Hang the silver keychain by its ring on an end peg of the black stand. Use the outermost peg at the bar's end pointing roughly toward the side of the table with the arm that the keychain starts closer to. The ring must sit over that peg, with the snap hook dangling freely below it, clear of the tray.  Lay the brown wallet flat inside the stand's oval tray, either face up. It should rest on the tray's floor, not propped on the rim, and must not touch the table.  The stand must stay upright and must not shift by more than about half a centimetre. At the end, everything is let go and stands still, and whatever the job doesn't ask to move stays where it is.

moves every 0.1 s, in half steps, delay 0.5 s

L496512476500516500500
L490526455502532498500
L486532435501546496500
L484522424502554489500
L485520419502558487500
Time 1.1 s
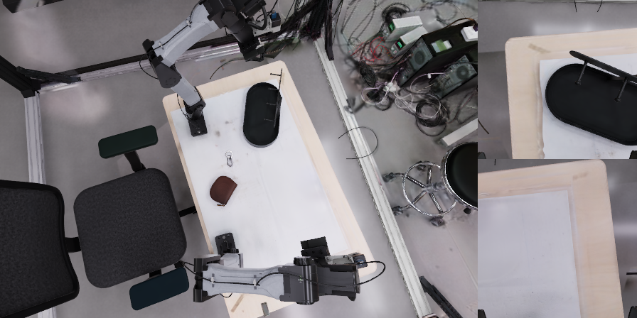C575 R560711233544589512523501403092 L518708404546588510525498403092

L487522417500560488500
L487526419498560490500
L487526419498560490500
L487526419498560488500
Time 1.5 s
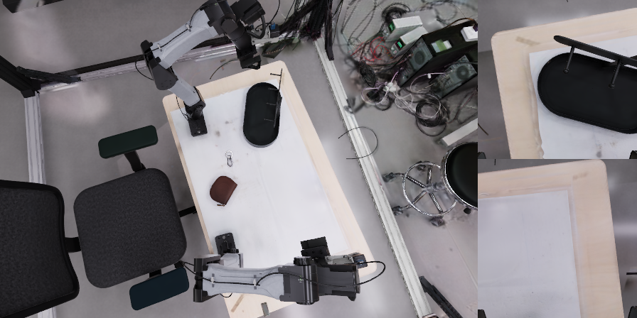C575 R560711233544589512523501403092 L515715398545589503510499400092

L487524417498558488500
L485524417496558489500
L485524419496558489500
L483526420494558489500
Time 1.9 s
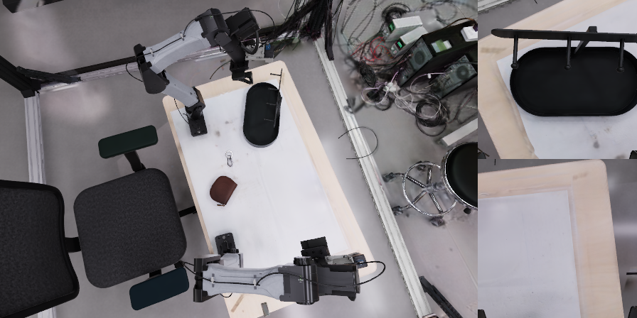C575 R560711233544589512523501403092 L512722385545588489478499402092

L483524420494558489500
L481524418494558489500
L481524420492556489500
L479524420492556491500
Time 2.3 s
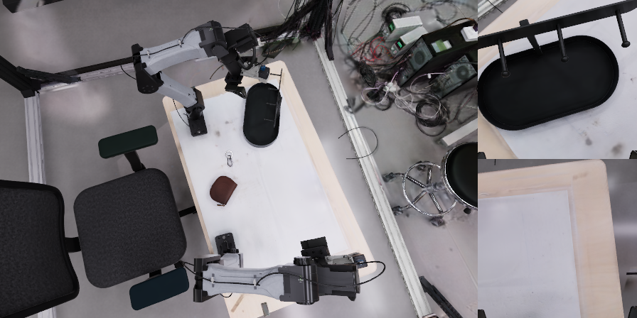C575 R560711233544589512523501403092 L510727375543588478455499411092

L479524420492556491500
L479524420490556492500
L479528420491556494500
L477528421491556496500
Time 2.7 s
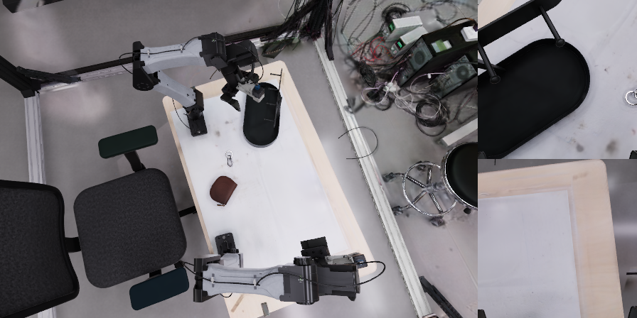C575 R560711233544589512523501403092 L507733363536586465432499427092

L477530421489556498500
L476530423489554498500
L476530423489554498500
L474530424489556498500
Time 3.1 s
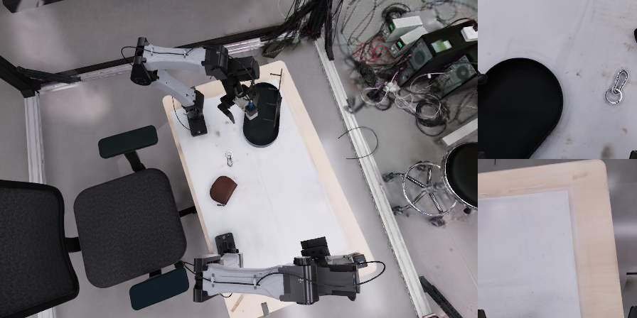C575 R560711233544589512523501403092 L504740351526585454413501452092

L474530424490556500500
L472530424488556500500
L472530424488556500500
L470530424488556500500
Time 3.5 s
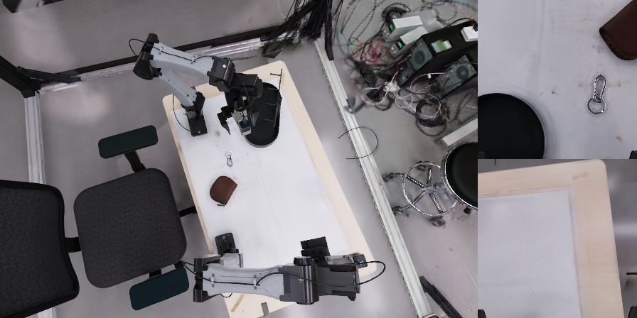C575 R560711233544589512523501403092 L502746339513584448403501477092

L470530424488556502500
L472526426488556500500
L476520423486556499500
L481516420483550497500
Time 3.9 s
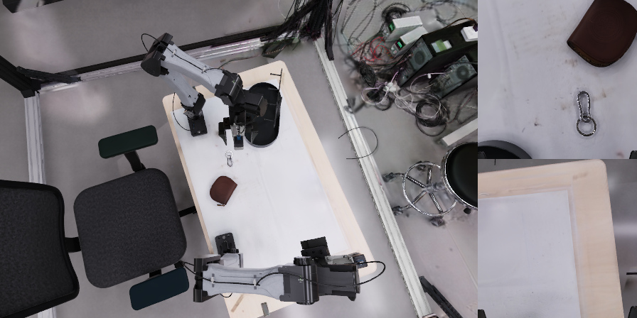C575 R560711233544589512523501403092 L499751329499583445400500501092

L485512421483544495500
L488506437483534497500
L490502447486524499500
L491500453486516499500
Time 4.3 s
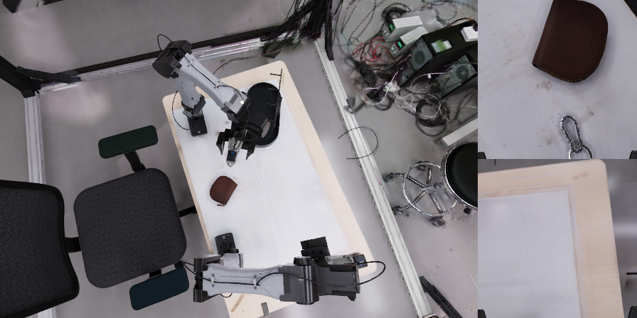C575 R560711233544589512523501403092 L494760320481583448404496529092

L492500455486512499500
L491500461488510500500
L488502470491506504500
L487502474493506505500
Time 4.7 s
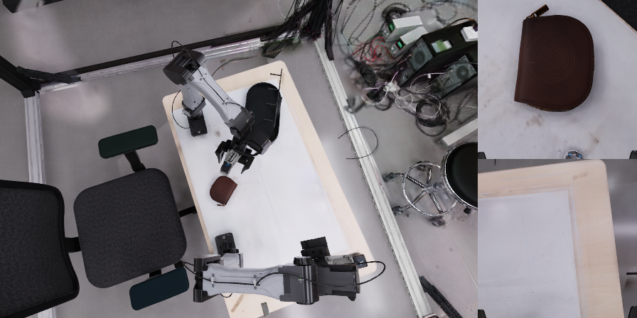C575 R560711233544589512523501403092 L491766312472582450411497545092

L485504476493504505500
L485506476493504507500
L484506479493504507500
L483506485496504509500
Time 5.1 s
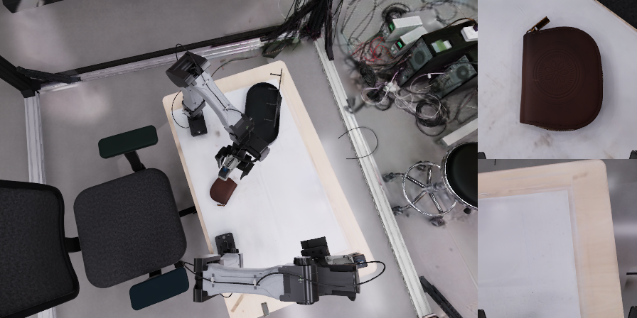C575 R560711233544589512523501403092 L491768307472582449413501550092

L484502489496504509500
L486498490496502509500
L486496490495502507500
L486496490495502507500
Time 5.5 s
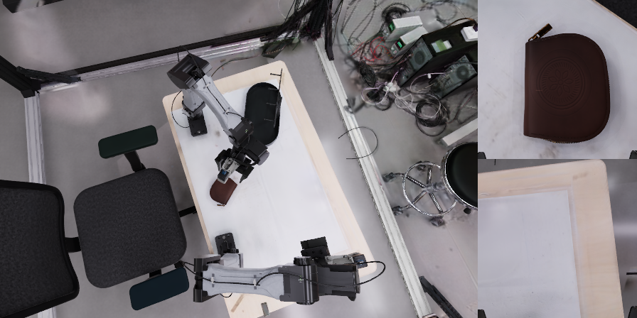C575 R560711233544589512523501403092 L491769305472581449414503551092

L486496490495502507500
L491496494495502505500
L493498495497502505500
L496500499
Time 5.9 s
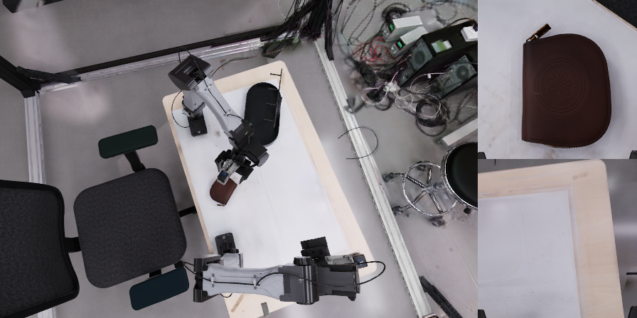C575 R560711233544589512523501403092 L490770304471581449414502552092

hold
hold
hold
hold
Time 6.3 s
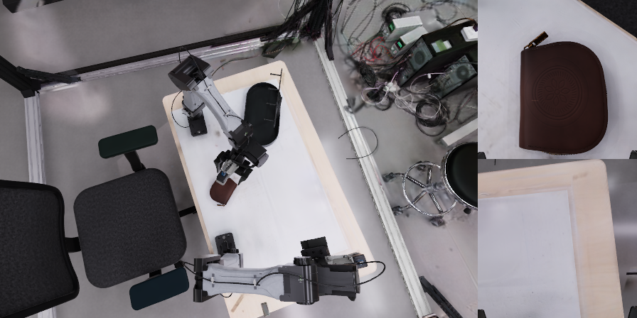C575 R560711233544589512523501403092 L489769303469580448415501552092

L492516491500498500500
L484530481500496500500
L477540476502494502500
L476544480505492503500
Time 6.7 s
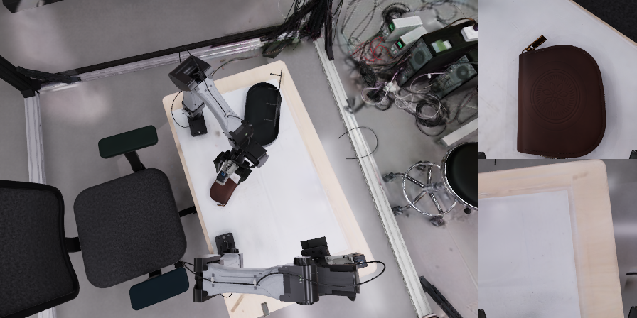C575 R560711233544589512523501403092 L489769303468579448415500552092

L483540483507492503500
L488538488507492503500
L497526494506492501500
L499524496506492499500
L501522494506494497500
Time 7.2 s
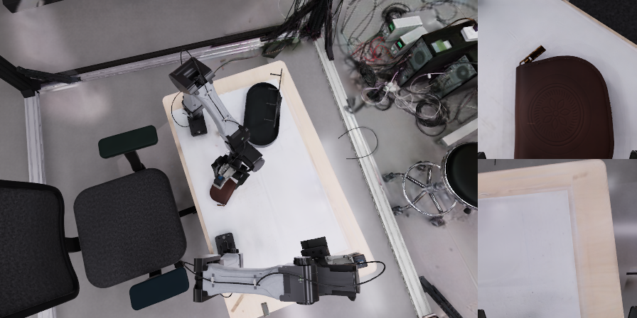C575 R560711233544589512523501403092 L485775298469578445415503553092

L499524494506496499500
L502518500506496499500
L504516499506496497500
L503516495503496495500
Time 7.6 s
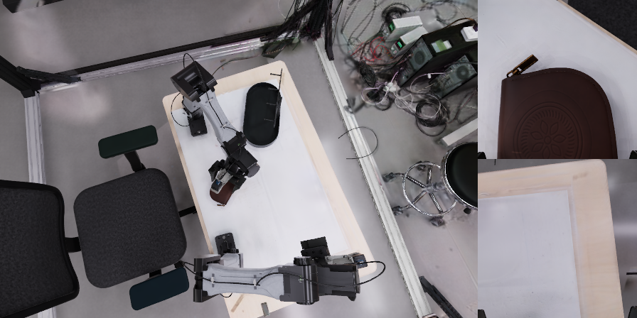C575 R560711233544589512523501403092 L483778296468577445414501551092

L501520494505496495500
L499522496506496497500
L504516499506496497500
L507512503506496497500
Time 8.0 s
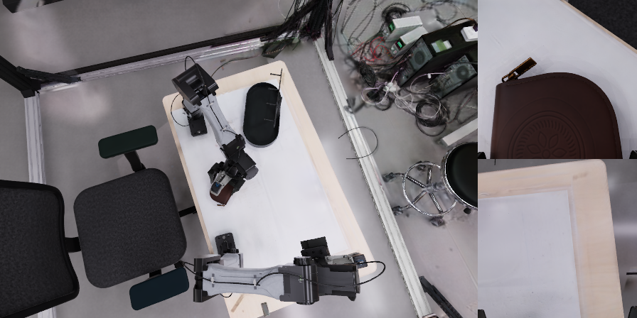C575 R560711233544589512523501403092 L482780295468577445414500551092

L507508505506496497500
L507508505503498495500
L507508503503498495500
L507508505503498495500
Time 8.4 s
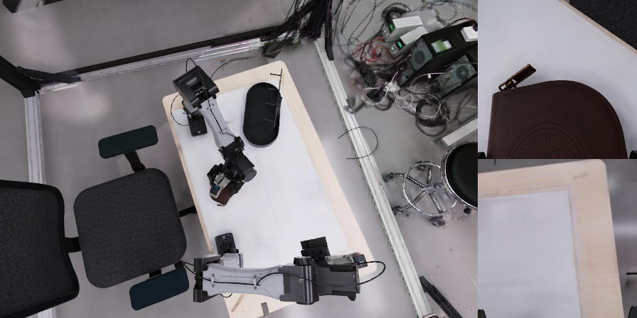C575 R560711233544589512523501403092 L481782293468577445414500551092

L507506503
L504504501
hold
hold
hold
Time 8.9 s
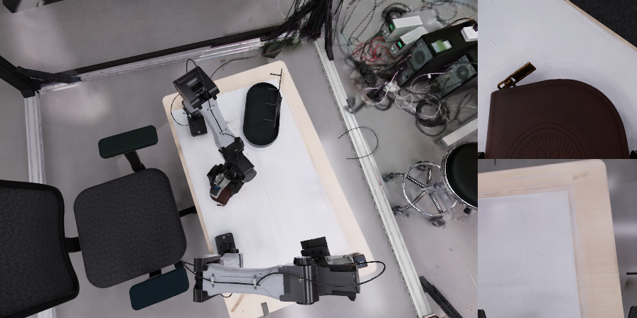C575 R560711233544589512523501403092 L482783293469578446414500550092

hold
hold
L500500500500500502494
L500500500500500502494
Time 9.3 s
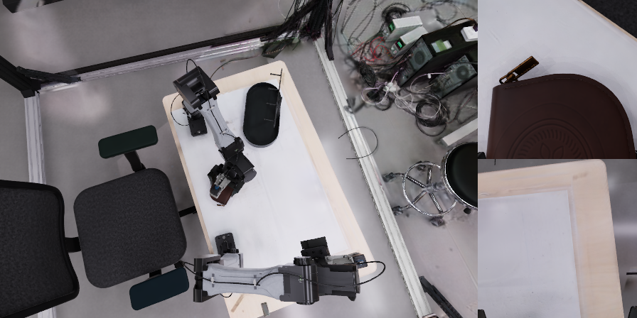C575 R560711233544589512523501403092 L482784294470579446413501550092

L500498500500500500488
L500498500500500500488
L500498500500500500494
L500498500500500500494
L501470508500500500494
L503444516500498500504
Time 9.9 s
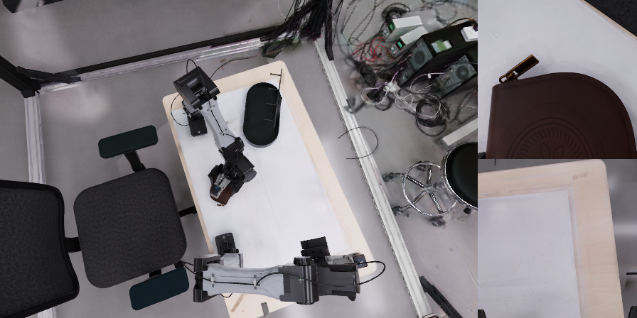C575 R560711233544589512523501403092 L482784294470579447413501550087

L510426523498492498500
L523414516490488492500
L534422520486476490500
L532438531488466492500
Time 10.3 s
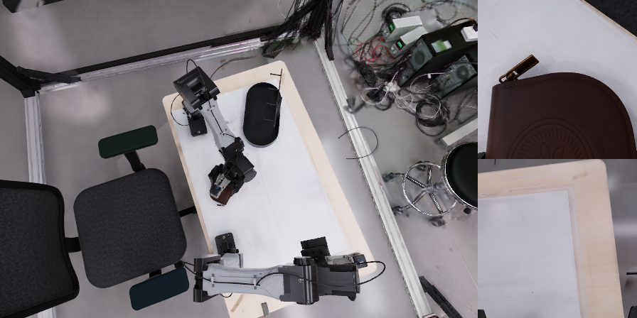C575 R560711233544589512523501403092 L481783295468580449413498550087

L526460544493456495500
L525472548497450496500
L530476551498446498500
L532478551498444498500
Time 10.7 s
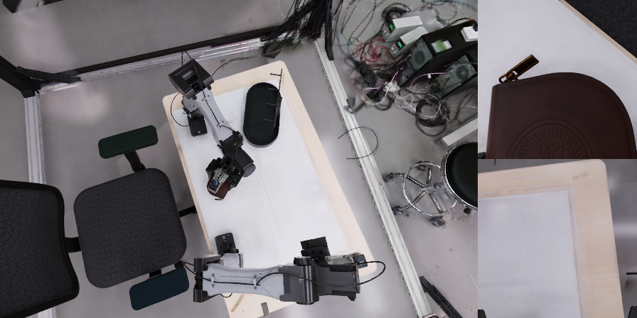C575 R560711233544589512523501403092 L482775299471580448411498546087

L532478553498442498500
L530480553498442498500
L532480553495442497500
L534480553495442497500
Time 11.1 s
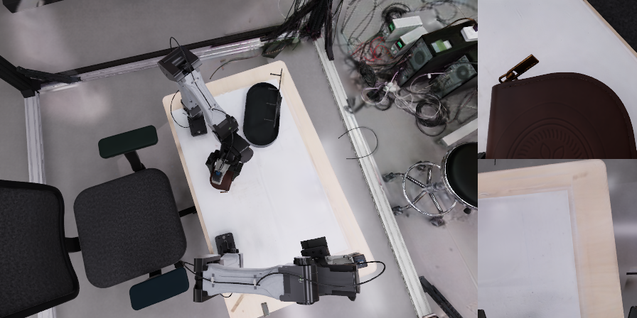C575 R560711233544589512523501403092 L484771308486580441402499522087

L535480555497442496500
L533482555497442496500
L531484559500442498500
L530486562500442498500
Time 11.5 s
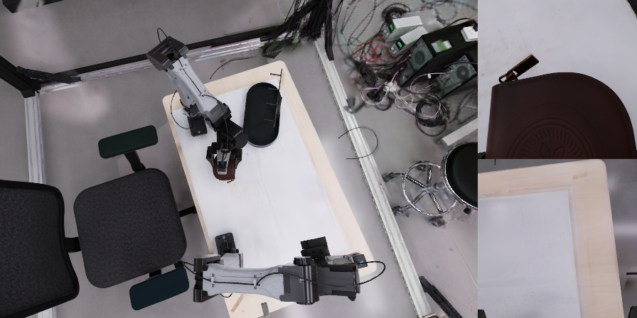C575 R560711233544589512523501403092 L486770316500580439400499498087

L532486563500440498500
L532486563499440496500
L532486563499440496500
L532486565499440496500
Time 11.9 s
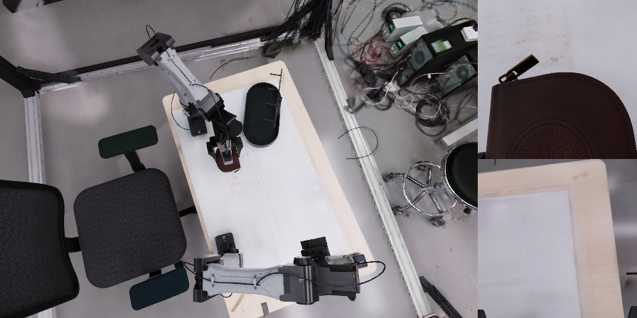C575 R560711233544589512523501403092 L490767325519579442405499468087

L532486565499440496500
L530488566499440496500
L531488568499440496500
L531486569499440494500
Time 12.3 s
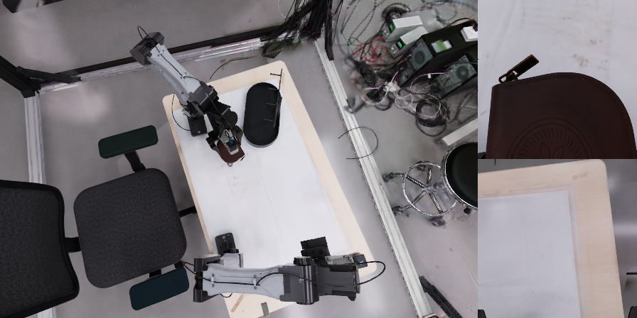C575 R560711233544589512523501403092 L492766333532579448415499447087

L529486570501440494500
L527486570501440494500
L524486553501454494500
L525482548501456492500
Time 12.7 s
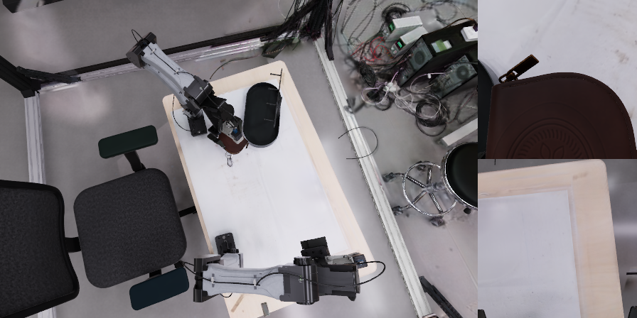C575 R560711233544589512523501403092 L495765343545580460436498424087

L523482547501460492500
L523480549501460492500
L521478537498470490500
L518476531498474490500
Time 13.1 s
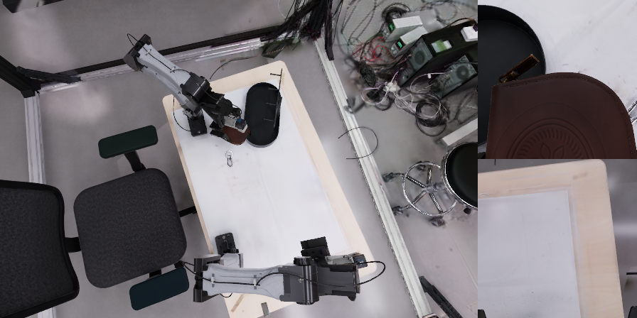C575 R560711233544589512523501403092 L497765351552580472454498411087

L518474529500476490500
L518476531501476492500
L520472531500474490500
L520470529500476490500
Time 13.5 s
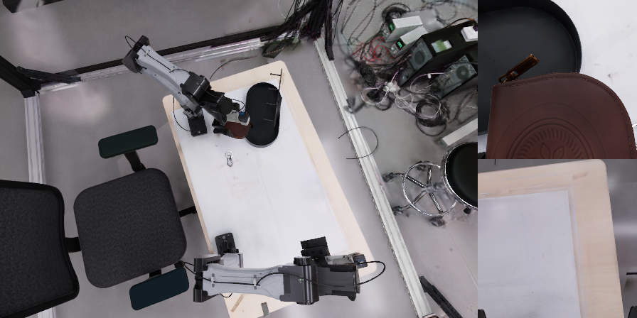C575 R560711233544589512523501403092 L499765356556581481469499405087

L520468529500476488500
L519466523500480488500
L517466517500486488500
L519466513500490488500
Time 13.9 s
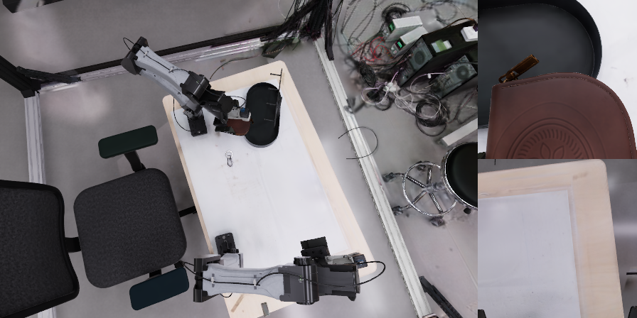C575 R560711233544589512523501403092 L499765359557581485477498403087

L518464511499492486500
L518464509499492486500
L518466509500492488500
L514472508500494490500
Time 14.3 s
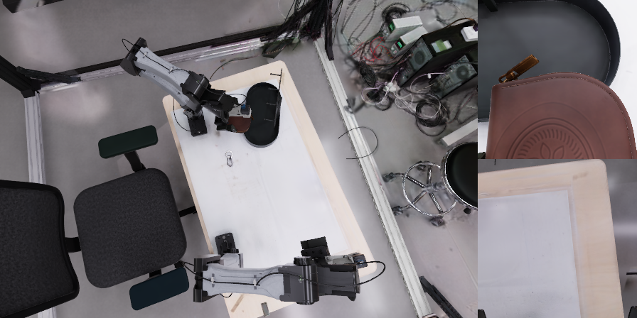C575 R560711233544589512523501403092 L499765361557581490484498401087

L509482506501496494500
L505492503
L502496502
hold
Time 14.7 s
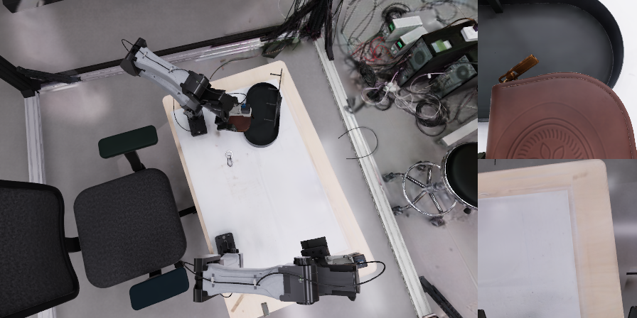C575 R560711233544589512523501403092 L500764362559580491486499401087

hold
hold
hold
L522520498
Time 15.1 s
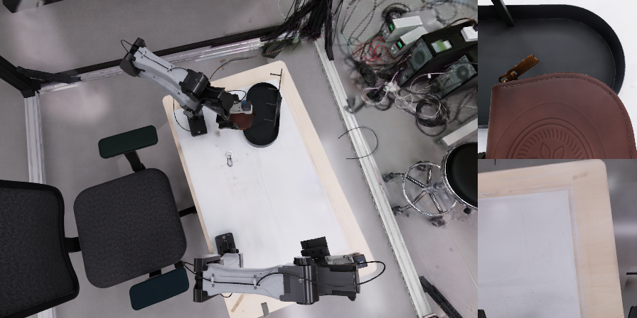C575 R560711233544589512523501403092 L502761363562578492488500401087

L542542498
L534550498
L520576496507506515500
L527576491505508513500
L533564492502508510500
L524562496503508514500
L515558493502510512500
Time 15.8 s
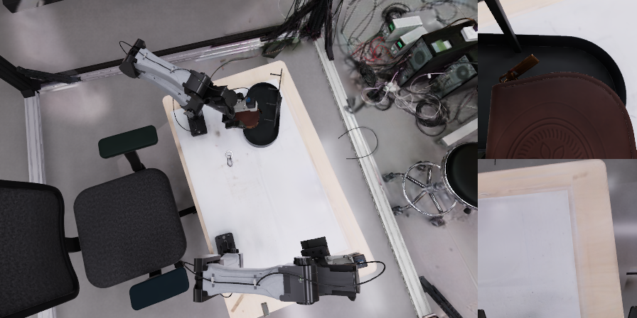C575 R560711233544589512523501403092 L510761363566575494493499400087

L510554490502510510500
L500554490500510510500
L491558494500508510500
L483552495500508510500
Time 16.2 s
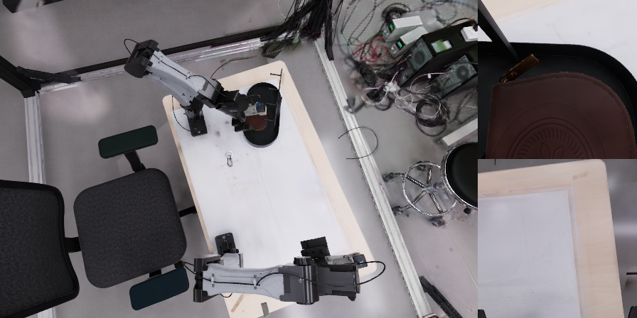C575 R560711233544589512523501403092 L519768363565576496493500400087

L479552496502508512500
L481550495502508510500
L483552495500506510500
L477546496500506510500
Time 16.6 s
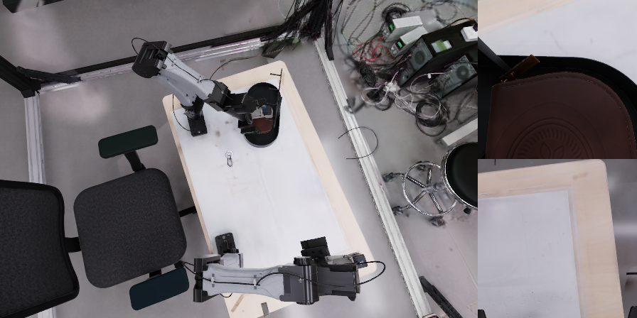C575 R560711233544589512523501403092 L523771362566575495493500400087

L477544498500506510500
L479544498500506510500
L479548496500506510500
L477548496500508512500
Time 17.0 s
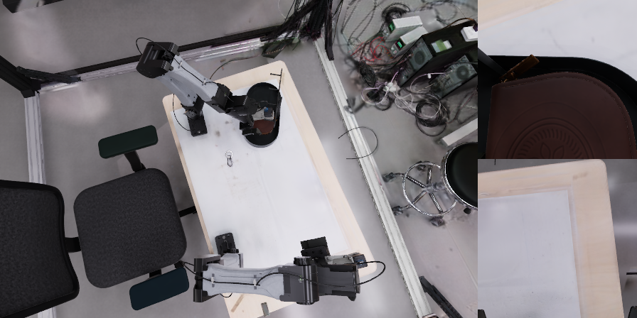C575 R560711233544589512523501403092 L524775361565575495492500400087

L475542497500508510500
L473534497500508510500
L473532497502506510500
L473530497502506510500
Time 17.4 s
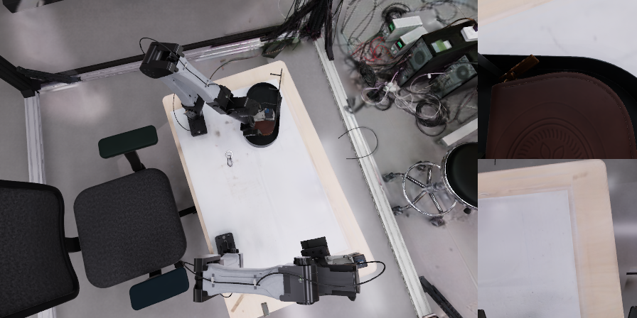C575 R560711233544589512523501403092 L525777361565576495492500400087

L473530497500506510500
L479524498499506508500
L487514496499506504500
L495506497
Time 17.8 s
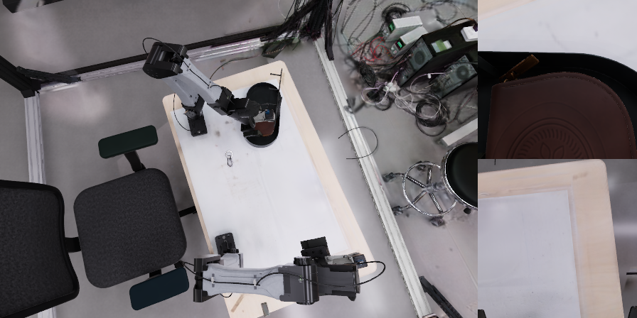C575 R560711233544589512523501403092 L525779361565576495492500400087

hold
hold
hold
hold
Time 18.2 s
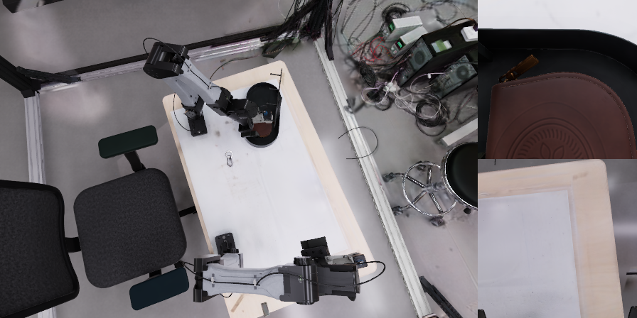C575 R560711233544589512523501403092 L522782361562579493489500401087

hold
L500500502502498500514
L500500500502498500505
hold
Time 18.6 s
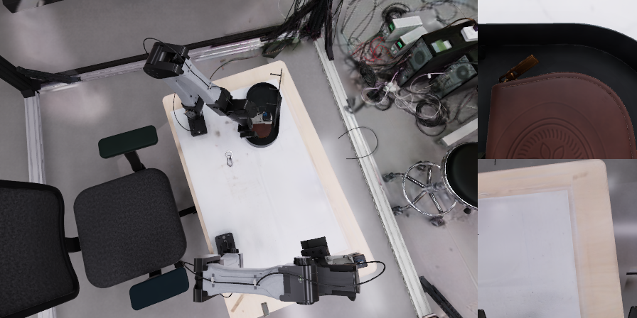C575 R560711233544589512523501403092 L522782361562578493488500401087

hold
hold
hold
L510492500499498496500
L518484499498500490500
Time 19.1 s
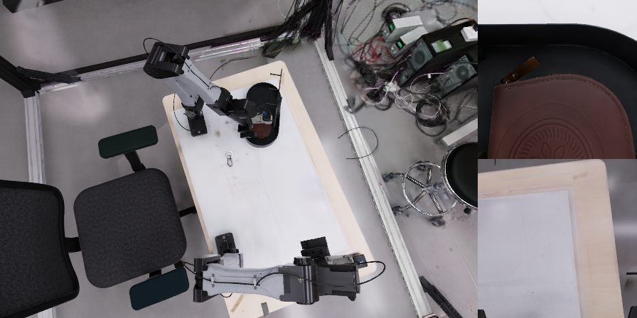C575 R560711233544589512523501403092 L522782361562578493489500401091

L514470499497500486500
L504462501499500486500
L482448503500500488500
L463444507501498492500
L444444504500498498500
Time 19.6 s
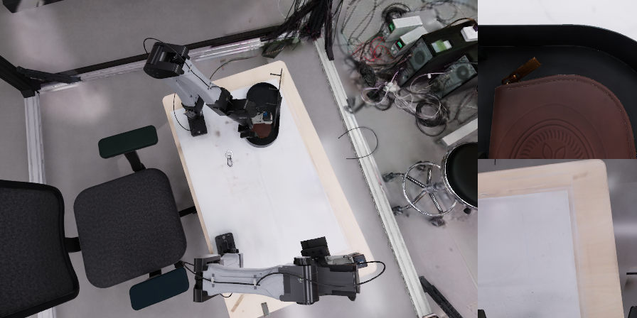C575 R560711233544589512523501403092 L523781361564577492489499401091

L438446503499496504500
L462456501
L476448492496486501460
L467448488498480509460
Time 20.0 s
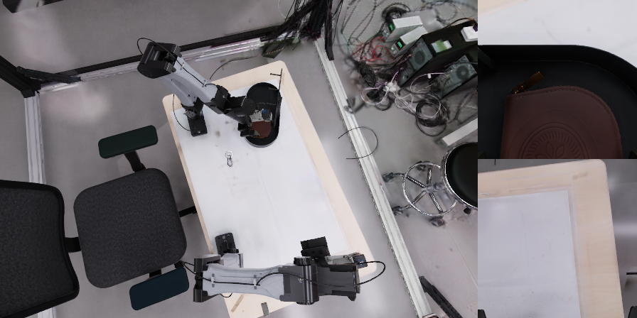C575 R560711233544589512523501403092 L520775361566575492488500401091

L470454479496468513478
L485456474492456510500
L493462471490448510500
L493472471490444512500
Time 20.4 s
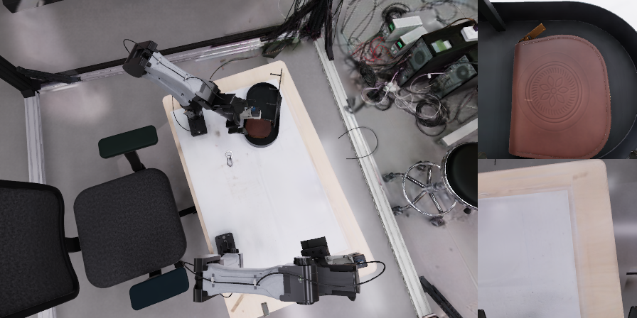C575 R560711233544589512523501403092 L507772362557582495489502401061

L492474469488442512500
L493472465486442511500
L491476463484442511500
L488478459484444511500
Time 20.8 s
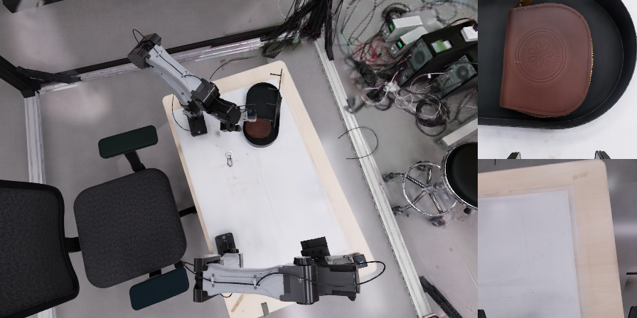C575 R560711233544589512523501403092 L501769358547588503500503400048

L486480456482444513500
L481482453479446516500
L478484449475446519500
L474486450475448519500
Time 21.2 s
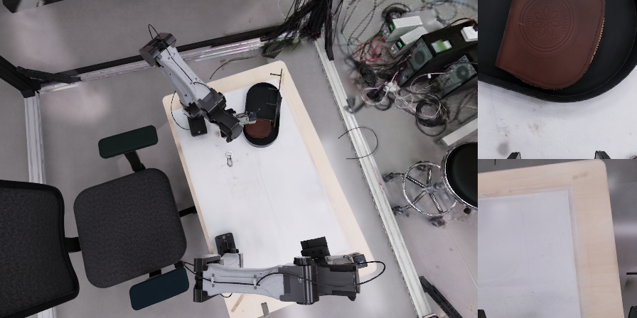C575 R560711233544589512523501403092 L498768353533593514528504404048

L474488448475450521500
L472488448475450521500
L470488447473450521500
L468486447473450519500
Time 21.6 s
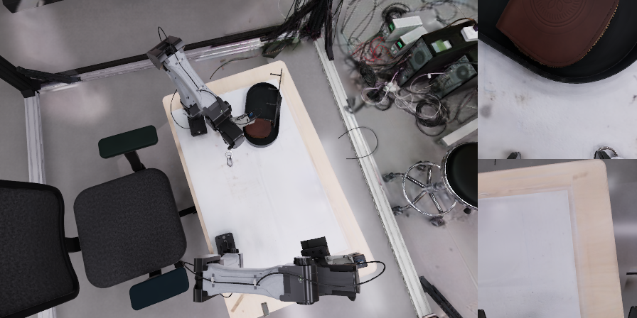C575 R560711233544589512523501403092 L495767347521597515552502414048

L468490449473452519500
L471494453475456519500
L479494461480468514500
L484502468484476511500
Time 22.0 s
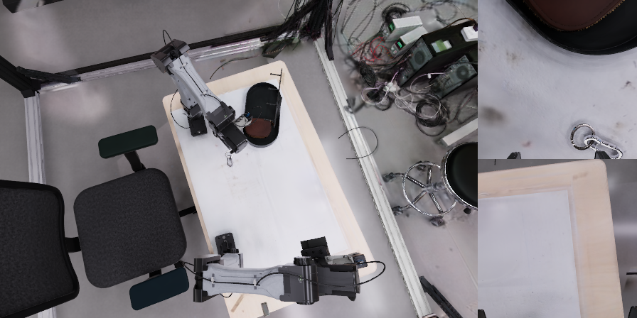C575 R560711233544589512523501403092 L491767341509599508570500429048

L489506476487484508500
L487512482491488508500
L484518491496490509500
L482520493496492509500
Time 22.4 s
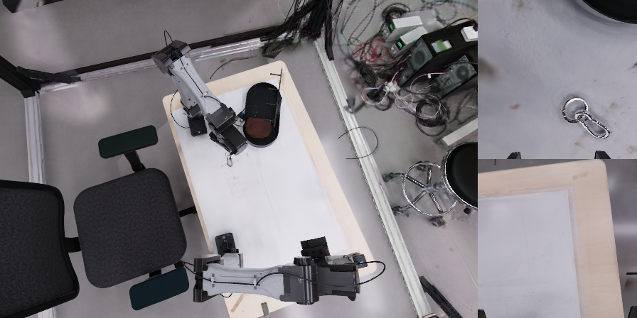C575 R560711233544589512523501403092 L487767337501600500583499444048

L483520495496492509500
L483518495498494509500
L485512497498496509500
L487506498499498506500
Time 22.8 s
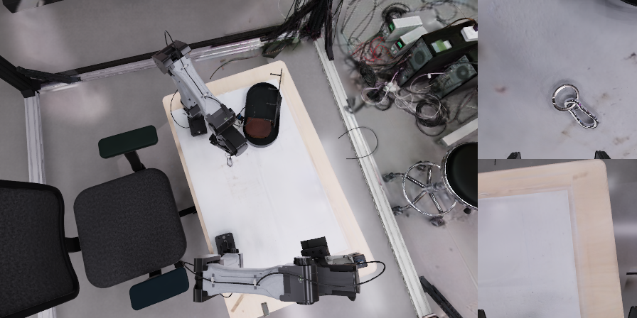C575 R560711233544589512523501403092 L488768334501600496586497449048

L487504498
L489504498
L490504500
L492502499
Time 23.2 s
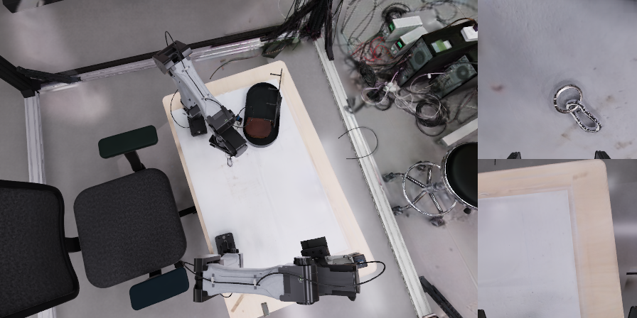C575 R560711233544589512523501403092 L487771333500600494588497452048

L494502499
L496500499
hold
hold
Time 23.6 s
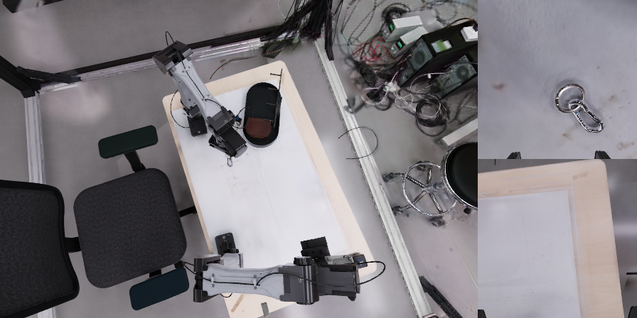C575 R560711233544589512523501403092 L486771333499600494588498453048

hold
hold
L503518504500500500462
L507532507500500500462
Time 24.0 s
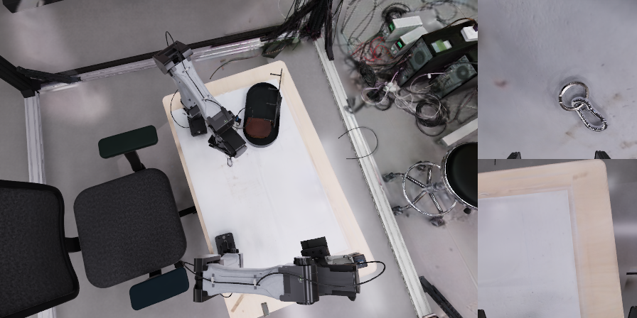C575 R560711233544589512523501403092 L486771333498600494588499453048

L505530507500500502483
L505526507
L511522504
L509524506
L507518507
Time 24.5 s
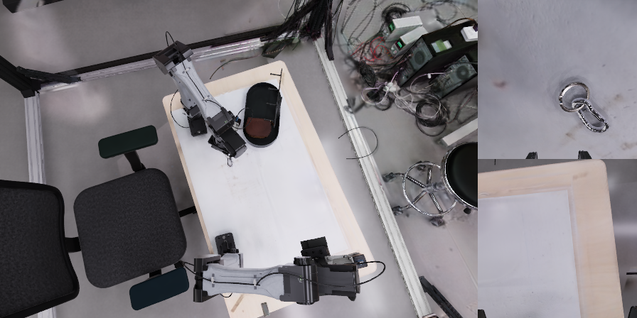C575 R560711233544589512523501403092 L486773333498600493588499453011

L507516505
L509516502
L509518502
L507518505
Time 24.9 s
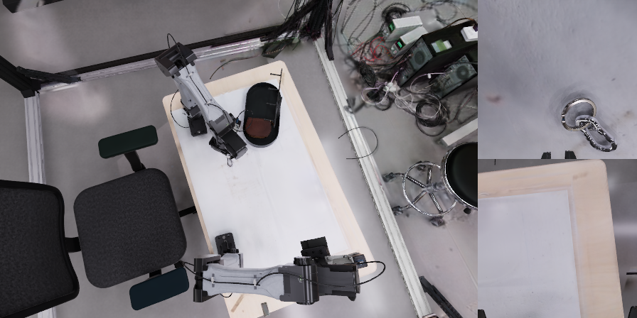C575 R560711233544589512523501403092 L486778334497600494588500453011

L507512505
L507506505
L507502503
L506500501
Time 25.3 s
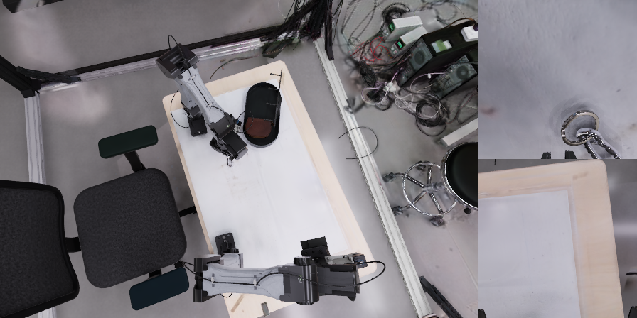C575 R560711233544589512523501403092 L486781334497600494588500453011

L506500501
L506500501
L504500501
hold
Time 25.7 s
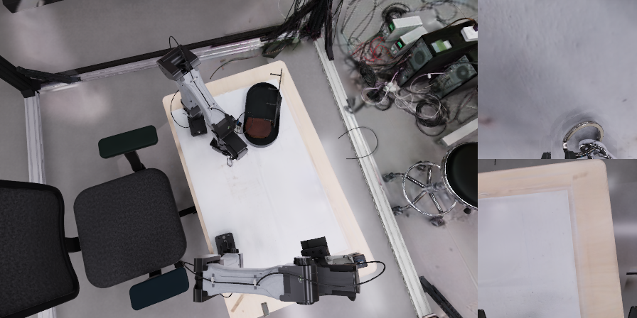C575 R560711233544589512523501403092 L486782334497600494588500453011

hold
hold
L502506500
L502512500
L500512500
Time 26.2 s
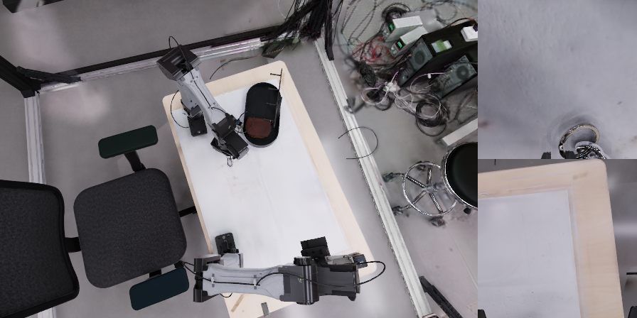C575 R560711233544589512523501403092 L487782334497600494588500452011

L498512500
L500514500
L500510500
L498506500
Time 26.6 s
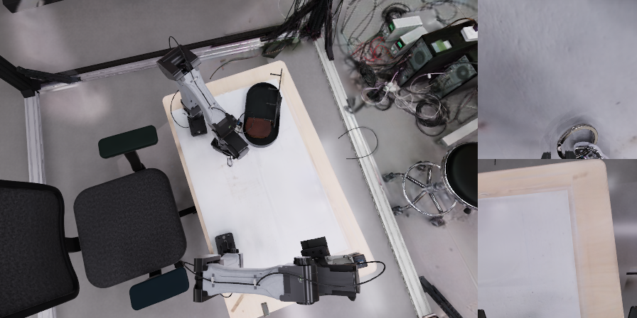C575 R560711233544589512523501403092 L487783334497600493588499452011

hold
hold
hold
L500500500502498500495
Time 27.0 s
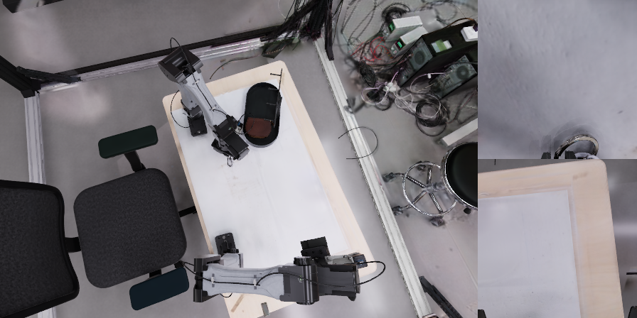C575 R560711233544589512523501403092 L487785334497600493588499452011

L500500500500498500495
L500500500500498500495
L500500500500498500495
L500500500500498498495
L500482500504510489506
L500462502509522480500
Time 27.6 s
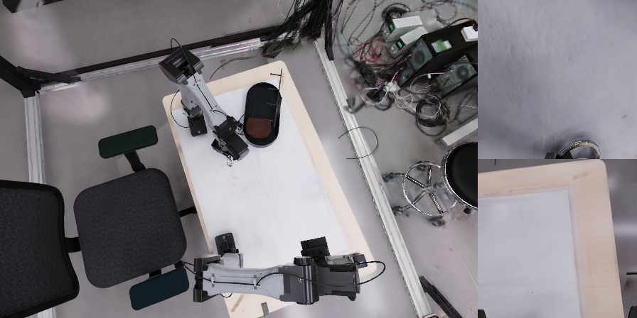C575 R560711233544589512523501403092 L487785334497600494588500452006

L504444499511532473500
L515430495510536466500
L526424489511540463500
L528422489511542463500
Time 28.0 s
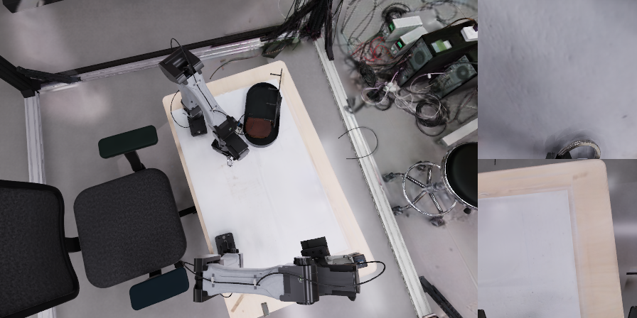C575 R560711233544589512523501403092 L486785334497600495587500451006

L529422495512542465500
L530422498510542468500
L535422516505540475500
L538424532499538482500
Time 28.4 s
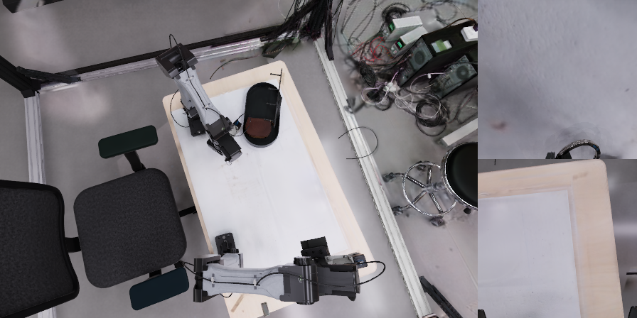C575 R560711233544589512523501403092 L484778335507600502577496436006

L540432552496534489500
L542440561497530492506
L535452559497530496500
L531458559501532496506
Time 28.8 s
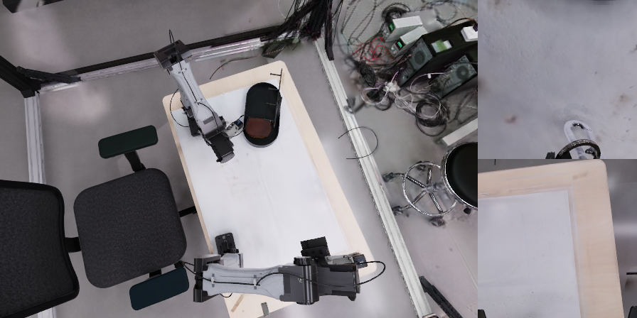C575 R560711233544589512523501403092 L486770337516598507564494424006

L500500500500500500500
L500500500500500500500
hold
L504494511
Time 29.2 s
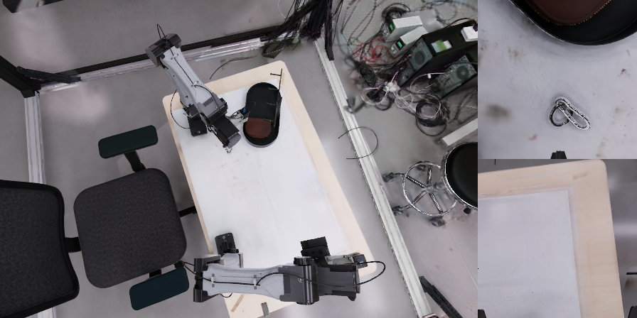C575 R560711233544589512523501403092 L491763348519598505558493419000

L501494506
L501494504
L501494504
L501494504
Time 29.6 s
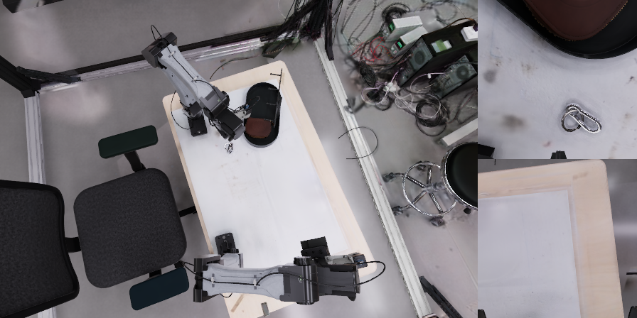C575 R560711233544589512523501403092 L492763350517598505556495418000

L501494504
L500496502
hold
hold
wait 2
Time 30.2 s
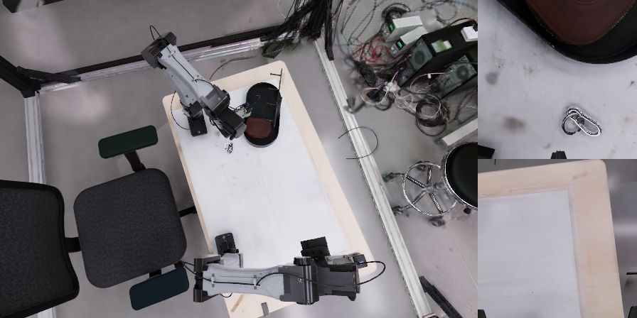C575 R560711233544589512523501403092 L492762351518598505556494418000

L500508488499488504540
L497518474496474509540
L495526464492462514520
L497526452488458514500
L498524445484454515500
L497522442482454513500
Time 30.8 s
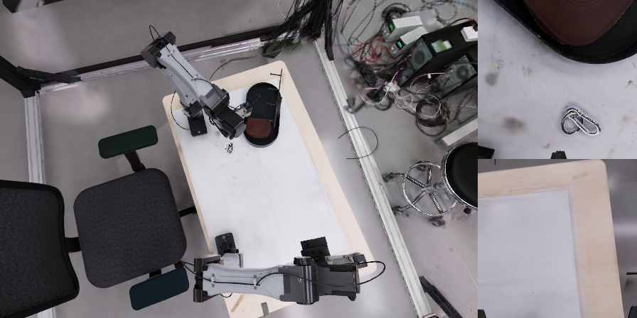C575 R560711233544589512523501403092 L492763351517598505558494418029

L499520437482452512500
L498518435480452512500
L499520441482456512500
L498518447484462511500
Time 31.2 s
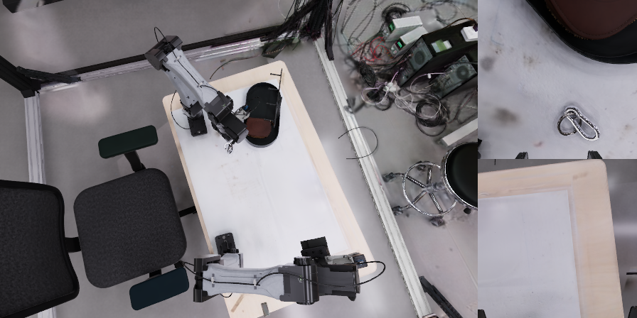C575 R560711233544589512523501403092 L491768347508599506572498431039

L498516456487470508500
L498516466489478508500
L497516474493486505500
L494520481495490505500
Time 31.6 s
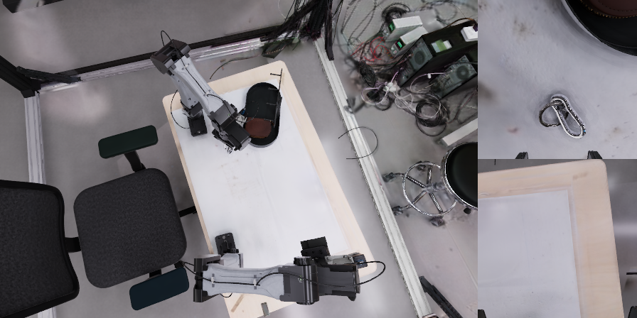C575 R560711233544589512523501403092 L491772340503600500586498448039

L493524485497492507500
L488528490499494508500
L488528490499496508500
L488522492499496506500
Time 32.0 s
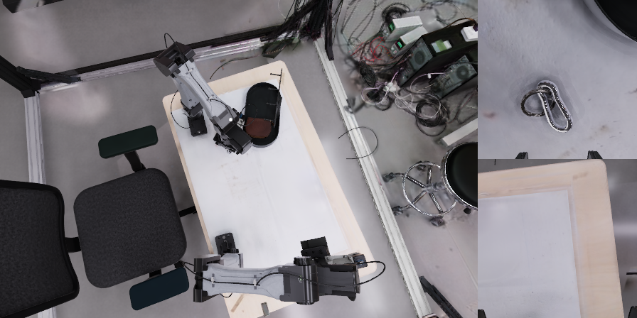C575 R560711233544589512523501403092 L492774337502600496590496457039

L488516492499498506500
L487512494499498506500
L489512494499498506500
L489512494
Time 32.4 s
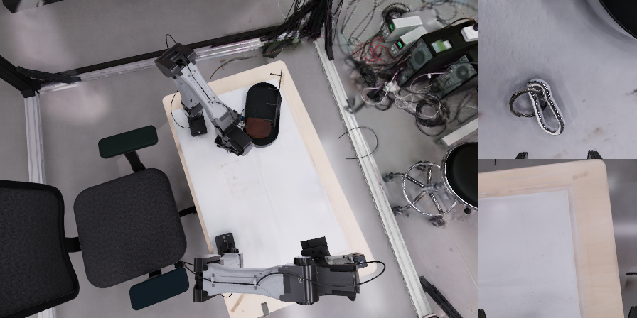C575 R560711233544589512523501403092 L492777336502600495591496459039

L491510494
L491508494
L493506495
L498504498
L498502500
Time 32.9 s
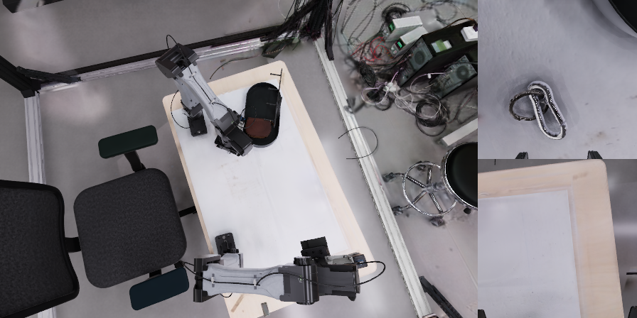C575 R560711233544589512523501403092 L492777335502600495592496460039

hold
hold
hold
L502508502
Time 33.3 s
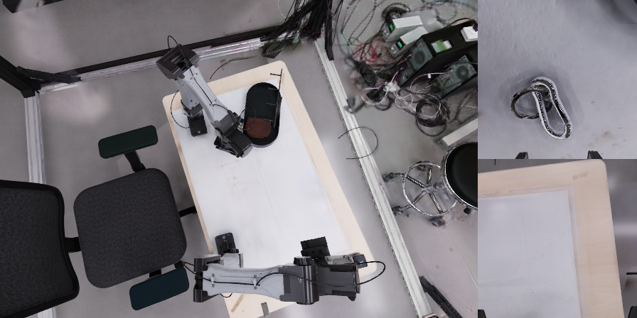C575 R560711233544589512523501403092 L491778335499600495592498460039

L505516503
L503520506
L501514508
L501512506
L505512505
L505516507
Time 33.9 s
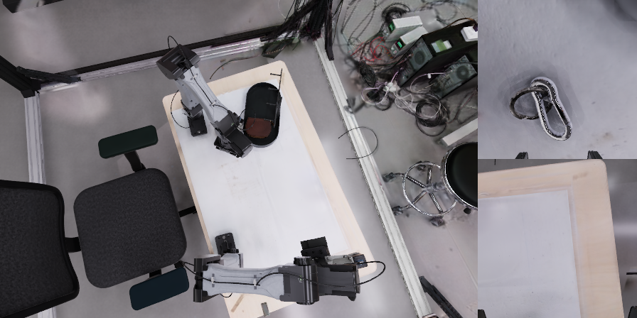C575 R560711233544589512523501403092 L491780334500600494592498461039

L506516509
L505512507
L503506506
L505500505
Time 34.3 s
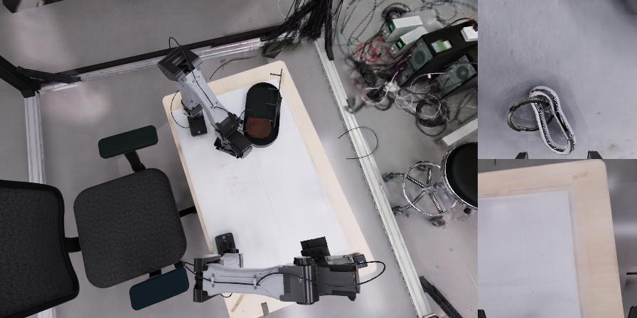C575 R560711233544589512523501403092 L491783335500600494592498461039

L505500505
L505500503
L505500503
L503498504
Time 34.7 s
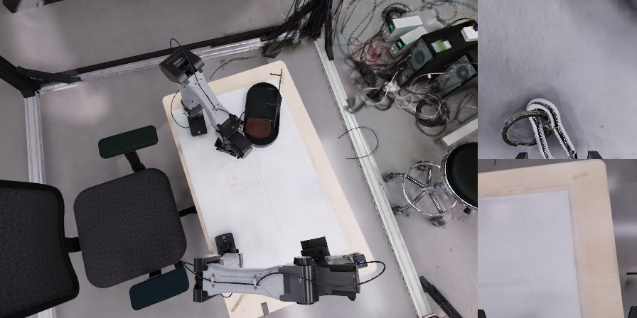C575 R560711233544589512523501403092 L491784335499600495592499461039

hold
hold
hold
hold
L500504498
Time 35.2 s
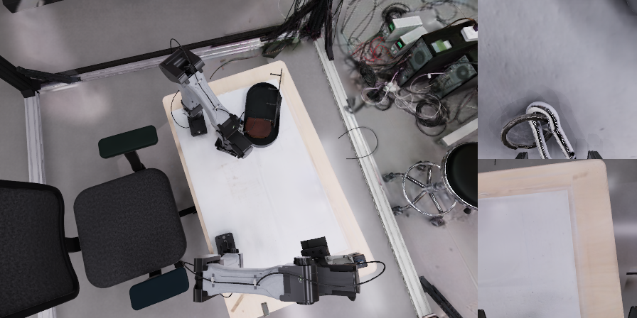C575 R560711233544589512523501403092 L491784336499600495592499461039

L499508494
L497508494
L495506497
L496504499
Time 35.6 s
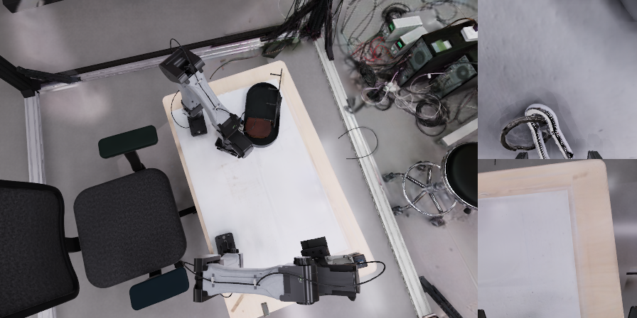C575 R560711233544589512523501403092 L491785336499600494592498460039

L498504498
L498504498
L498504498
hold
hold
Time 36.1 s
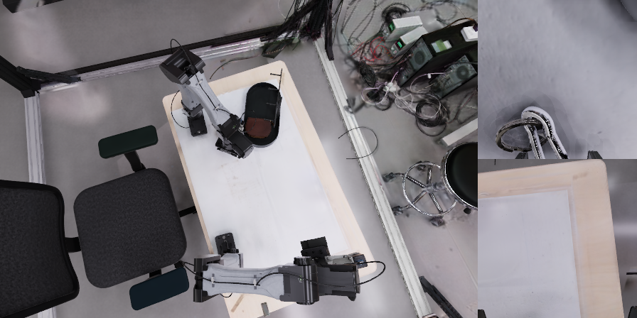C575 R560711233544589512523501403092 L492785335500600494592498460039

hold
hold
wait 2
L500500498500502500495
L500500500500500500495
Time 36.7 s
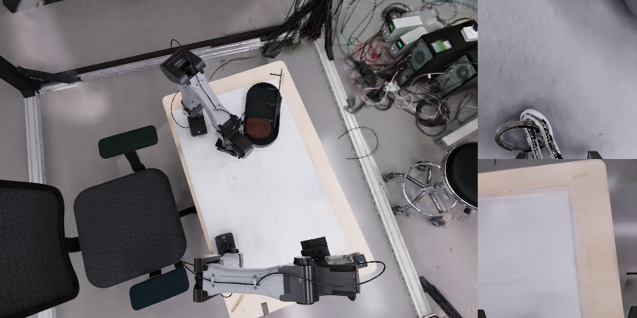C575 R560711233544589512523501403092 L491785335499600495592498461039

L500500500500500500492
L500498500500500500492
L500498500500500500492
L500498500500500500492
L500498500500500500492
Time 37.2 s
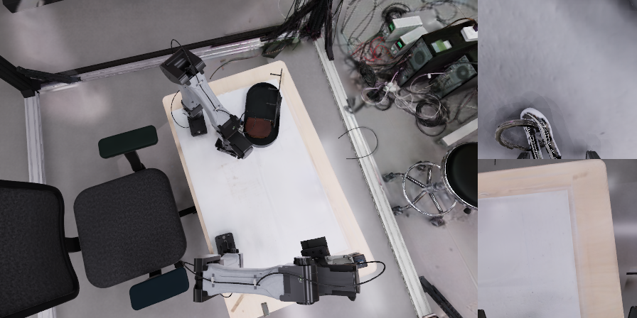C575 R560711233544589512523501403092 L491786335499600494592499460035

L502498500500500500492
L500498500500500500495
L502500500500500500495
L502498500500500500506
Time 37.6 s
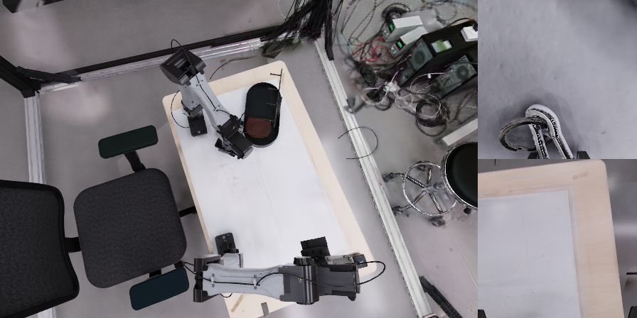C575 R560711233544589512523501403092 L491786335499600494592499460022

hold
hold
hold
hold
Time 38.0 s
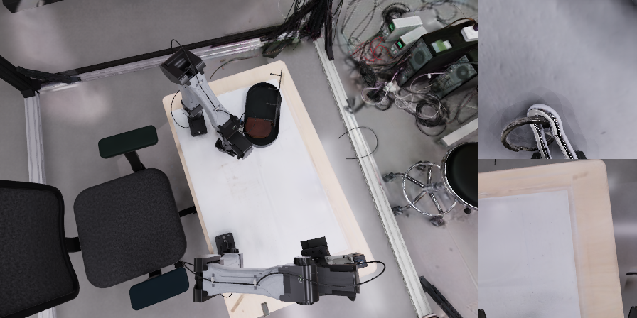C575 R560711233544589512523501403092 L491786335499600494592499460022

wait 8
L508494488505504495500
L514488479513508494500
L517486472517514491500
L519486472516516489500
L515490473514518487500
L513494473512520488500
L509496472510524490500
L509498472509528492500
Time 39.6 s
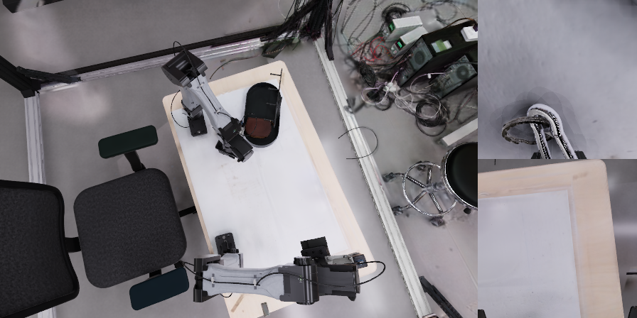C575 R560711233544589512523501403092 L492784331500600499590500455022

L505498471507530493500
L503498471505532493500
L498498470505534495500
L498500468503534495500
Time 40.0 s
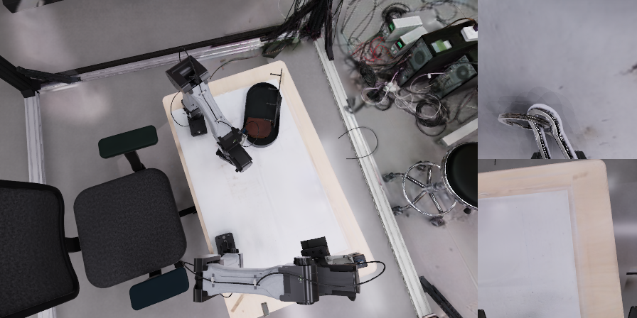C575 R560711233544589512523501403092 L493783325503600503585499447022

L500500480503526495500
L499500484504524497500
L499500482502522498500
L496502478502522498500
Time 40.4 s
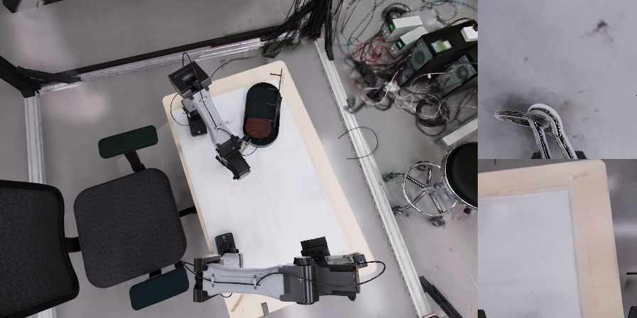C575 R560711233544589512523501403092 L493783320505600503578498437022

L497502486502516498500
L497502486500514500500
L497502484498514500500
L494502481498516500500
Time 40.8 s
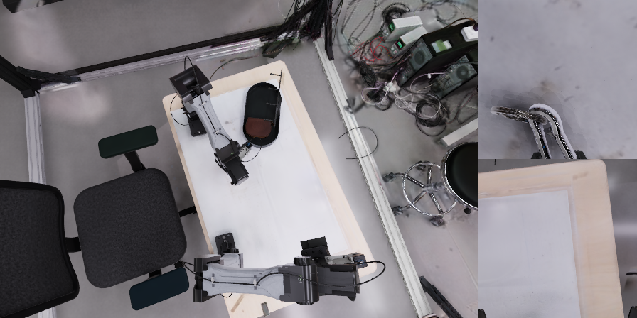C575 R560711233544589512523501403092 L493784316505600503570498429022

L490502479498518502500
L492502481498514502500
L494500487498510500500
L497500492498508500500
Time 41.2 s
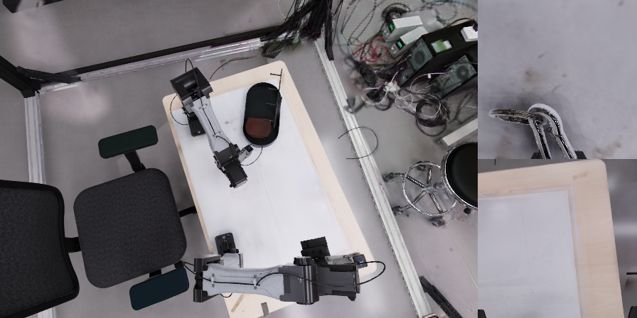C575 R560711233544589512523501403092 L492784314505600503565499424022

L497500494498506500500
L497498494498506500500
L497498494
L499500496
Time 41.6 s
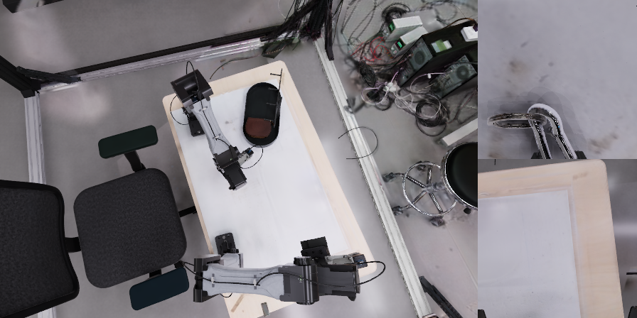C575 R560711233544589512523501403092 L491785313504600502562500422022

L499500496
hold
hold
hold
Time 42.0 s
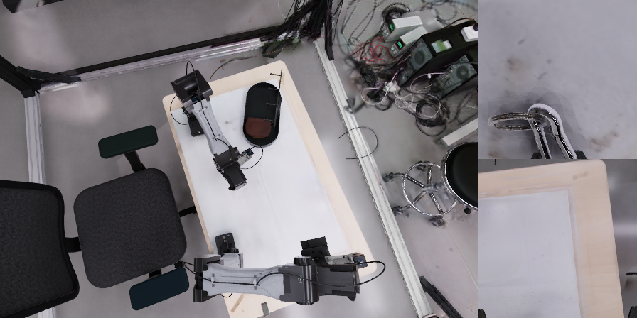C575 R560711233544589512523501403092 L491785312503600502561500421022

hold
hold
L493498497504514501500
L487498494507530503500
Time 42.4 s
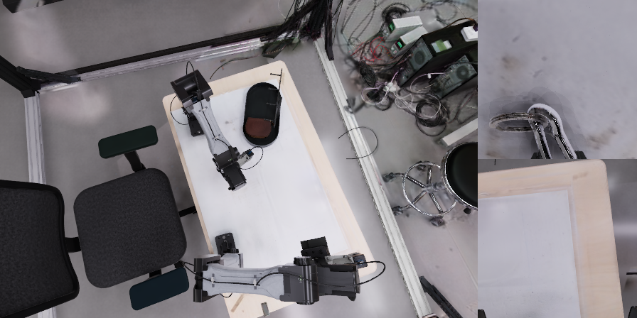C575 R560711233544589512523501403092 L491785312504600501559499419022

L482496491511540504500
L480498493513546506500
L480500493513548506500
L482500493513550504500
L483500495513550502500
L485500495512550500500
L487500496512550498500
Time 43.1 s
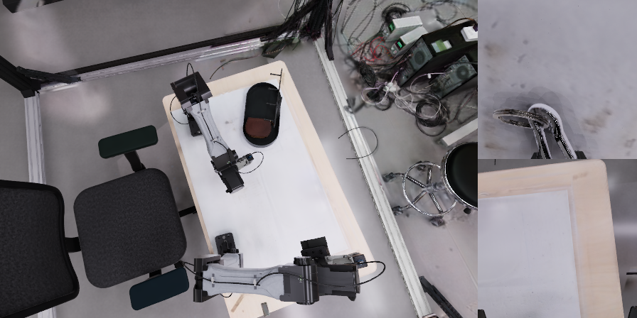C575 R560711233544589512523501403092 L488784309502600505543503410022

L491500498513552495500
L491500498513552495500
L491500498511552494500
L489502496511552494500
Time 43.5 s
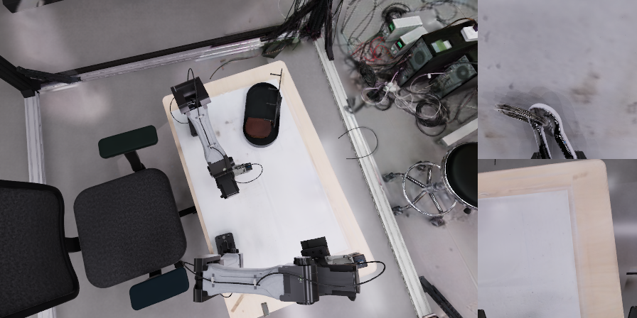C575 R560711233544589512523501403092 L484784307501600509518508402022

L489502496509552494500
L489502498509548494500
L494502499507542495500
L496502499507536495500
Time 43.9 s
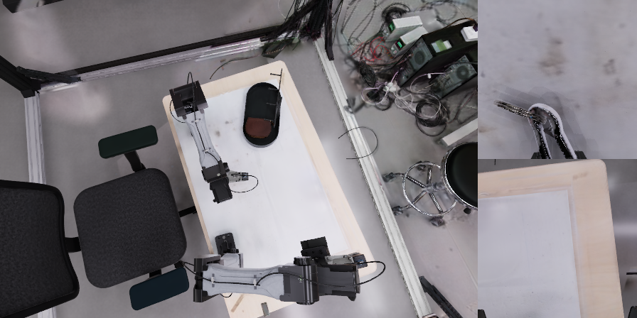C575 R560711233544589512523501403092 L480784305503599511495511401022

L496502501505532495500
L494502499505532495500
L494504501505530495500
L496504501505526495500
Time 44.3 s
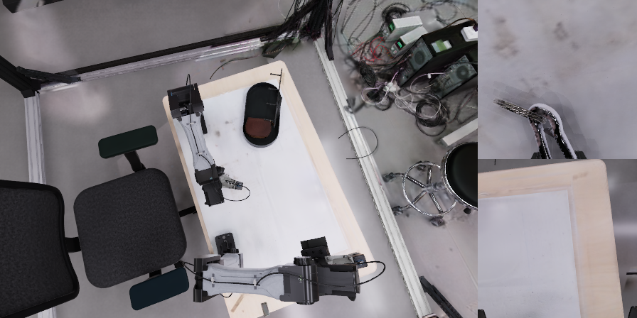C575 R560711233544589512523501403092 L477784304507599512470513405022

L503504504505516495500
L507504507505508495500
L510504508505504495500
L510504508505502495500
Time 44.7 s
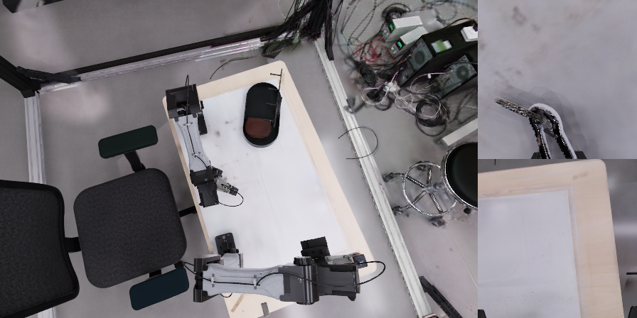C575 R560711233544589512523501403092 L474784303508599512455514412022

L509504506505502495500
L509502506
L507500505
L504498501
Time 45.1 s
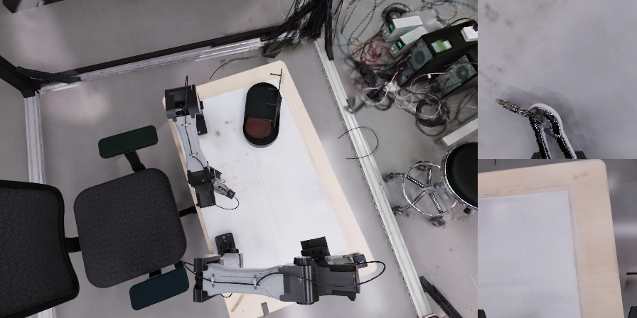C575 R560711233544589512523501403092 L473784302509599512449514415022

hold
hold
hold
L500502498495498507490
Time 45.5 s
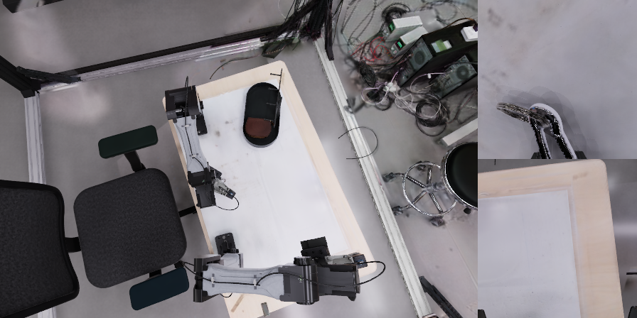C575 R560711233544589512523501403092 L474785303511599513449517416022

L500506498492498514490
L496506501494500513527
L495504505496500511527
L489504506498500509516
L489504508499500508500
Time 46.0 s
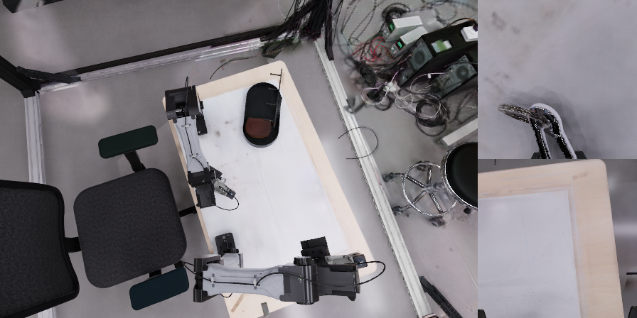C575 R560711233544589512523501403092 L474785303511599513448516416022

L491504508499498506500
L491504508499498506500
L494482503
L497458496
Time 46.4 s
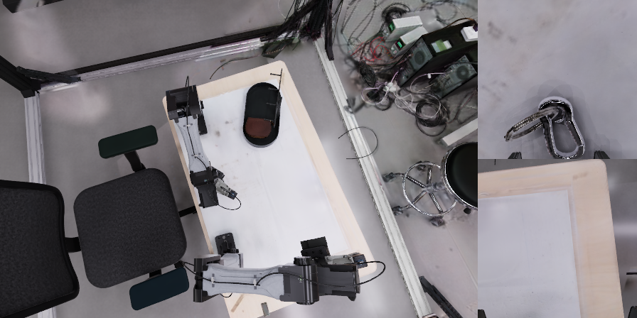C575 R560711233544589512523501403092 L475785302509599511448514416047

L504444487496494503500
L511434470488488500500
L517440472484476499500
L521448480482464499500
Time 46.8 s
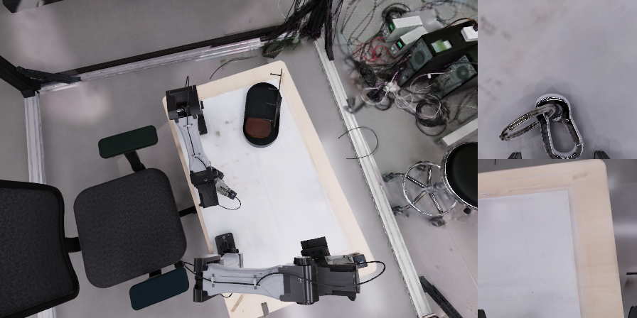C575 R560711233544589512523501403092 L474785303506599513448514416047

L524456485484454499500
L524460487484450499500
L522460488484448499500
L522460488482448499500
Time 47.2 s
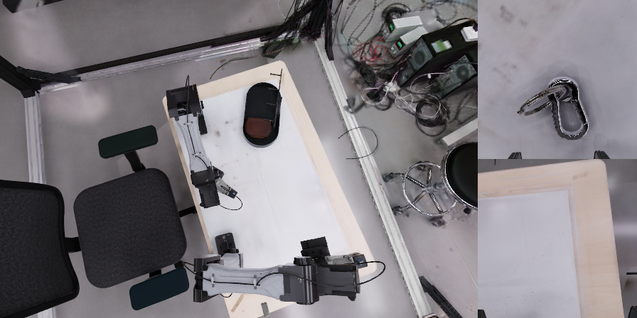C575 R560711233544589512523501403092 L475780303504599513450513414047

L522460488481448497500
L523460490483446497500
L519470494486450499500
L519478494486452499500
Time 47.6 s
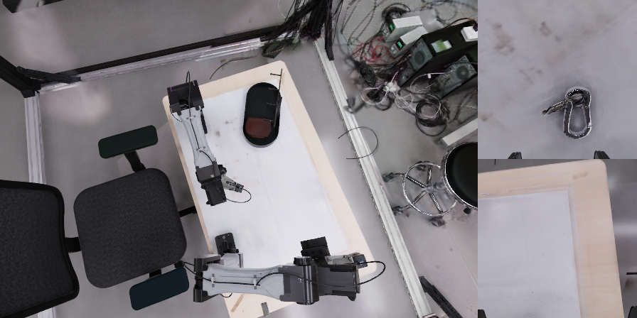C575 R560711233544589512523501403092 L478777303501600510470509405047

L513490494489466498500
L504500497494478499500
L500506500496486499500
L500510502496490499500
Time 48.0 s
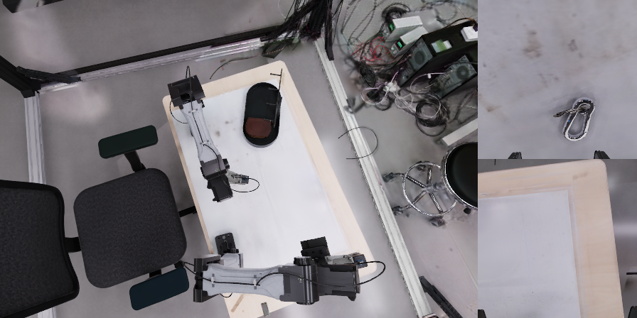C575 R560711233544589512523501403092 L482774303500600505495505400047

L500512502498492500500
L499510504498492500500
L500506502498494500500
L499502504
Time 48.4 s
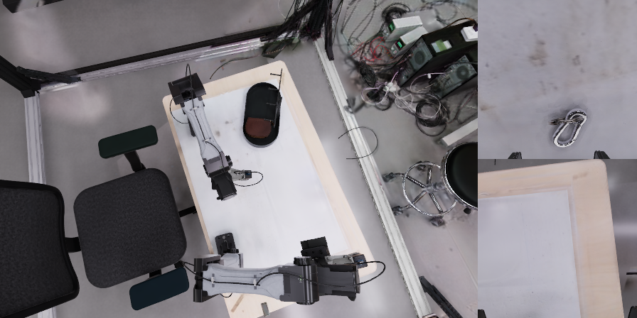C575 R560711233544589512523501403092 L484774302501600501507500400047

hold
hold
L506482499500510500488
L511464496500526500488
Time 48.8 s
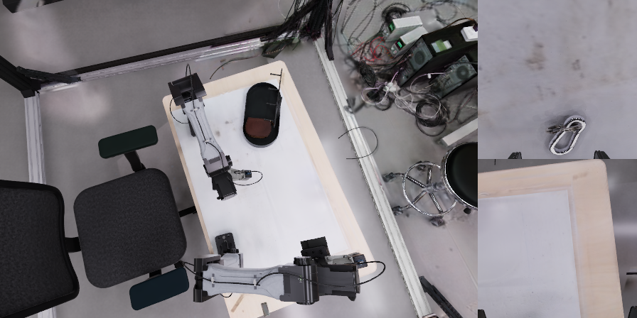C575 R560711233544589512523501403092 L484776302501600499509499400047

L517452491496540499480
L520444478489550496486
L519454480483554497493
L515460483479554498500
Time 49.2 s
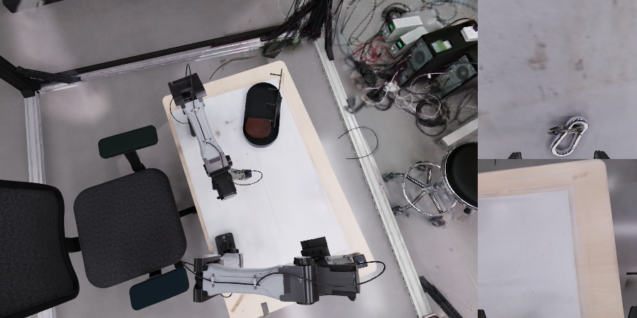C575 R560711233544589512523501403092 L484776303501600500509499400041

L514468485476554500500
L510476490474554503500
L506486497477554506500
L500492500479554508500
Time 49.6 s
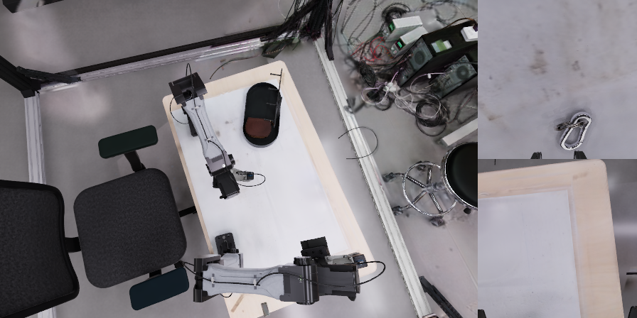C575 R560711233544589512523501403092 L486773303500600500491500400022

L500492498477556508500
L498490498477556508500
L499488496476556511500
L499486494476556511500
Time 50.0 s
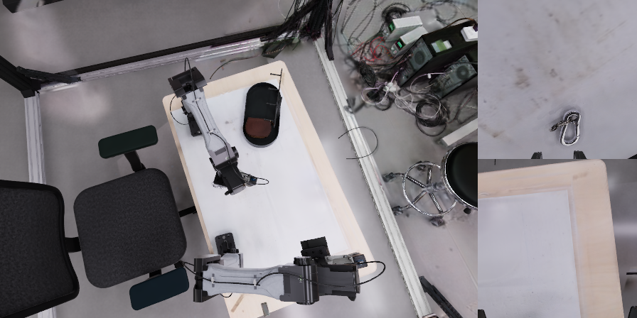C575 R560711233544589512523501403092 L489770302497599489469489406022

L499488494476556513500
L497492492476556515500
L498494490479556516500
L503494485479556518500
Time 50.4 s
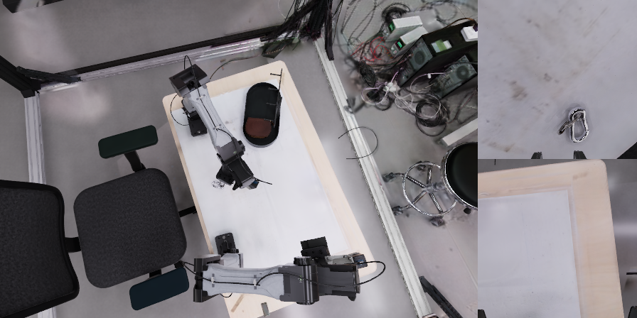C575 R560711233544589512523501403092 L491770303487597481447477419022

L507492482477556517500
L509490480475556517500
L507492482477554517500
L507494480477554517500
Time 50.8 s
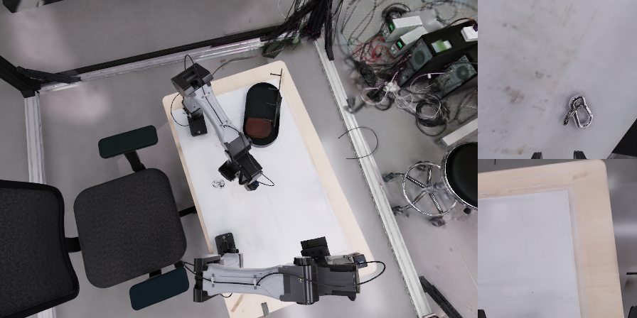C575 R560711233544589512523501403092 L491770305473594478432466435022

L500504480478548514500
L496514478480540512500
L494510481485528507500
L495508483489520504500
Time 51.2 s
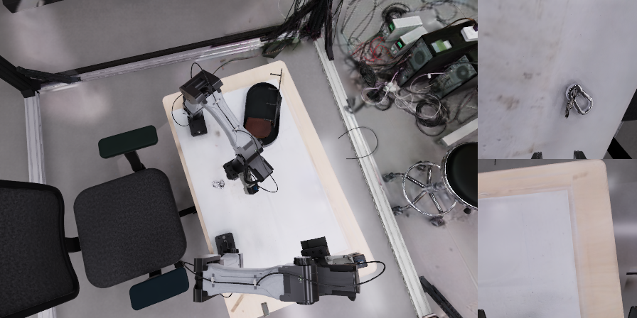C575 R560711233544589512523501403092 L492770305458589481423454455022

L492506481491514504500
L490508481492510503500
L490512481494508503500
L487514482494508503500
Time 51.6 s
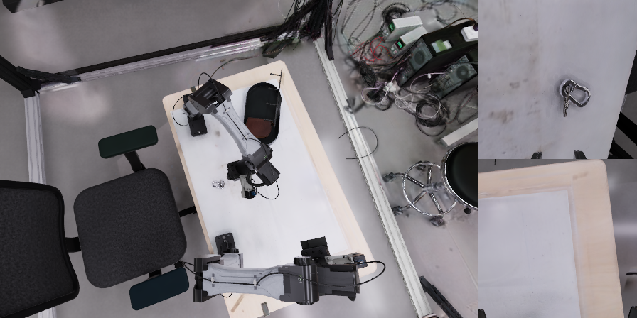C575 R560711233544589512523501403092 L491772304450585484420448470022

L483518483497510505500
L482516489497508507500
L484512491499508506500
L486510492499506504500
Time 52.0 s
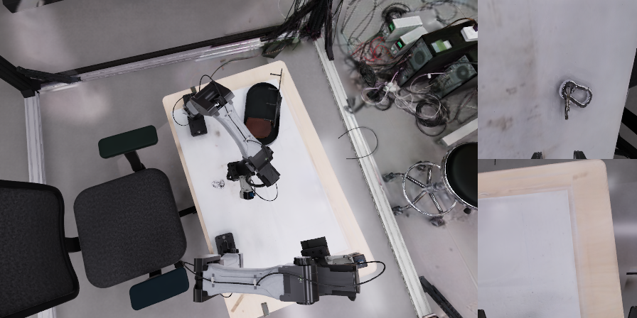C575 R560711233544589512523501403092 L491773304450585484419447474022

L486508492499506504500
L486508492499506504500
L486508492499506504500
L489508494499504504500
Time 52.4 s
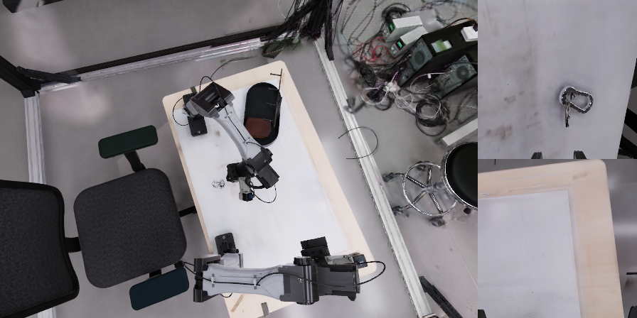C575 R560711233544589512523501403092 L490774303450585485418448476022

L493504495
L497500496
hold
hold
hold
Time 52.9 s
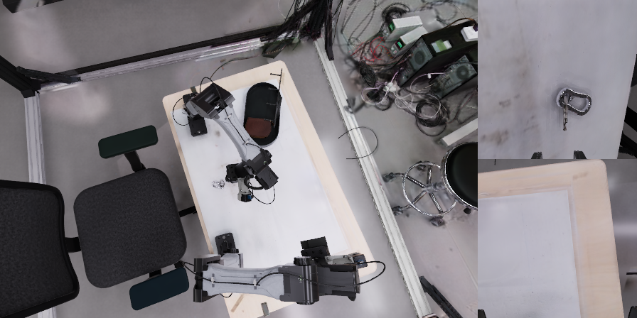C575 R560711233544589512523501403092 L489775303448584486419446477022

hold
L497506492511508504500
L492510487521514506500
L492514481525518505500
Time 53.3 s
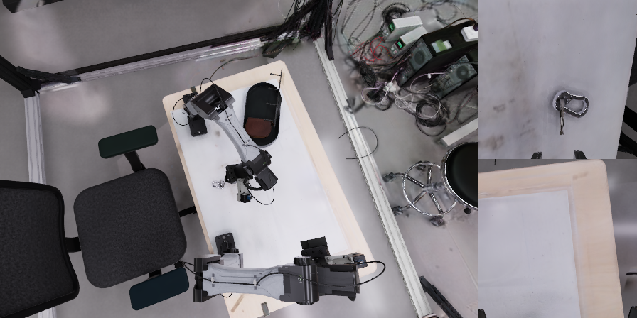C575 R560711233544589512523501403092 L489775302448584485419446478022

L499512482522520500500
L508506490513514495500
L509506496509508492500
L508506501507506493500
L506506501507504493500
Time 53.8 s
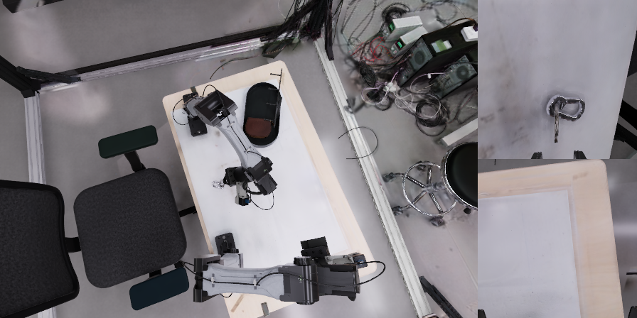C575 R560711233544589512523501403092 L486777300442581496421442477022

L502508502505504495500
L503510504505502495500
L501512504505500495500
L503510506505500495500
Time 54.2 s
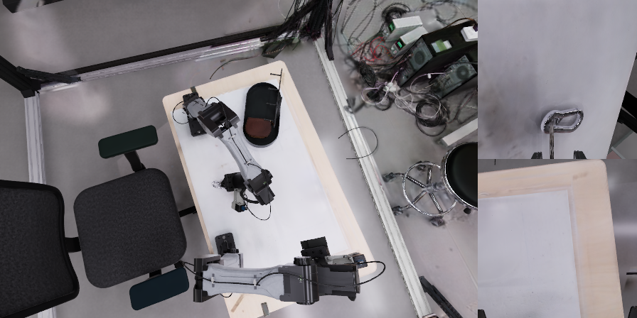C575 R560711233544589512523501403092 L485780299441581504420443479022

L502508510506500497500
L502506512508500497500
L502506512508500497500
L502506510506500497500
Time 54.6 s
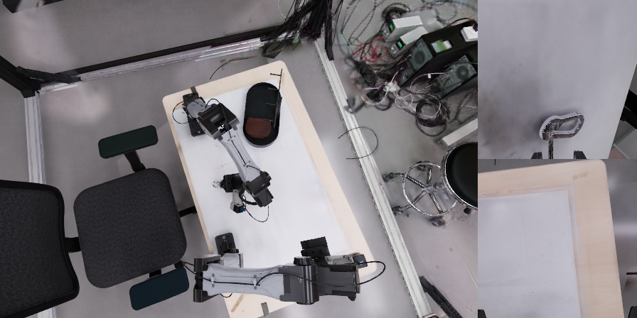C575 R560711233544589512523501403092 L484780298442581504420444480022

L504506509508500497500
L504504509506498497500
L503502506
L501502504
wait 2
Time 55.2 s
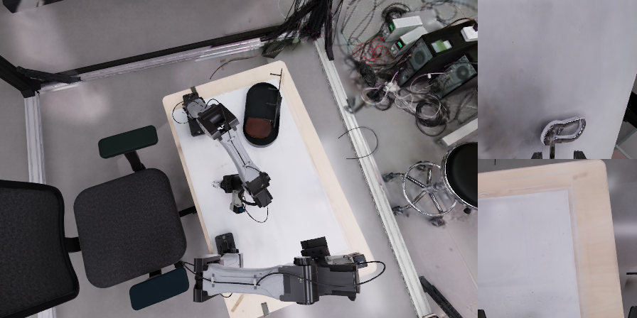C575 R560711233544589512523501403092 L484781298442581505419444480022

hold
hold
L498500502
L498500502
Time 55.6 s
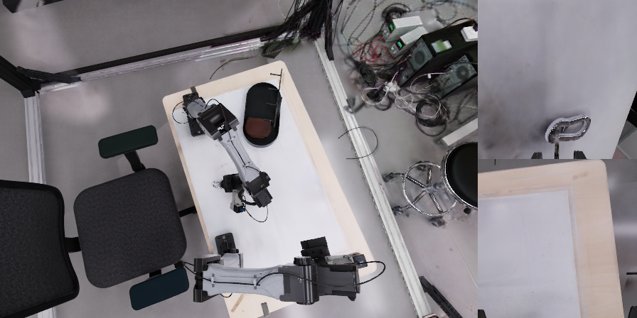C575 R560711233544589512523501403092 L484782299443582507419445478022

hold
L500496500
L500496500
L500494500
L502492498
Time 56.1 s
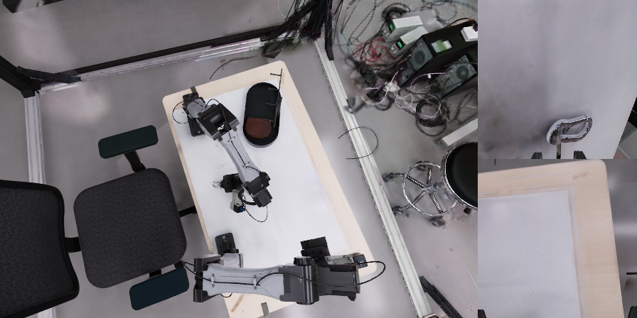C575 R560711233544589512523501403092 L484782300443582507419445478022

L502494498
L502494498
L502492498
L502494498
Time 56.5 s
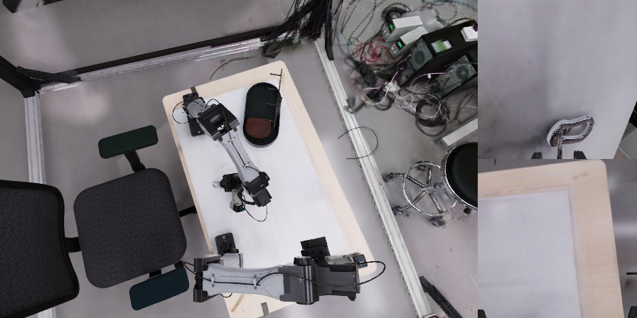C575 R560711233544589512523501403092 L484783300443582507419445478022

L502494498
L502494498
L502494498
L502494498
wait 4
L500500498500500500495
L500500498500500500495
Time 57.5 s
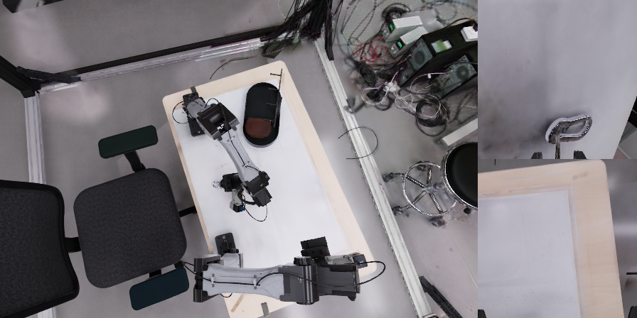C575 R560711233544589512523501403092 L484782300443582507419446478022

L500500500500500500492
L500500500500500500492
L500500500500500500494
L500500500500500500495
L500500498500500500495
hold
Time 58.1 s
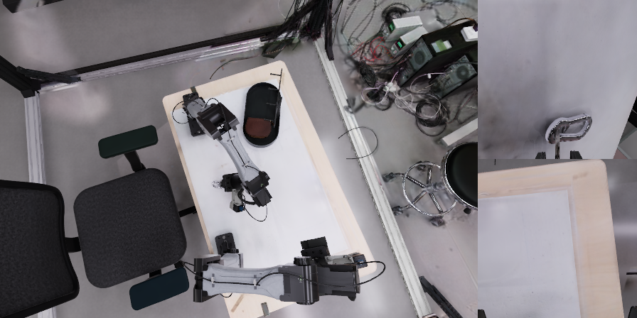C575 R560711233544589512523501403092 L484782300443582507419446478012

hold
hold
hold
L500490500
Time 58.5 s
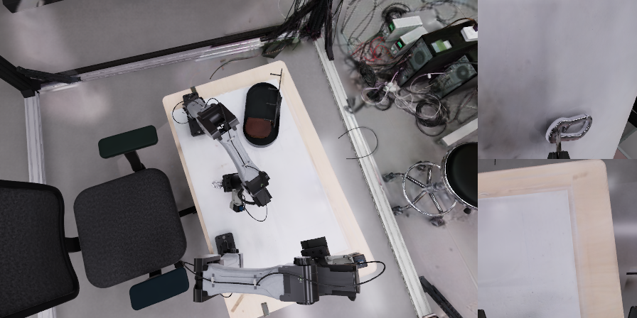C575 R560711233544589512523501403092 L484782300443582507419446478002

L500480500500500498500
L502472498497498492500
L503466495493494485500
L502466498494490477500
L497472505497488472500
L494488511503490481500
L497500515506494491500
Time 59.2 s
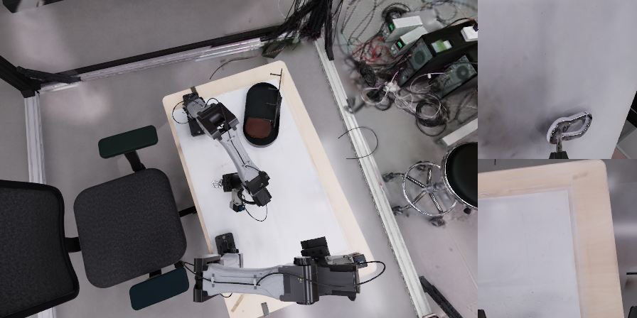C575 R560711233544589512523501403092 L484779299444583505418447478002

L499512514510496498500
L498514513508498499500
L498514511508500499500
L498514513506500499500
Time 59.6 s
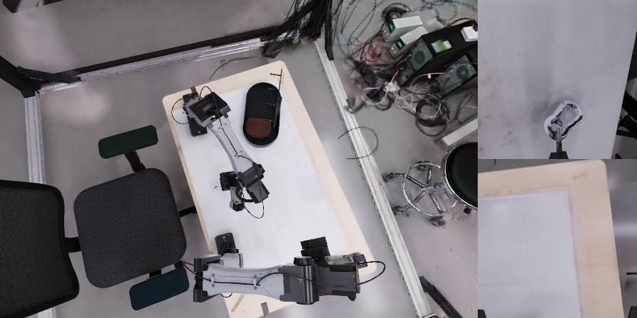C575 R560711233544589512523501403092 L484773298454589497414455477002

L499512508
L499508506
L500504502
hold
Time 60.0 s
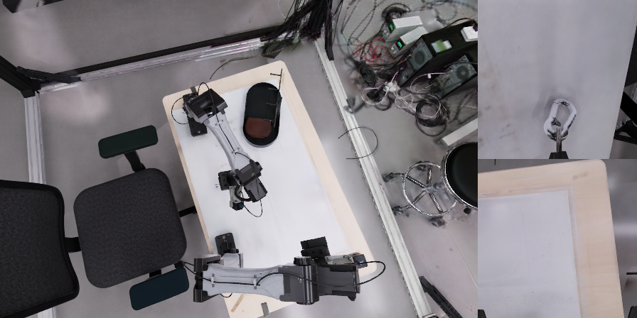C575 R560711233544589512523501403092 L484773299455589498414456475002

hold
hold
hold
hold
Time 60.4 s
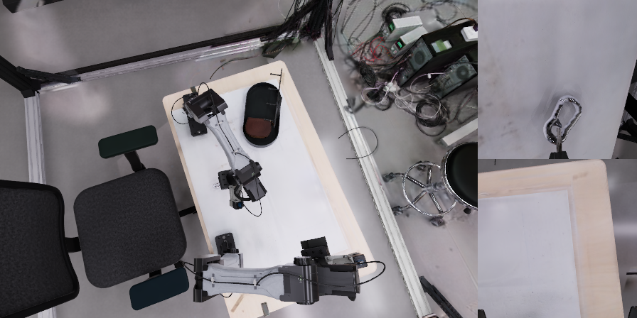C575 R560711233544589512523501403092 L484774300456590499413457475002

L501484506499490492500
L503466514497480484500
L504446522496472478500
L510430523493466473500
L513434528493462473500
L513442536496458476500
L516446544498454478500
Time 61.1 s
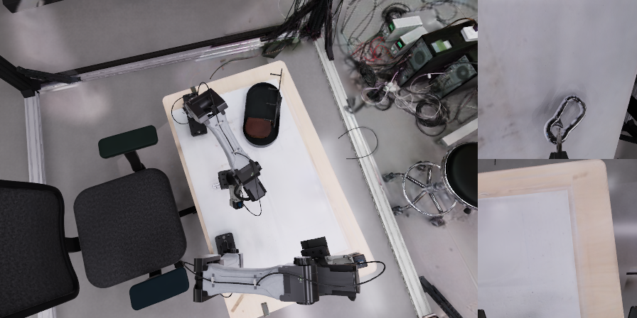C575 R560711233544589512523501403092 L484774302459591498413460470002

L521446547498452480500
L528446552498448480500
L531448555498446480500
L529454558501446482500
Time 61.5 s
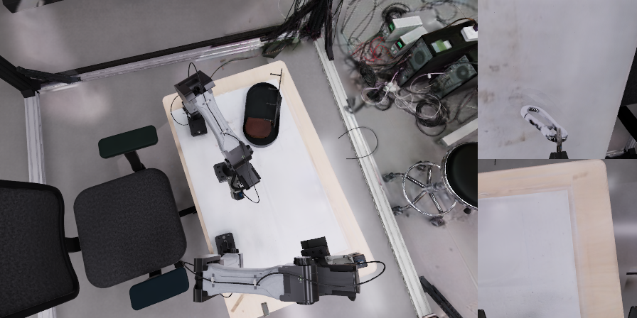C575 R560711233544589512523501403092 L484763306473595487415470457002

L527458560503446483500
L527466566506444487500
L527472568506444487500
L527478570504444489500
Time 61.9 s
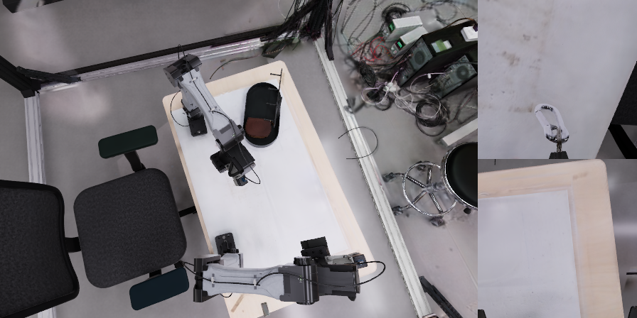C575 R560711233544589512523501403092 L486756313485597481422477441002

L528480572504444491500
L526482574505444493500
L526484573507444493500
L524484573507444495500
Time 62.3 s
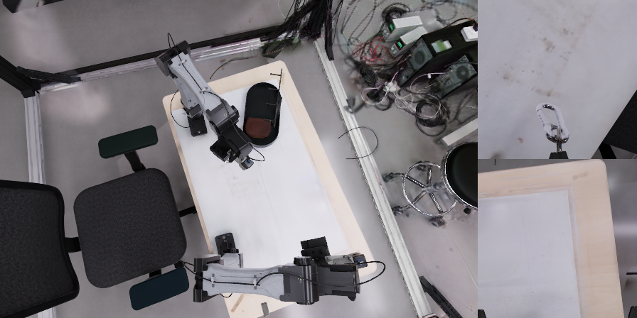C575 R560711233544589512523501403092 L489750321498598478439482423002

L524484573507444495500
L524484573507444495500
L524484573507444493500
L522484573507446495500
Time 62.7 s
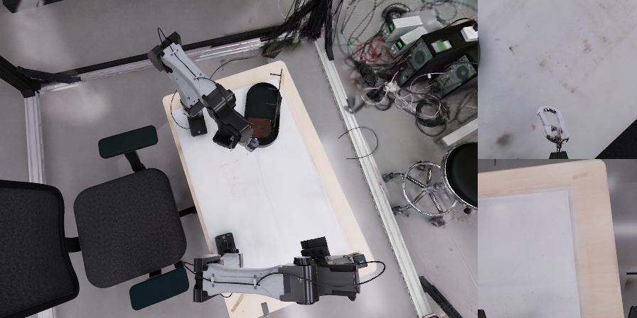C575 R560711233544589512523501403092 L493747332508598480461484409002

L522484575507446495500
L522486575509446494500
L522484575509446494500
L520482576507446495500
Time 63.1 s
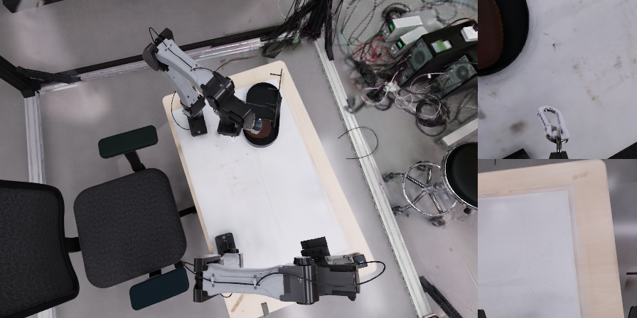C575 R560711233544589512523501403092 L497744342515598485488487402002

L522482577507446495500
L522480577505446495500
L523480579505448495500
L524478577505448495500
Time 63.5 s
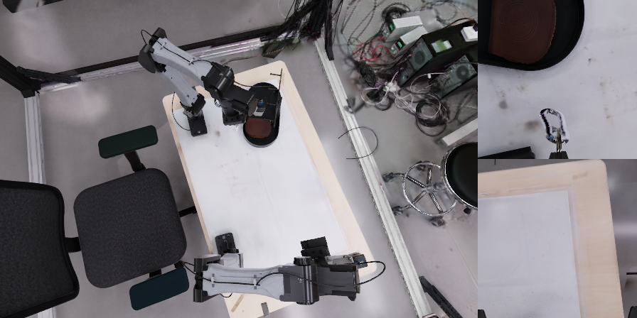C575 R560711233544589512523501403092 L499743353519598493515490402002

L524476577505448493500
L524476577505448495500
L525480579506448497500
L525480579506450499500
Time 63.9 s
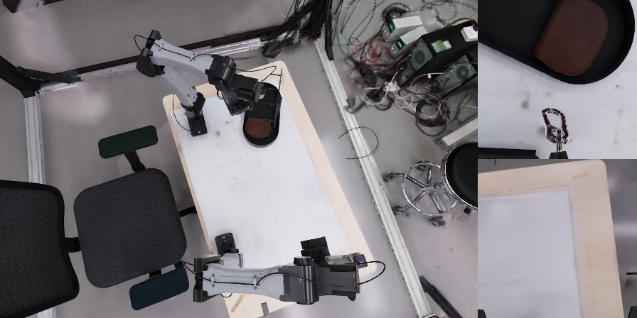C575 R560711233544589512523501403092 L502743365519598501543493410002

L523480579506450499500
L523480579506450499500
L523480579506448499500
L525482579506448499500
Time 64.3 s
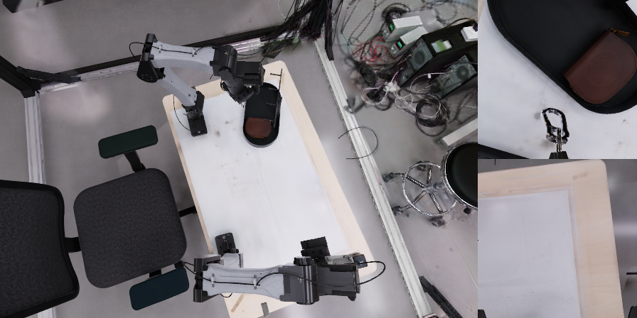C575 R560711233544589512523501403092 L505741379518598508569493428002

L526482576506450499500
L533482567506452499500
L540482560506456499500
L530484543506468497500
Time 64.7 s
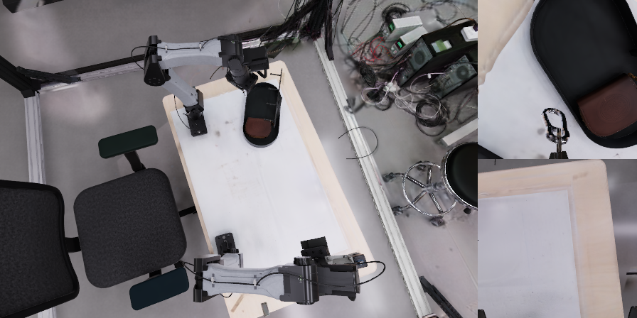C575 R560711233544589512523501403092 L508741390514598513585494448002

L529484533506474497500
L531482527506478497500
L534484528506480499500
L525488524506484499500
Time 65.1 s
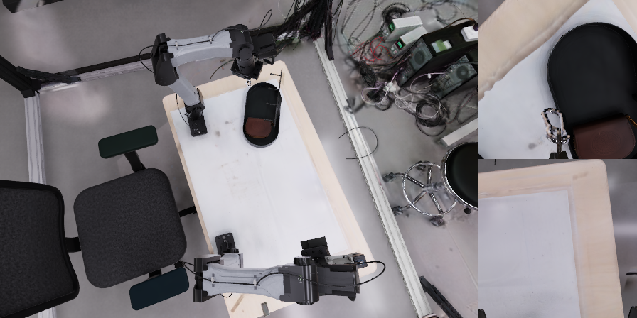C575 R560711233544589512523501403092 L512740398511598515594495467002

L520488519506488499500
L519486517506490499500
L523486514506492499500
L523488514504494501500
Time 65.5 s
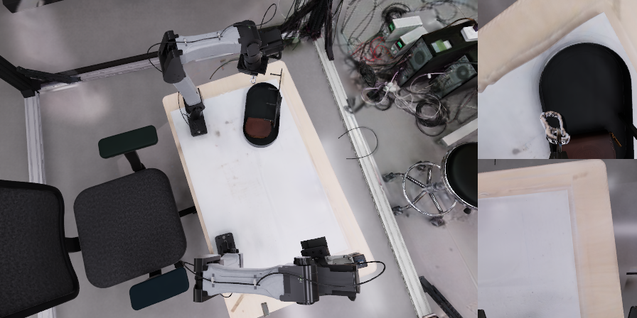C575 R560711233544589512523501403092 L517739401509598517597495476002

L523488512504494501500
L520490510506496499500
L514490508506498499500
L510488508
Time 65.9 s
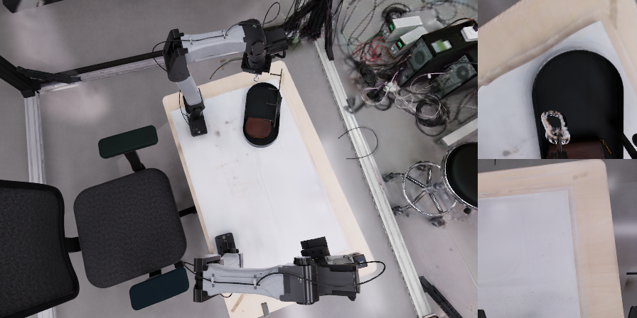C575 R560711233544589512523501403092 L520739402509598517598495481002

L510488510
L510488510
L510488510
L505492507
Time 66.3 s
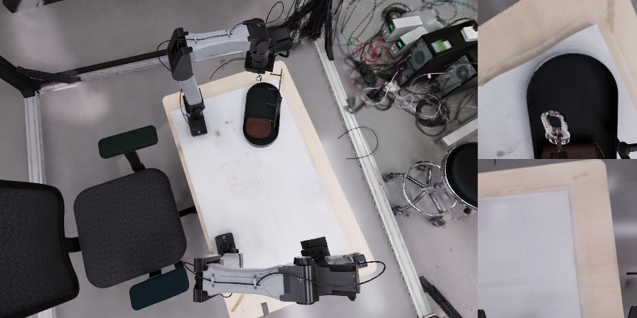C575 R560711233544589512523501403092 L521739402508598517598495482002

L503496506
hold
hold
hold
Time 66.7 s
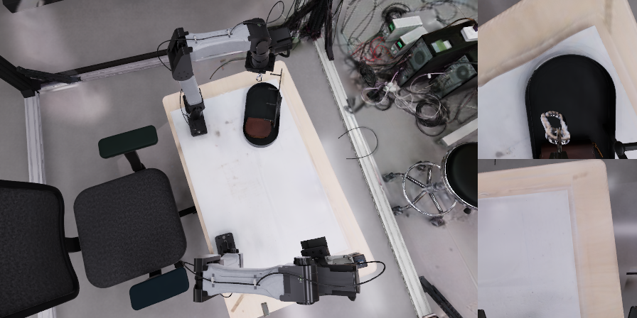C575 R560711233544589512523501403092 L522738403509598518598494482002

hold
hold
L508500499
L516500497
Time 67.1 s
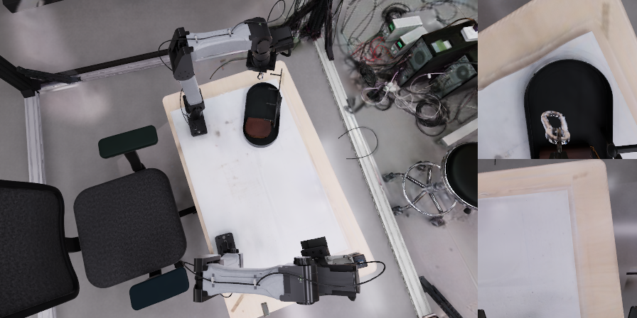C575 R560711233544589512523501403092 L523738403508598520598495482002

L519502494
L513502495
L511500496
L514500497
L516500497
L516502497
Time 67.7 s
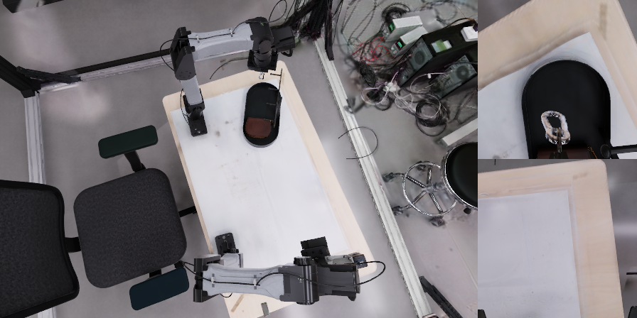C575 R560711233544589512523501403092 L525738403508598520598495482002

L510500498
L504500499
hold
hold
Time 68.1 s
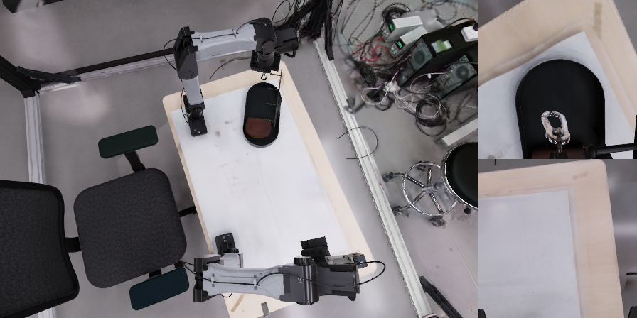C575 R560711233544589512523501403092 L527738403509598520598495482002

hold
L508500499
L516500497
L522502496
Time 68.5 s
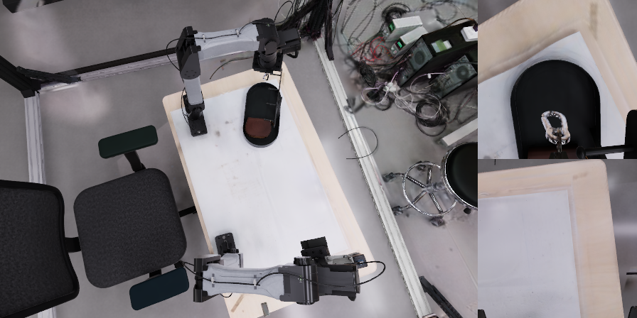C575 R560711233544589512523501403092 L528738402508598520598495482002

L524502496
L516502497
L514500497
L514500497
L516500497
L515504495
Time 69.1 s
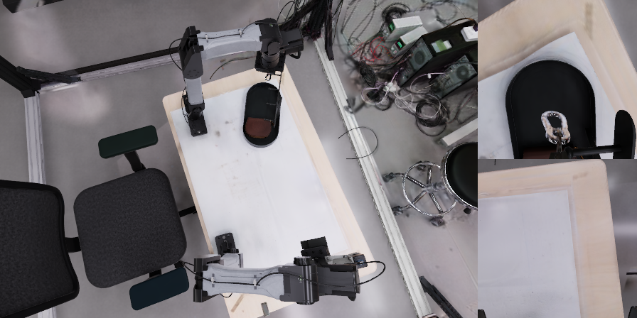C575 R560711233544589512523501403092 L531738402508598520598495482002

L515504495
L513506495
L509504496
L504502497
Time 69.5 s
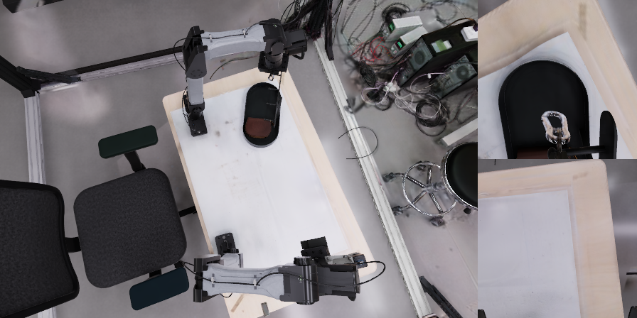C575 R560711233544589512523501403092 L534738402509598520598495482002

hold
hold
hold
L500502500500500500515
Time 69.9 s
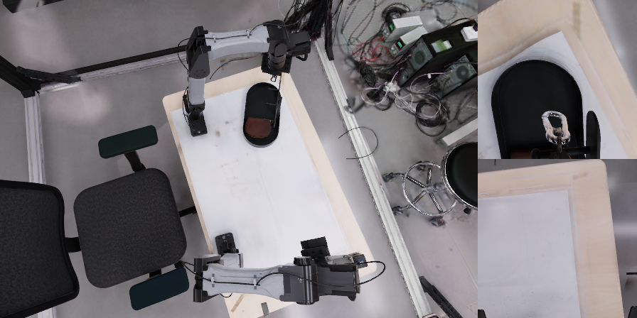C575 R560711233544589512523501403092 L536739401509598520598495482002

L500502500500500500515
L500502500500500500509
hold
hold
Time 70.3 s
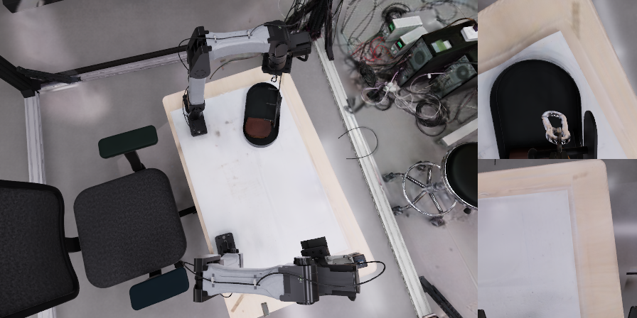C575 R560711233544589512523501403092 L536739401509598520598495483002

hold
L500488500
L500476500500500498500
L500460500499502492500
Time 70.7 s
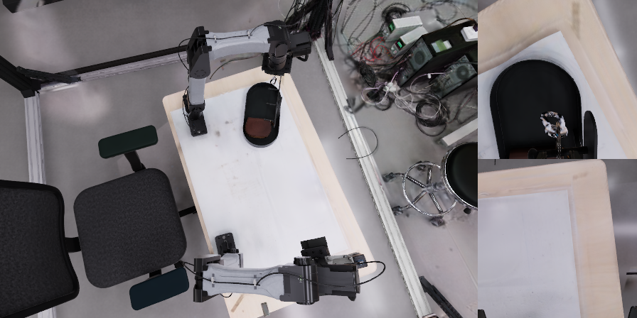C575 R560711233544589512523501403092 L536739401509598520598495483016

L496454501498502488500
L478444502499504484500
L462430505500504478500
L452432505500506478500
L450450505499504484500
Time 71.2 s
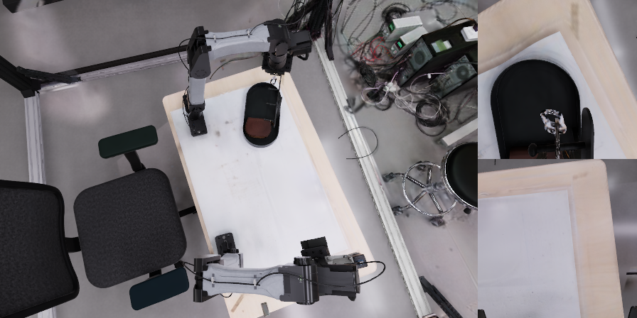C575 R560711233544589512523501403092 L537736401510597520598494483016

L455478500497506492500
L463496499496506499500
L467498498496506499500
L469494498495504497500
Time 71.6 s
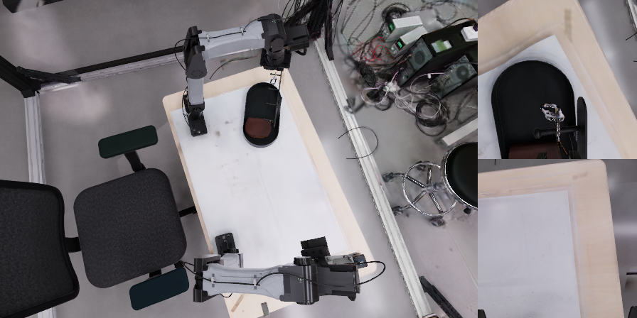C575 R560711233544589512523501403092 L534727401518596522597486482016

L469492498495504495500
L469492498495504495500
L473492497495504497500
L479496496495504497500
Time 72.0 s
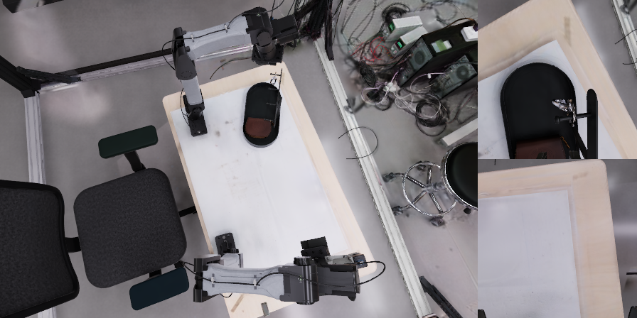C575 R560711233544589512523501403092 L529724402521595522597483481016

L483500497
L485500497
L487500496
L487500494
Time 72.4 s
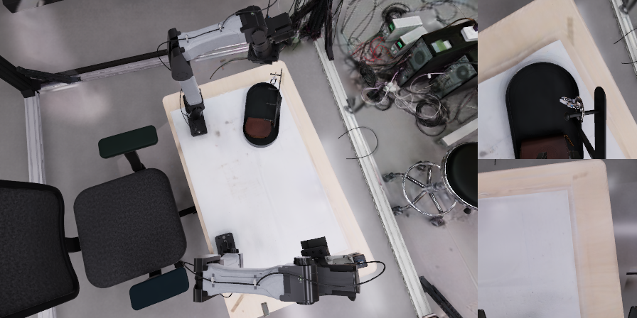C575 R560711233544589512523501403092 L526723403523595522596481480016

L487500494
L489498496
L493500497
hold
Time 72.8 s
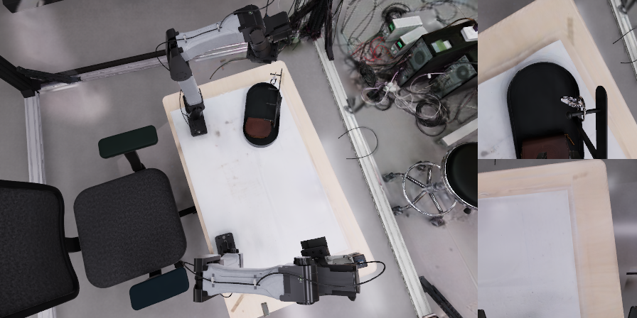C575 R560711233544589512523501403092 L526723403523595522596481480016

hold
hold
hold
hold
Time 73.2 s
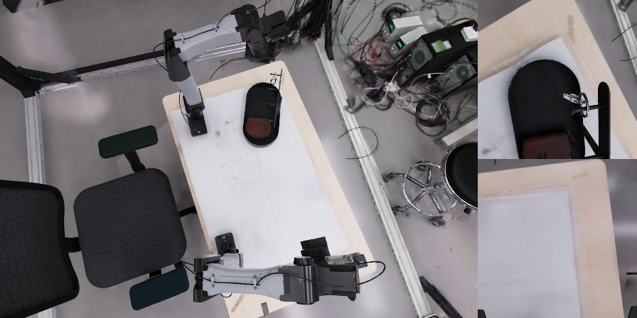C575 R560711233544589512523501403092 L524722402524595520596480479016

hold
hold
hold
hold
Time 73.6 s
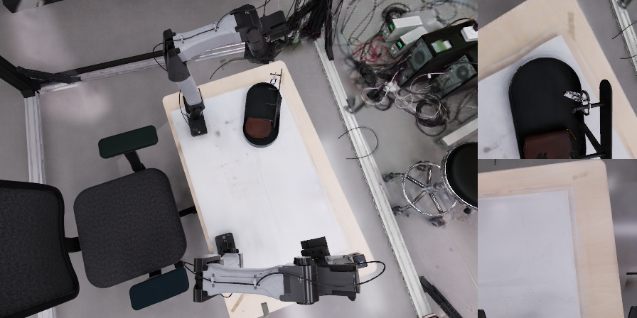C575 R560711233544589512523501403092 L524723402524595519596480479016

hold
hold
hold
hold
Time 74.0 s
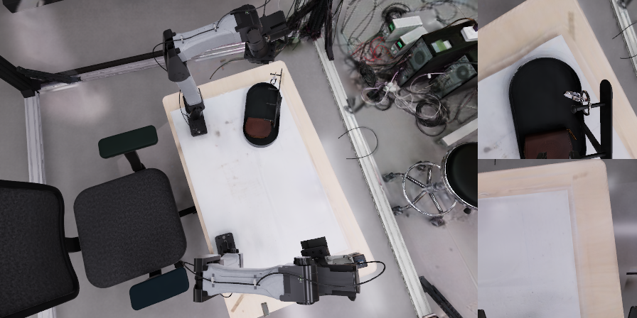C575 R560711233544589512523501403092 L524723402524595519596480479016

hold
hold
hold
hold
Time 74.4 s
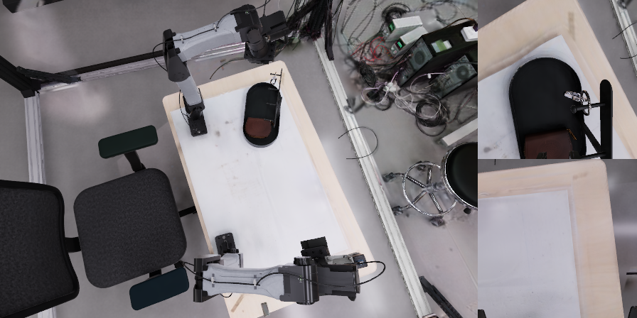C575 R560711233544589512523501403092 L524723402524595519596480479016

done
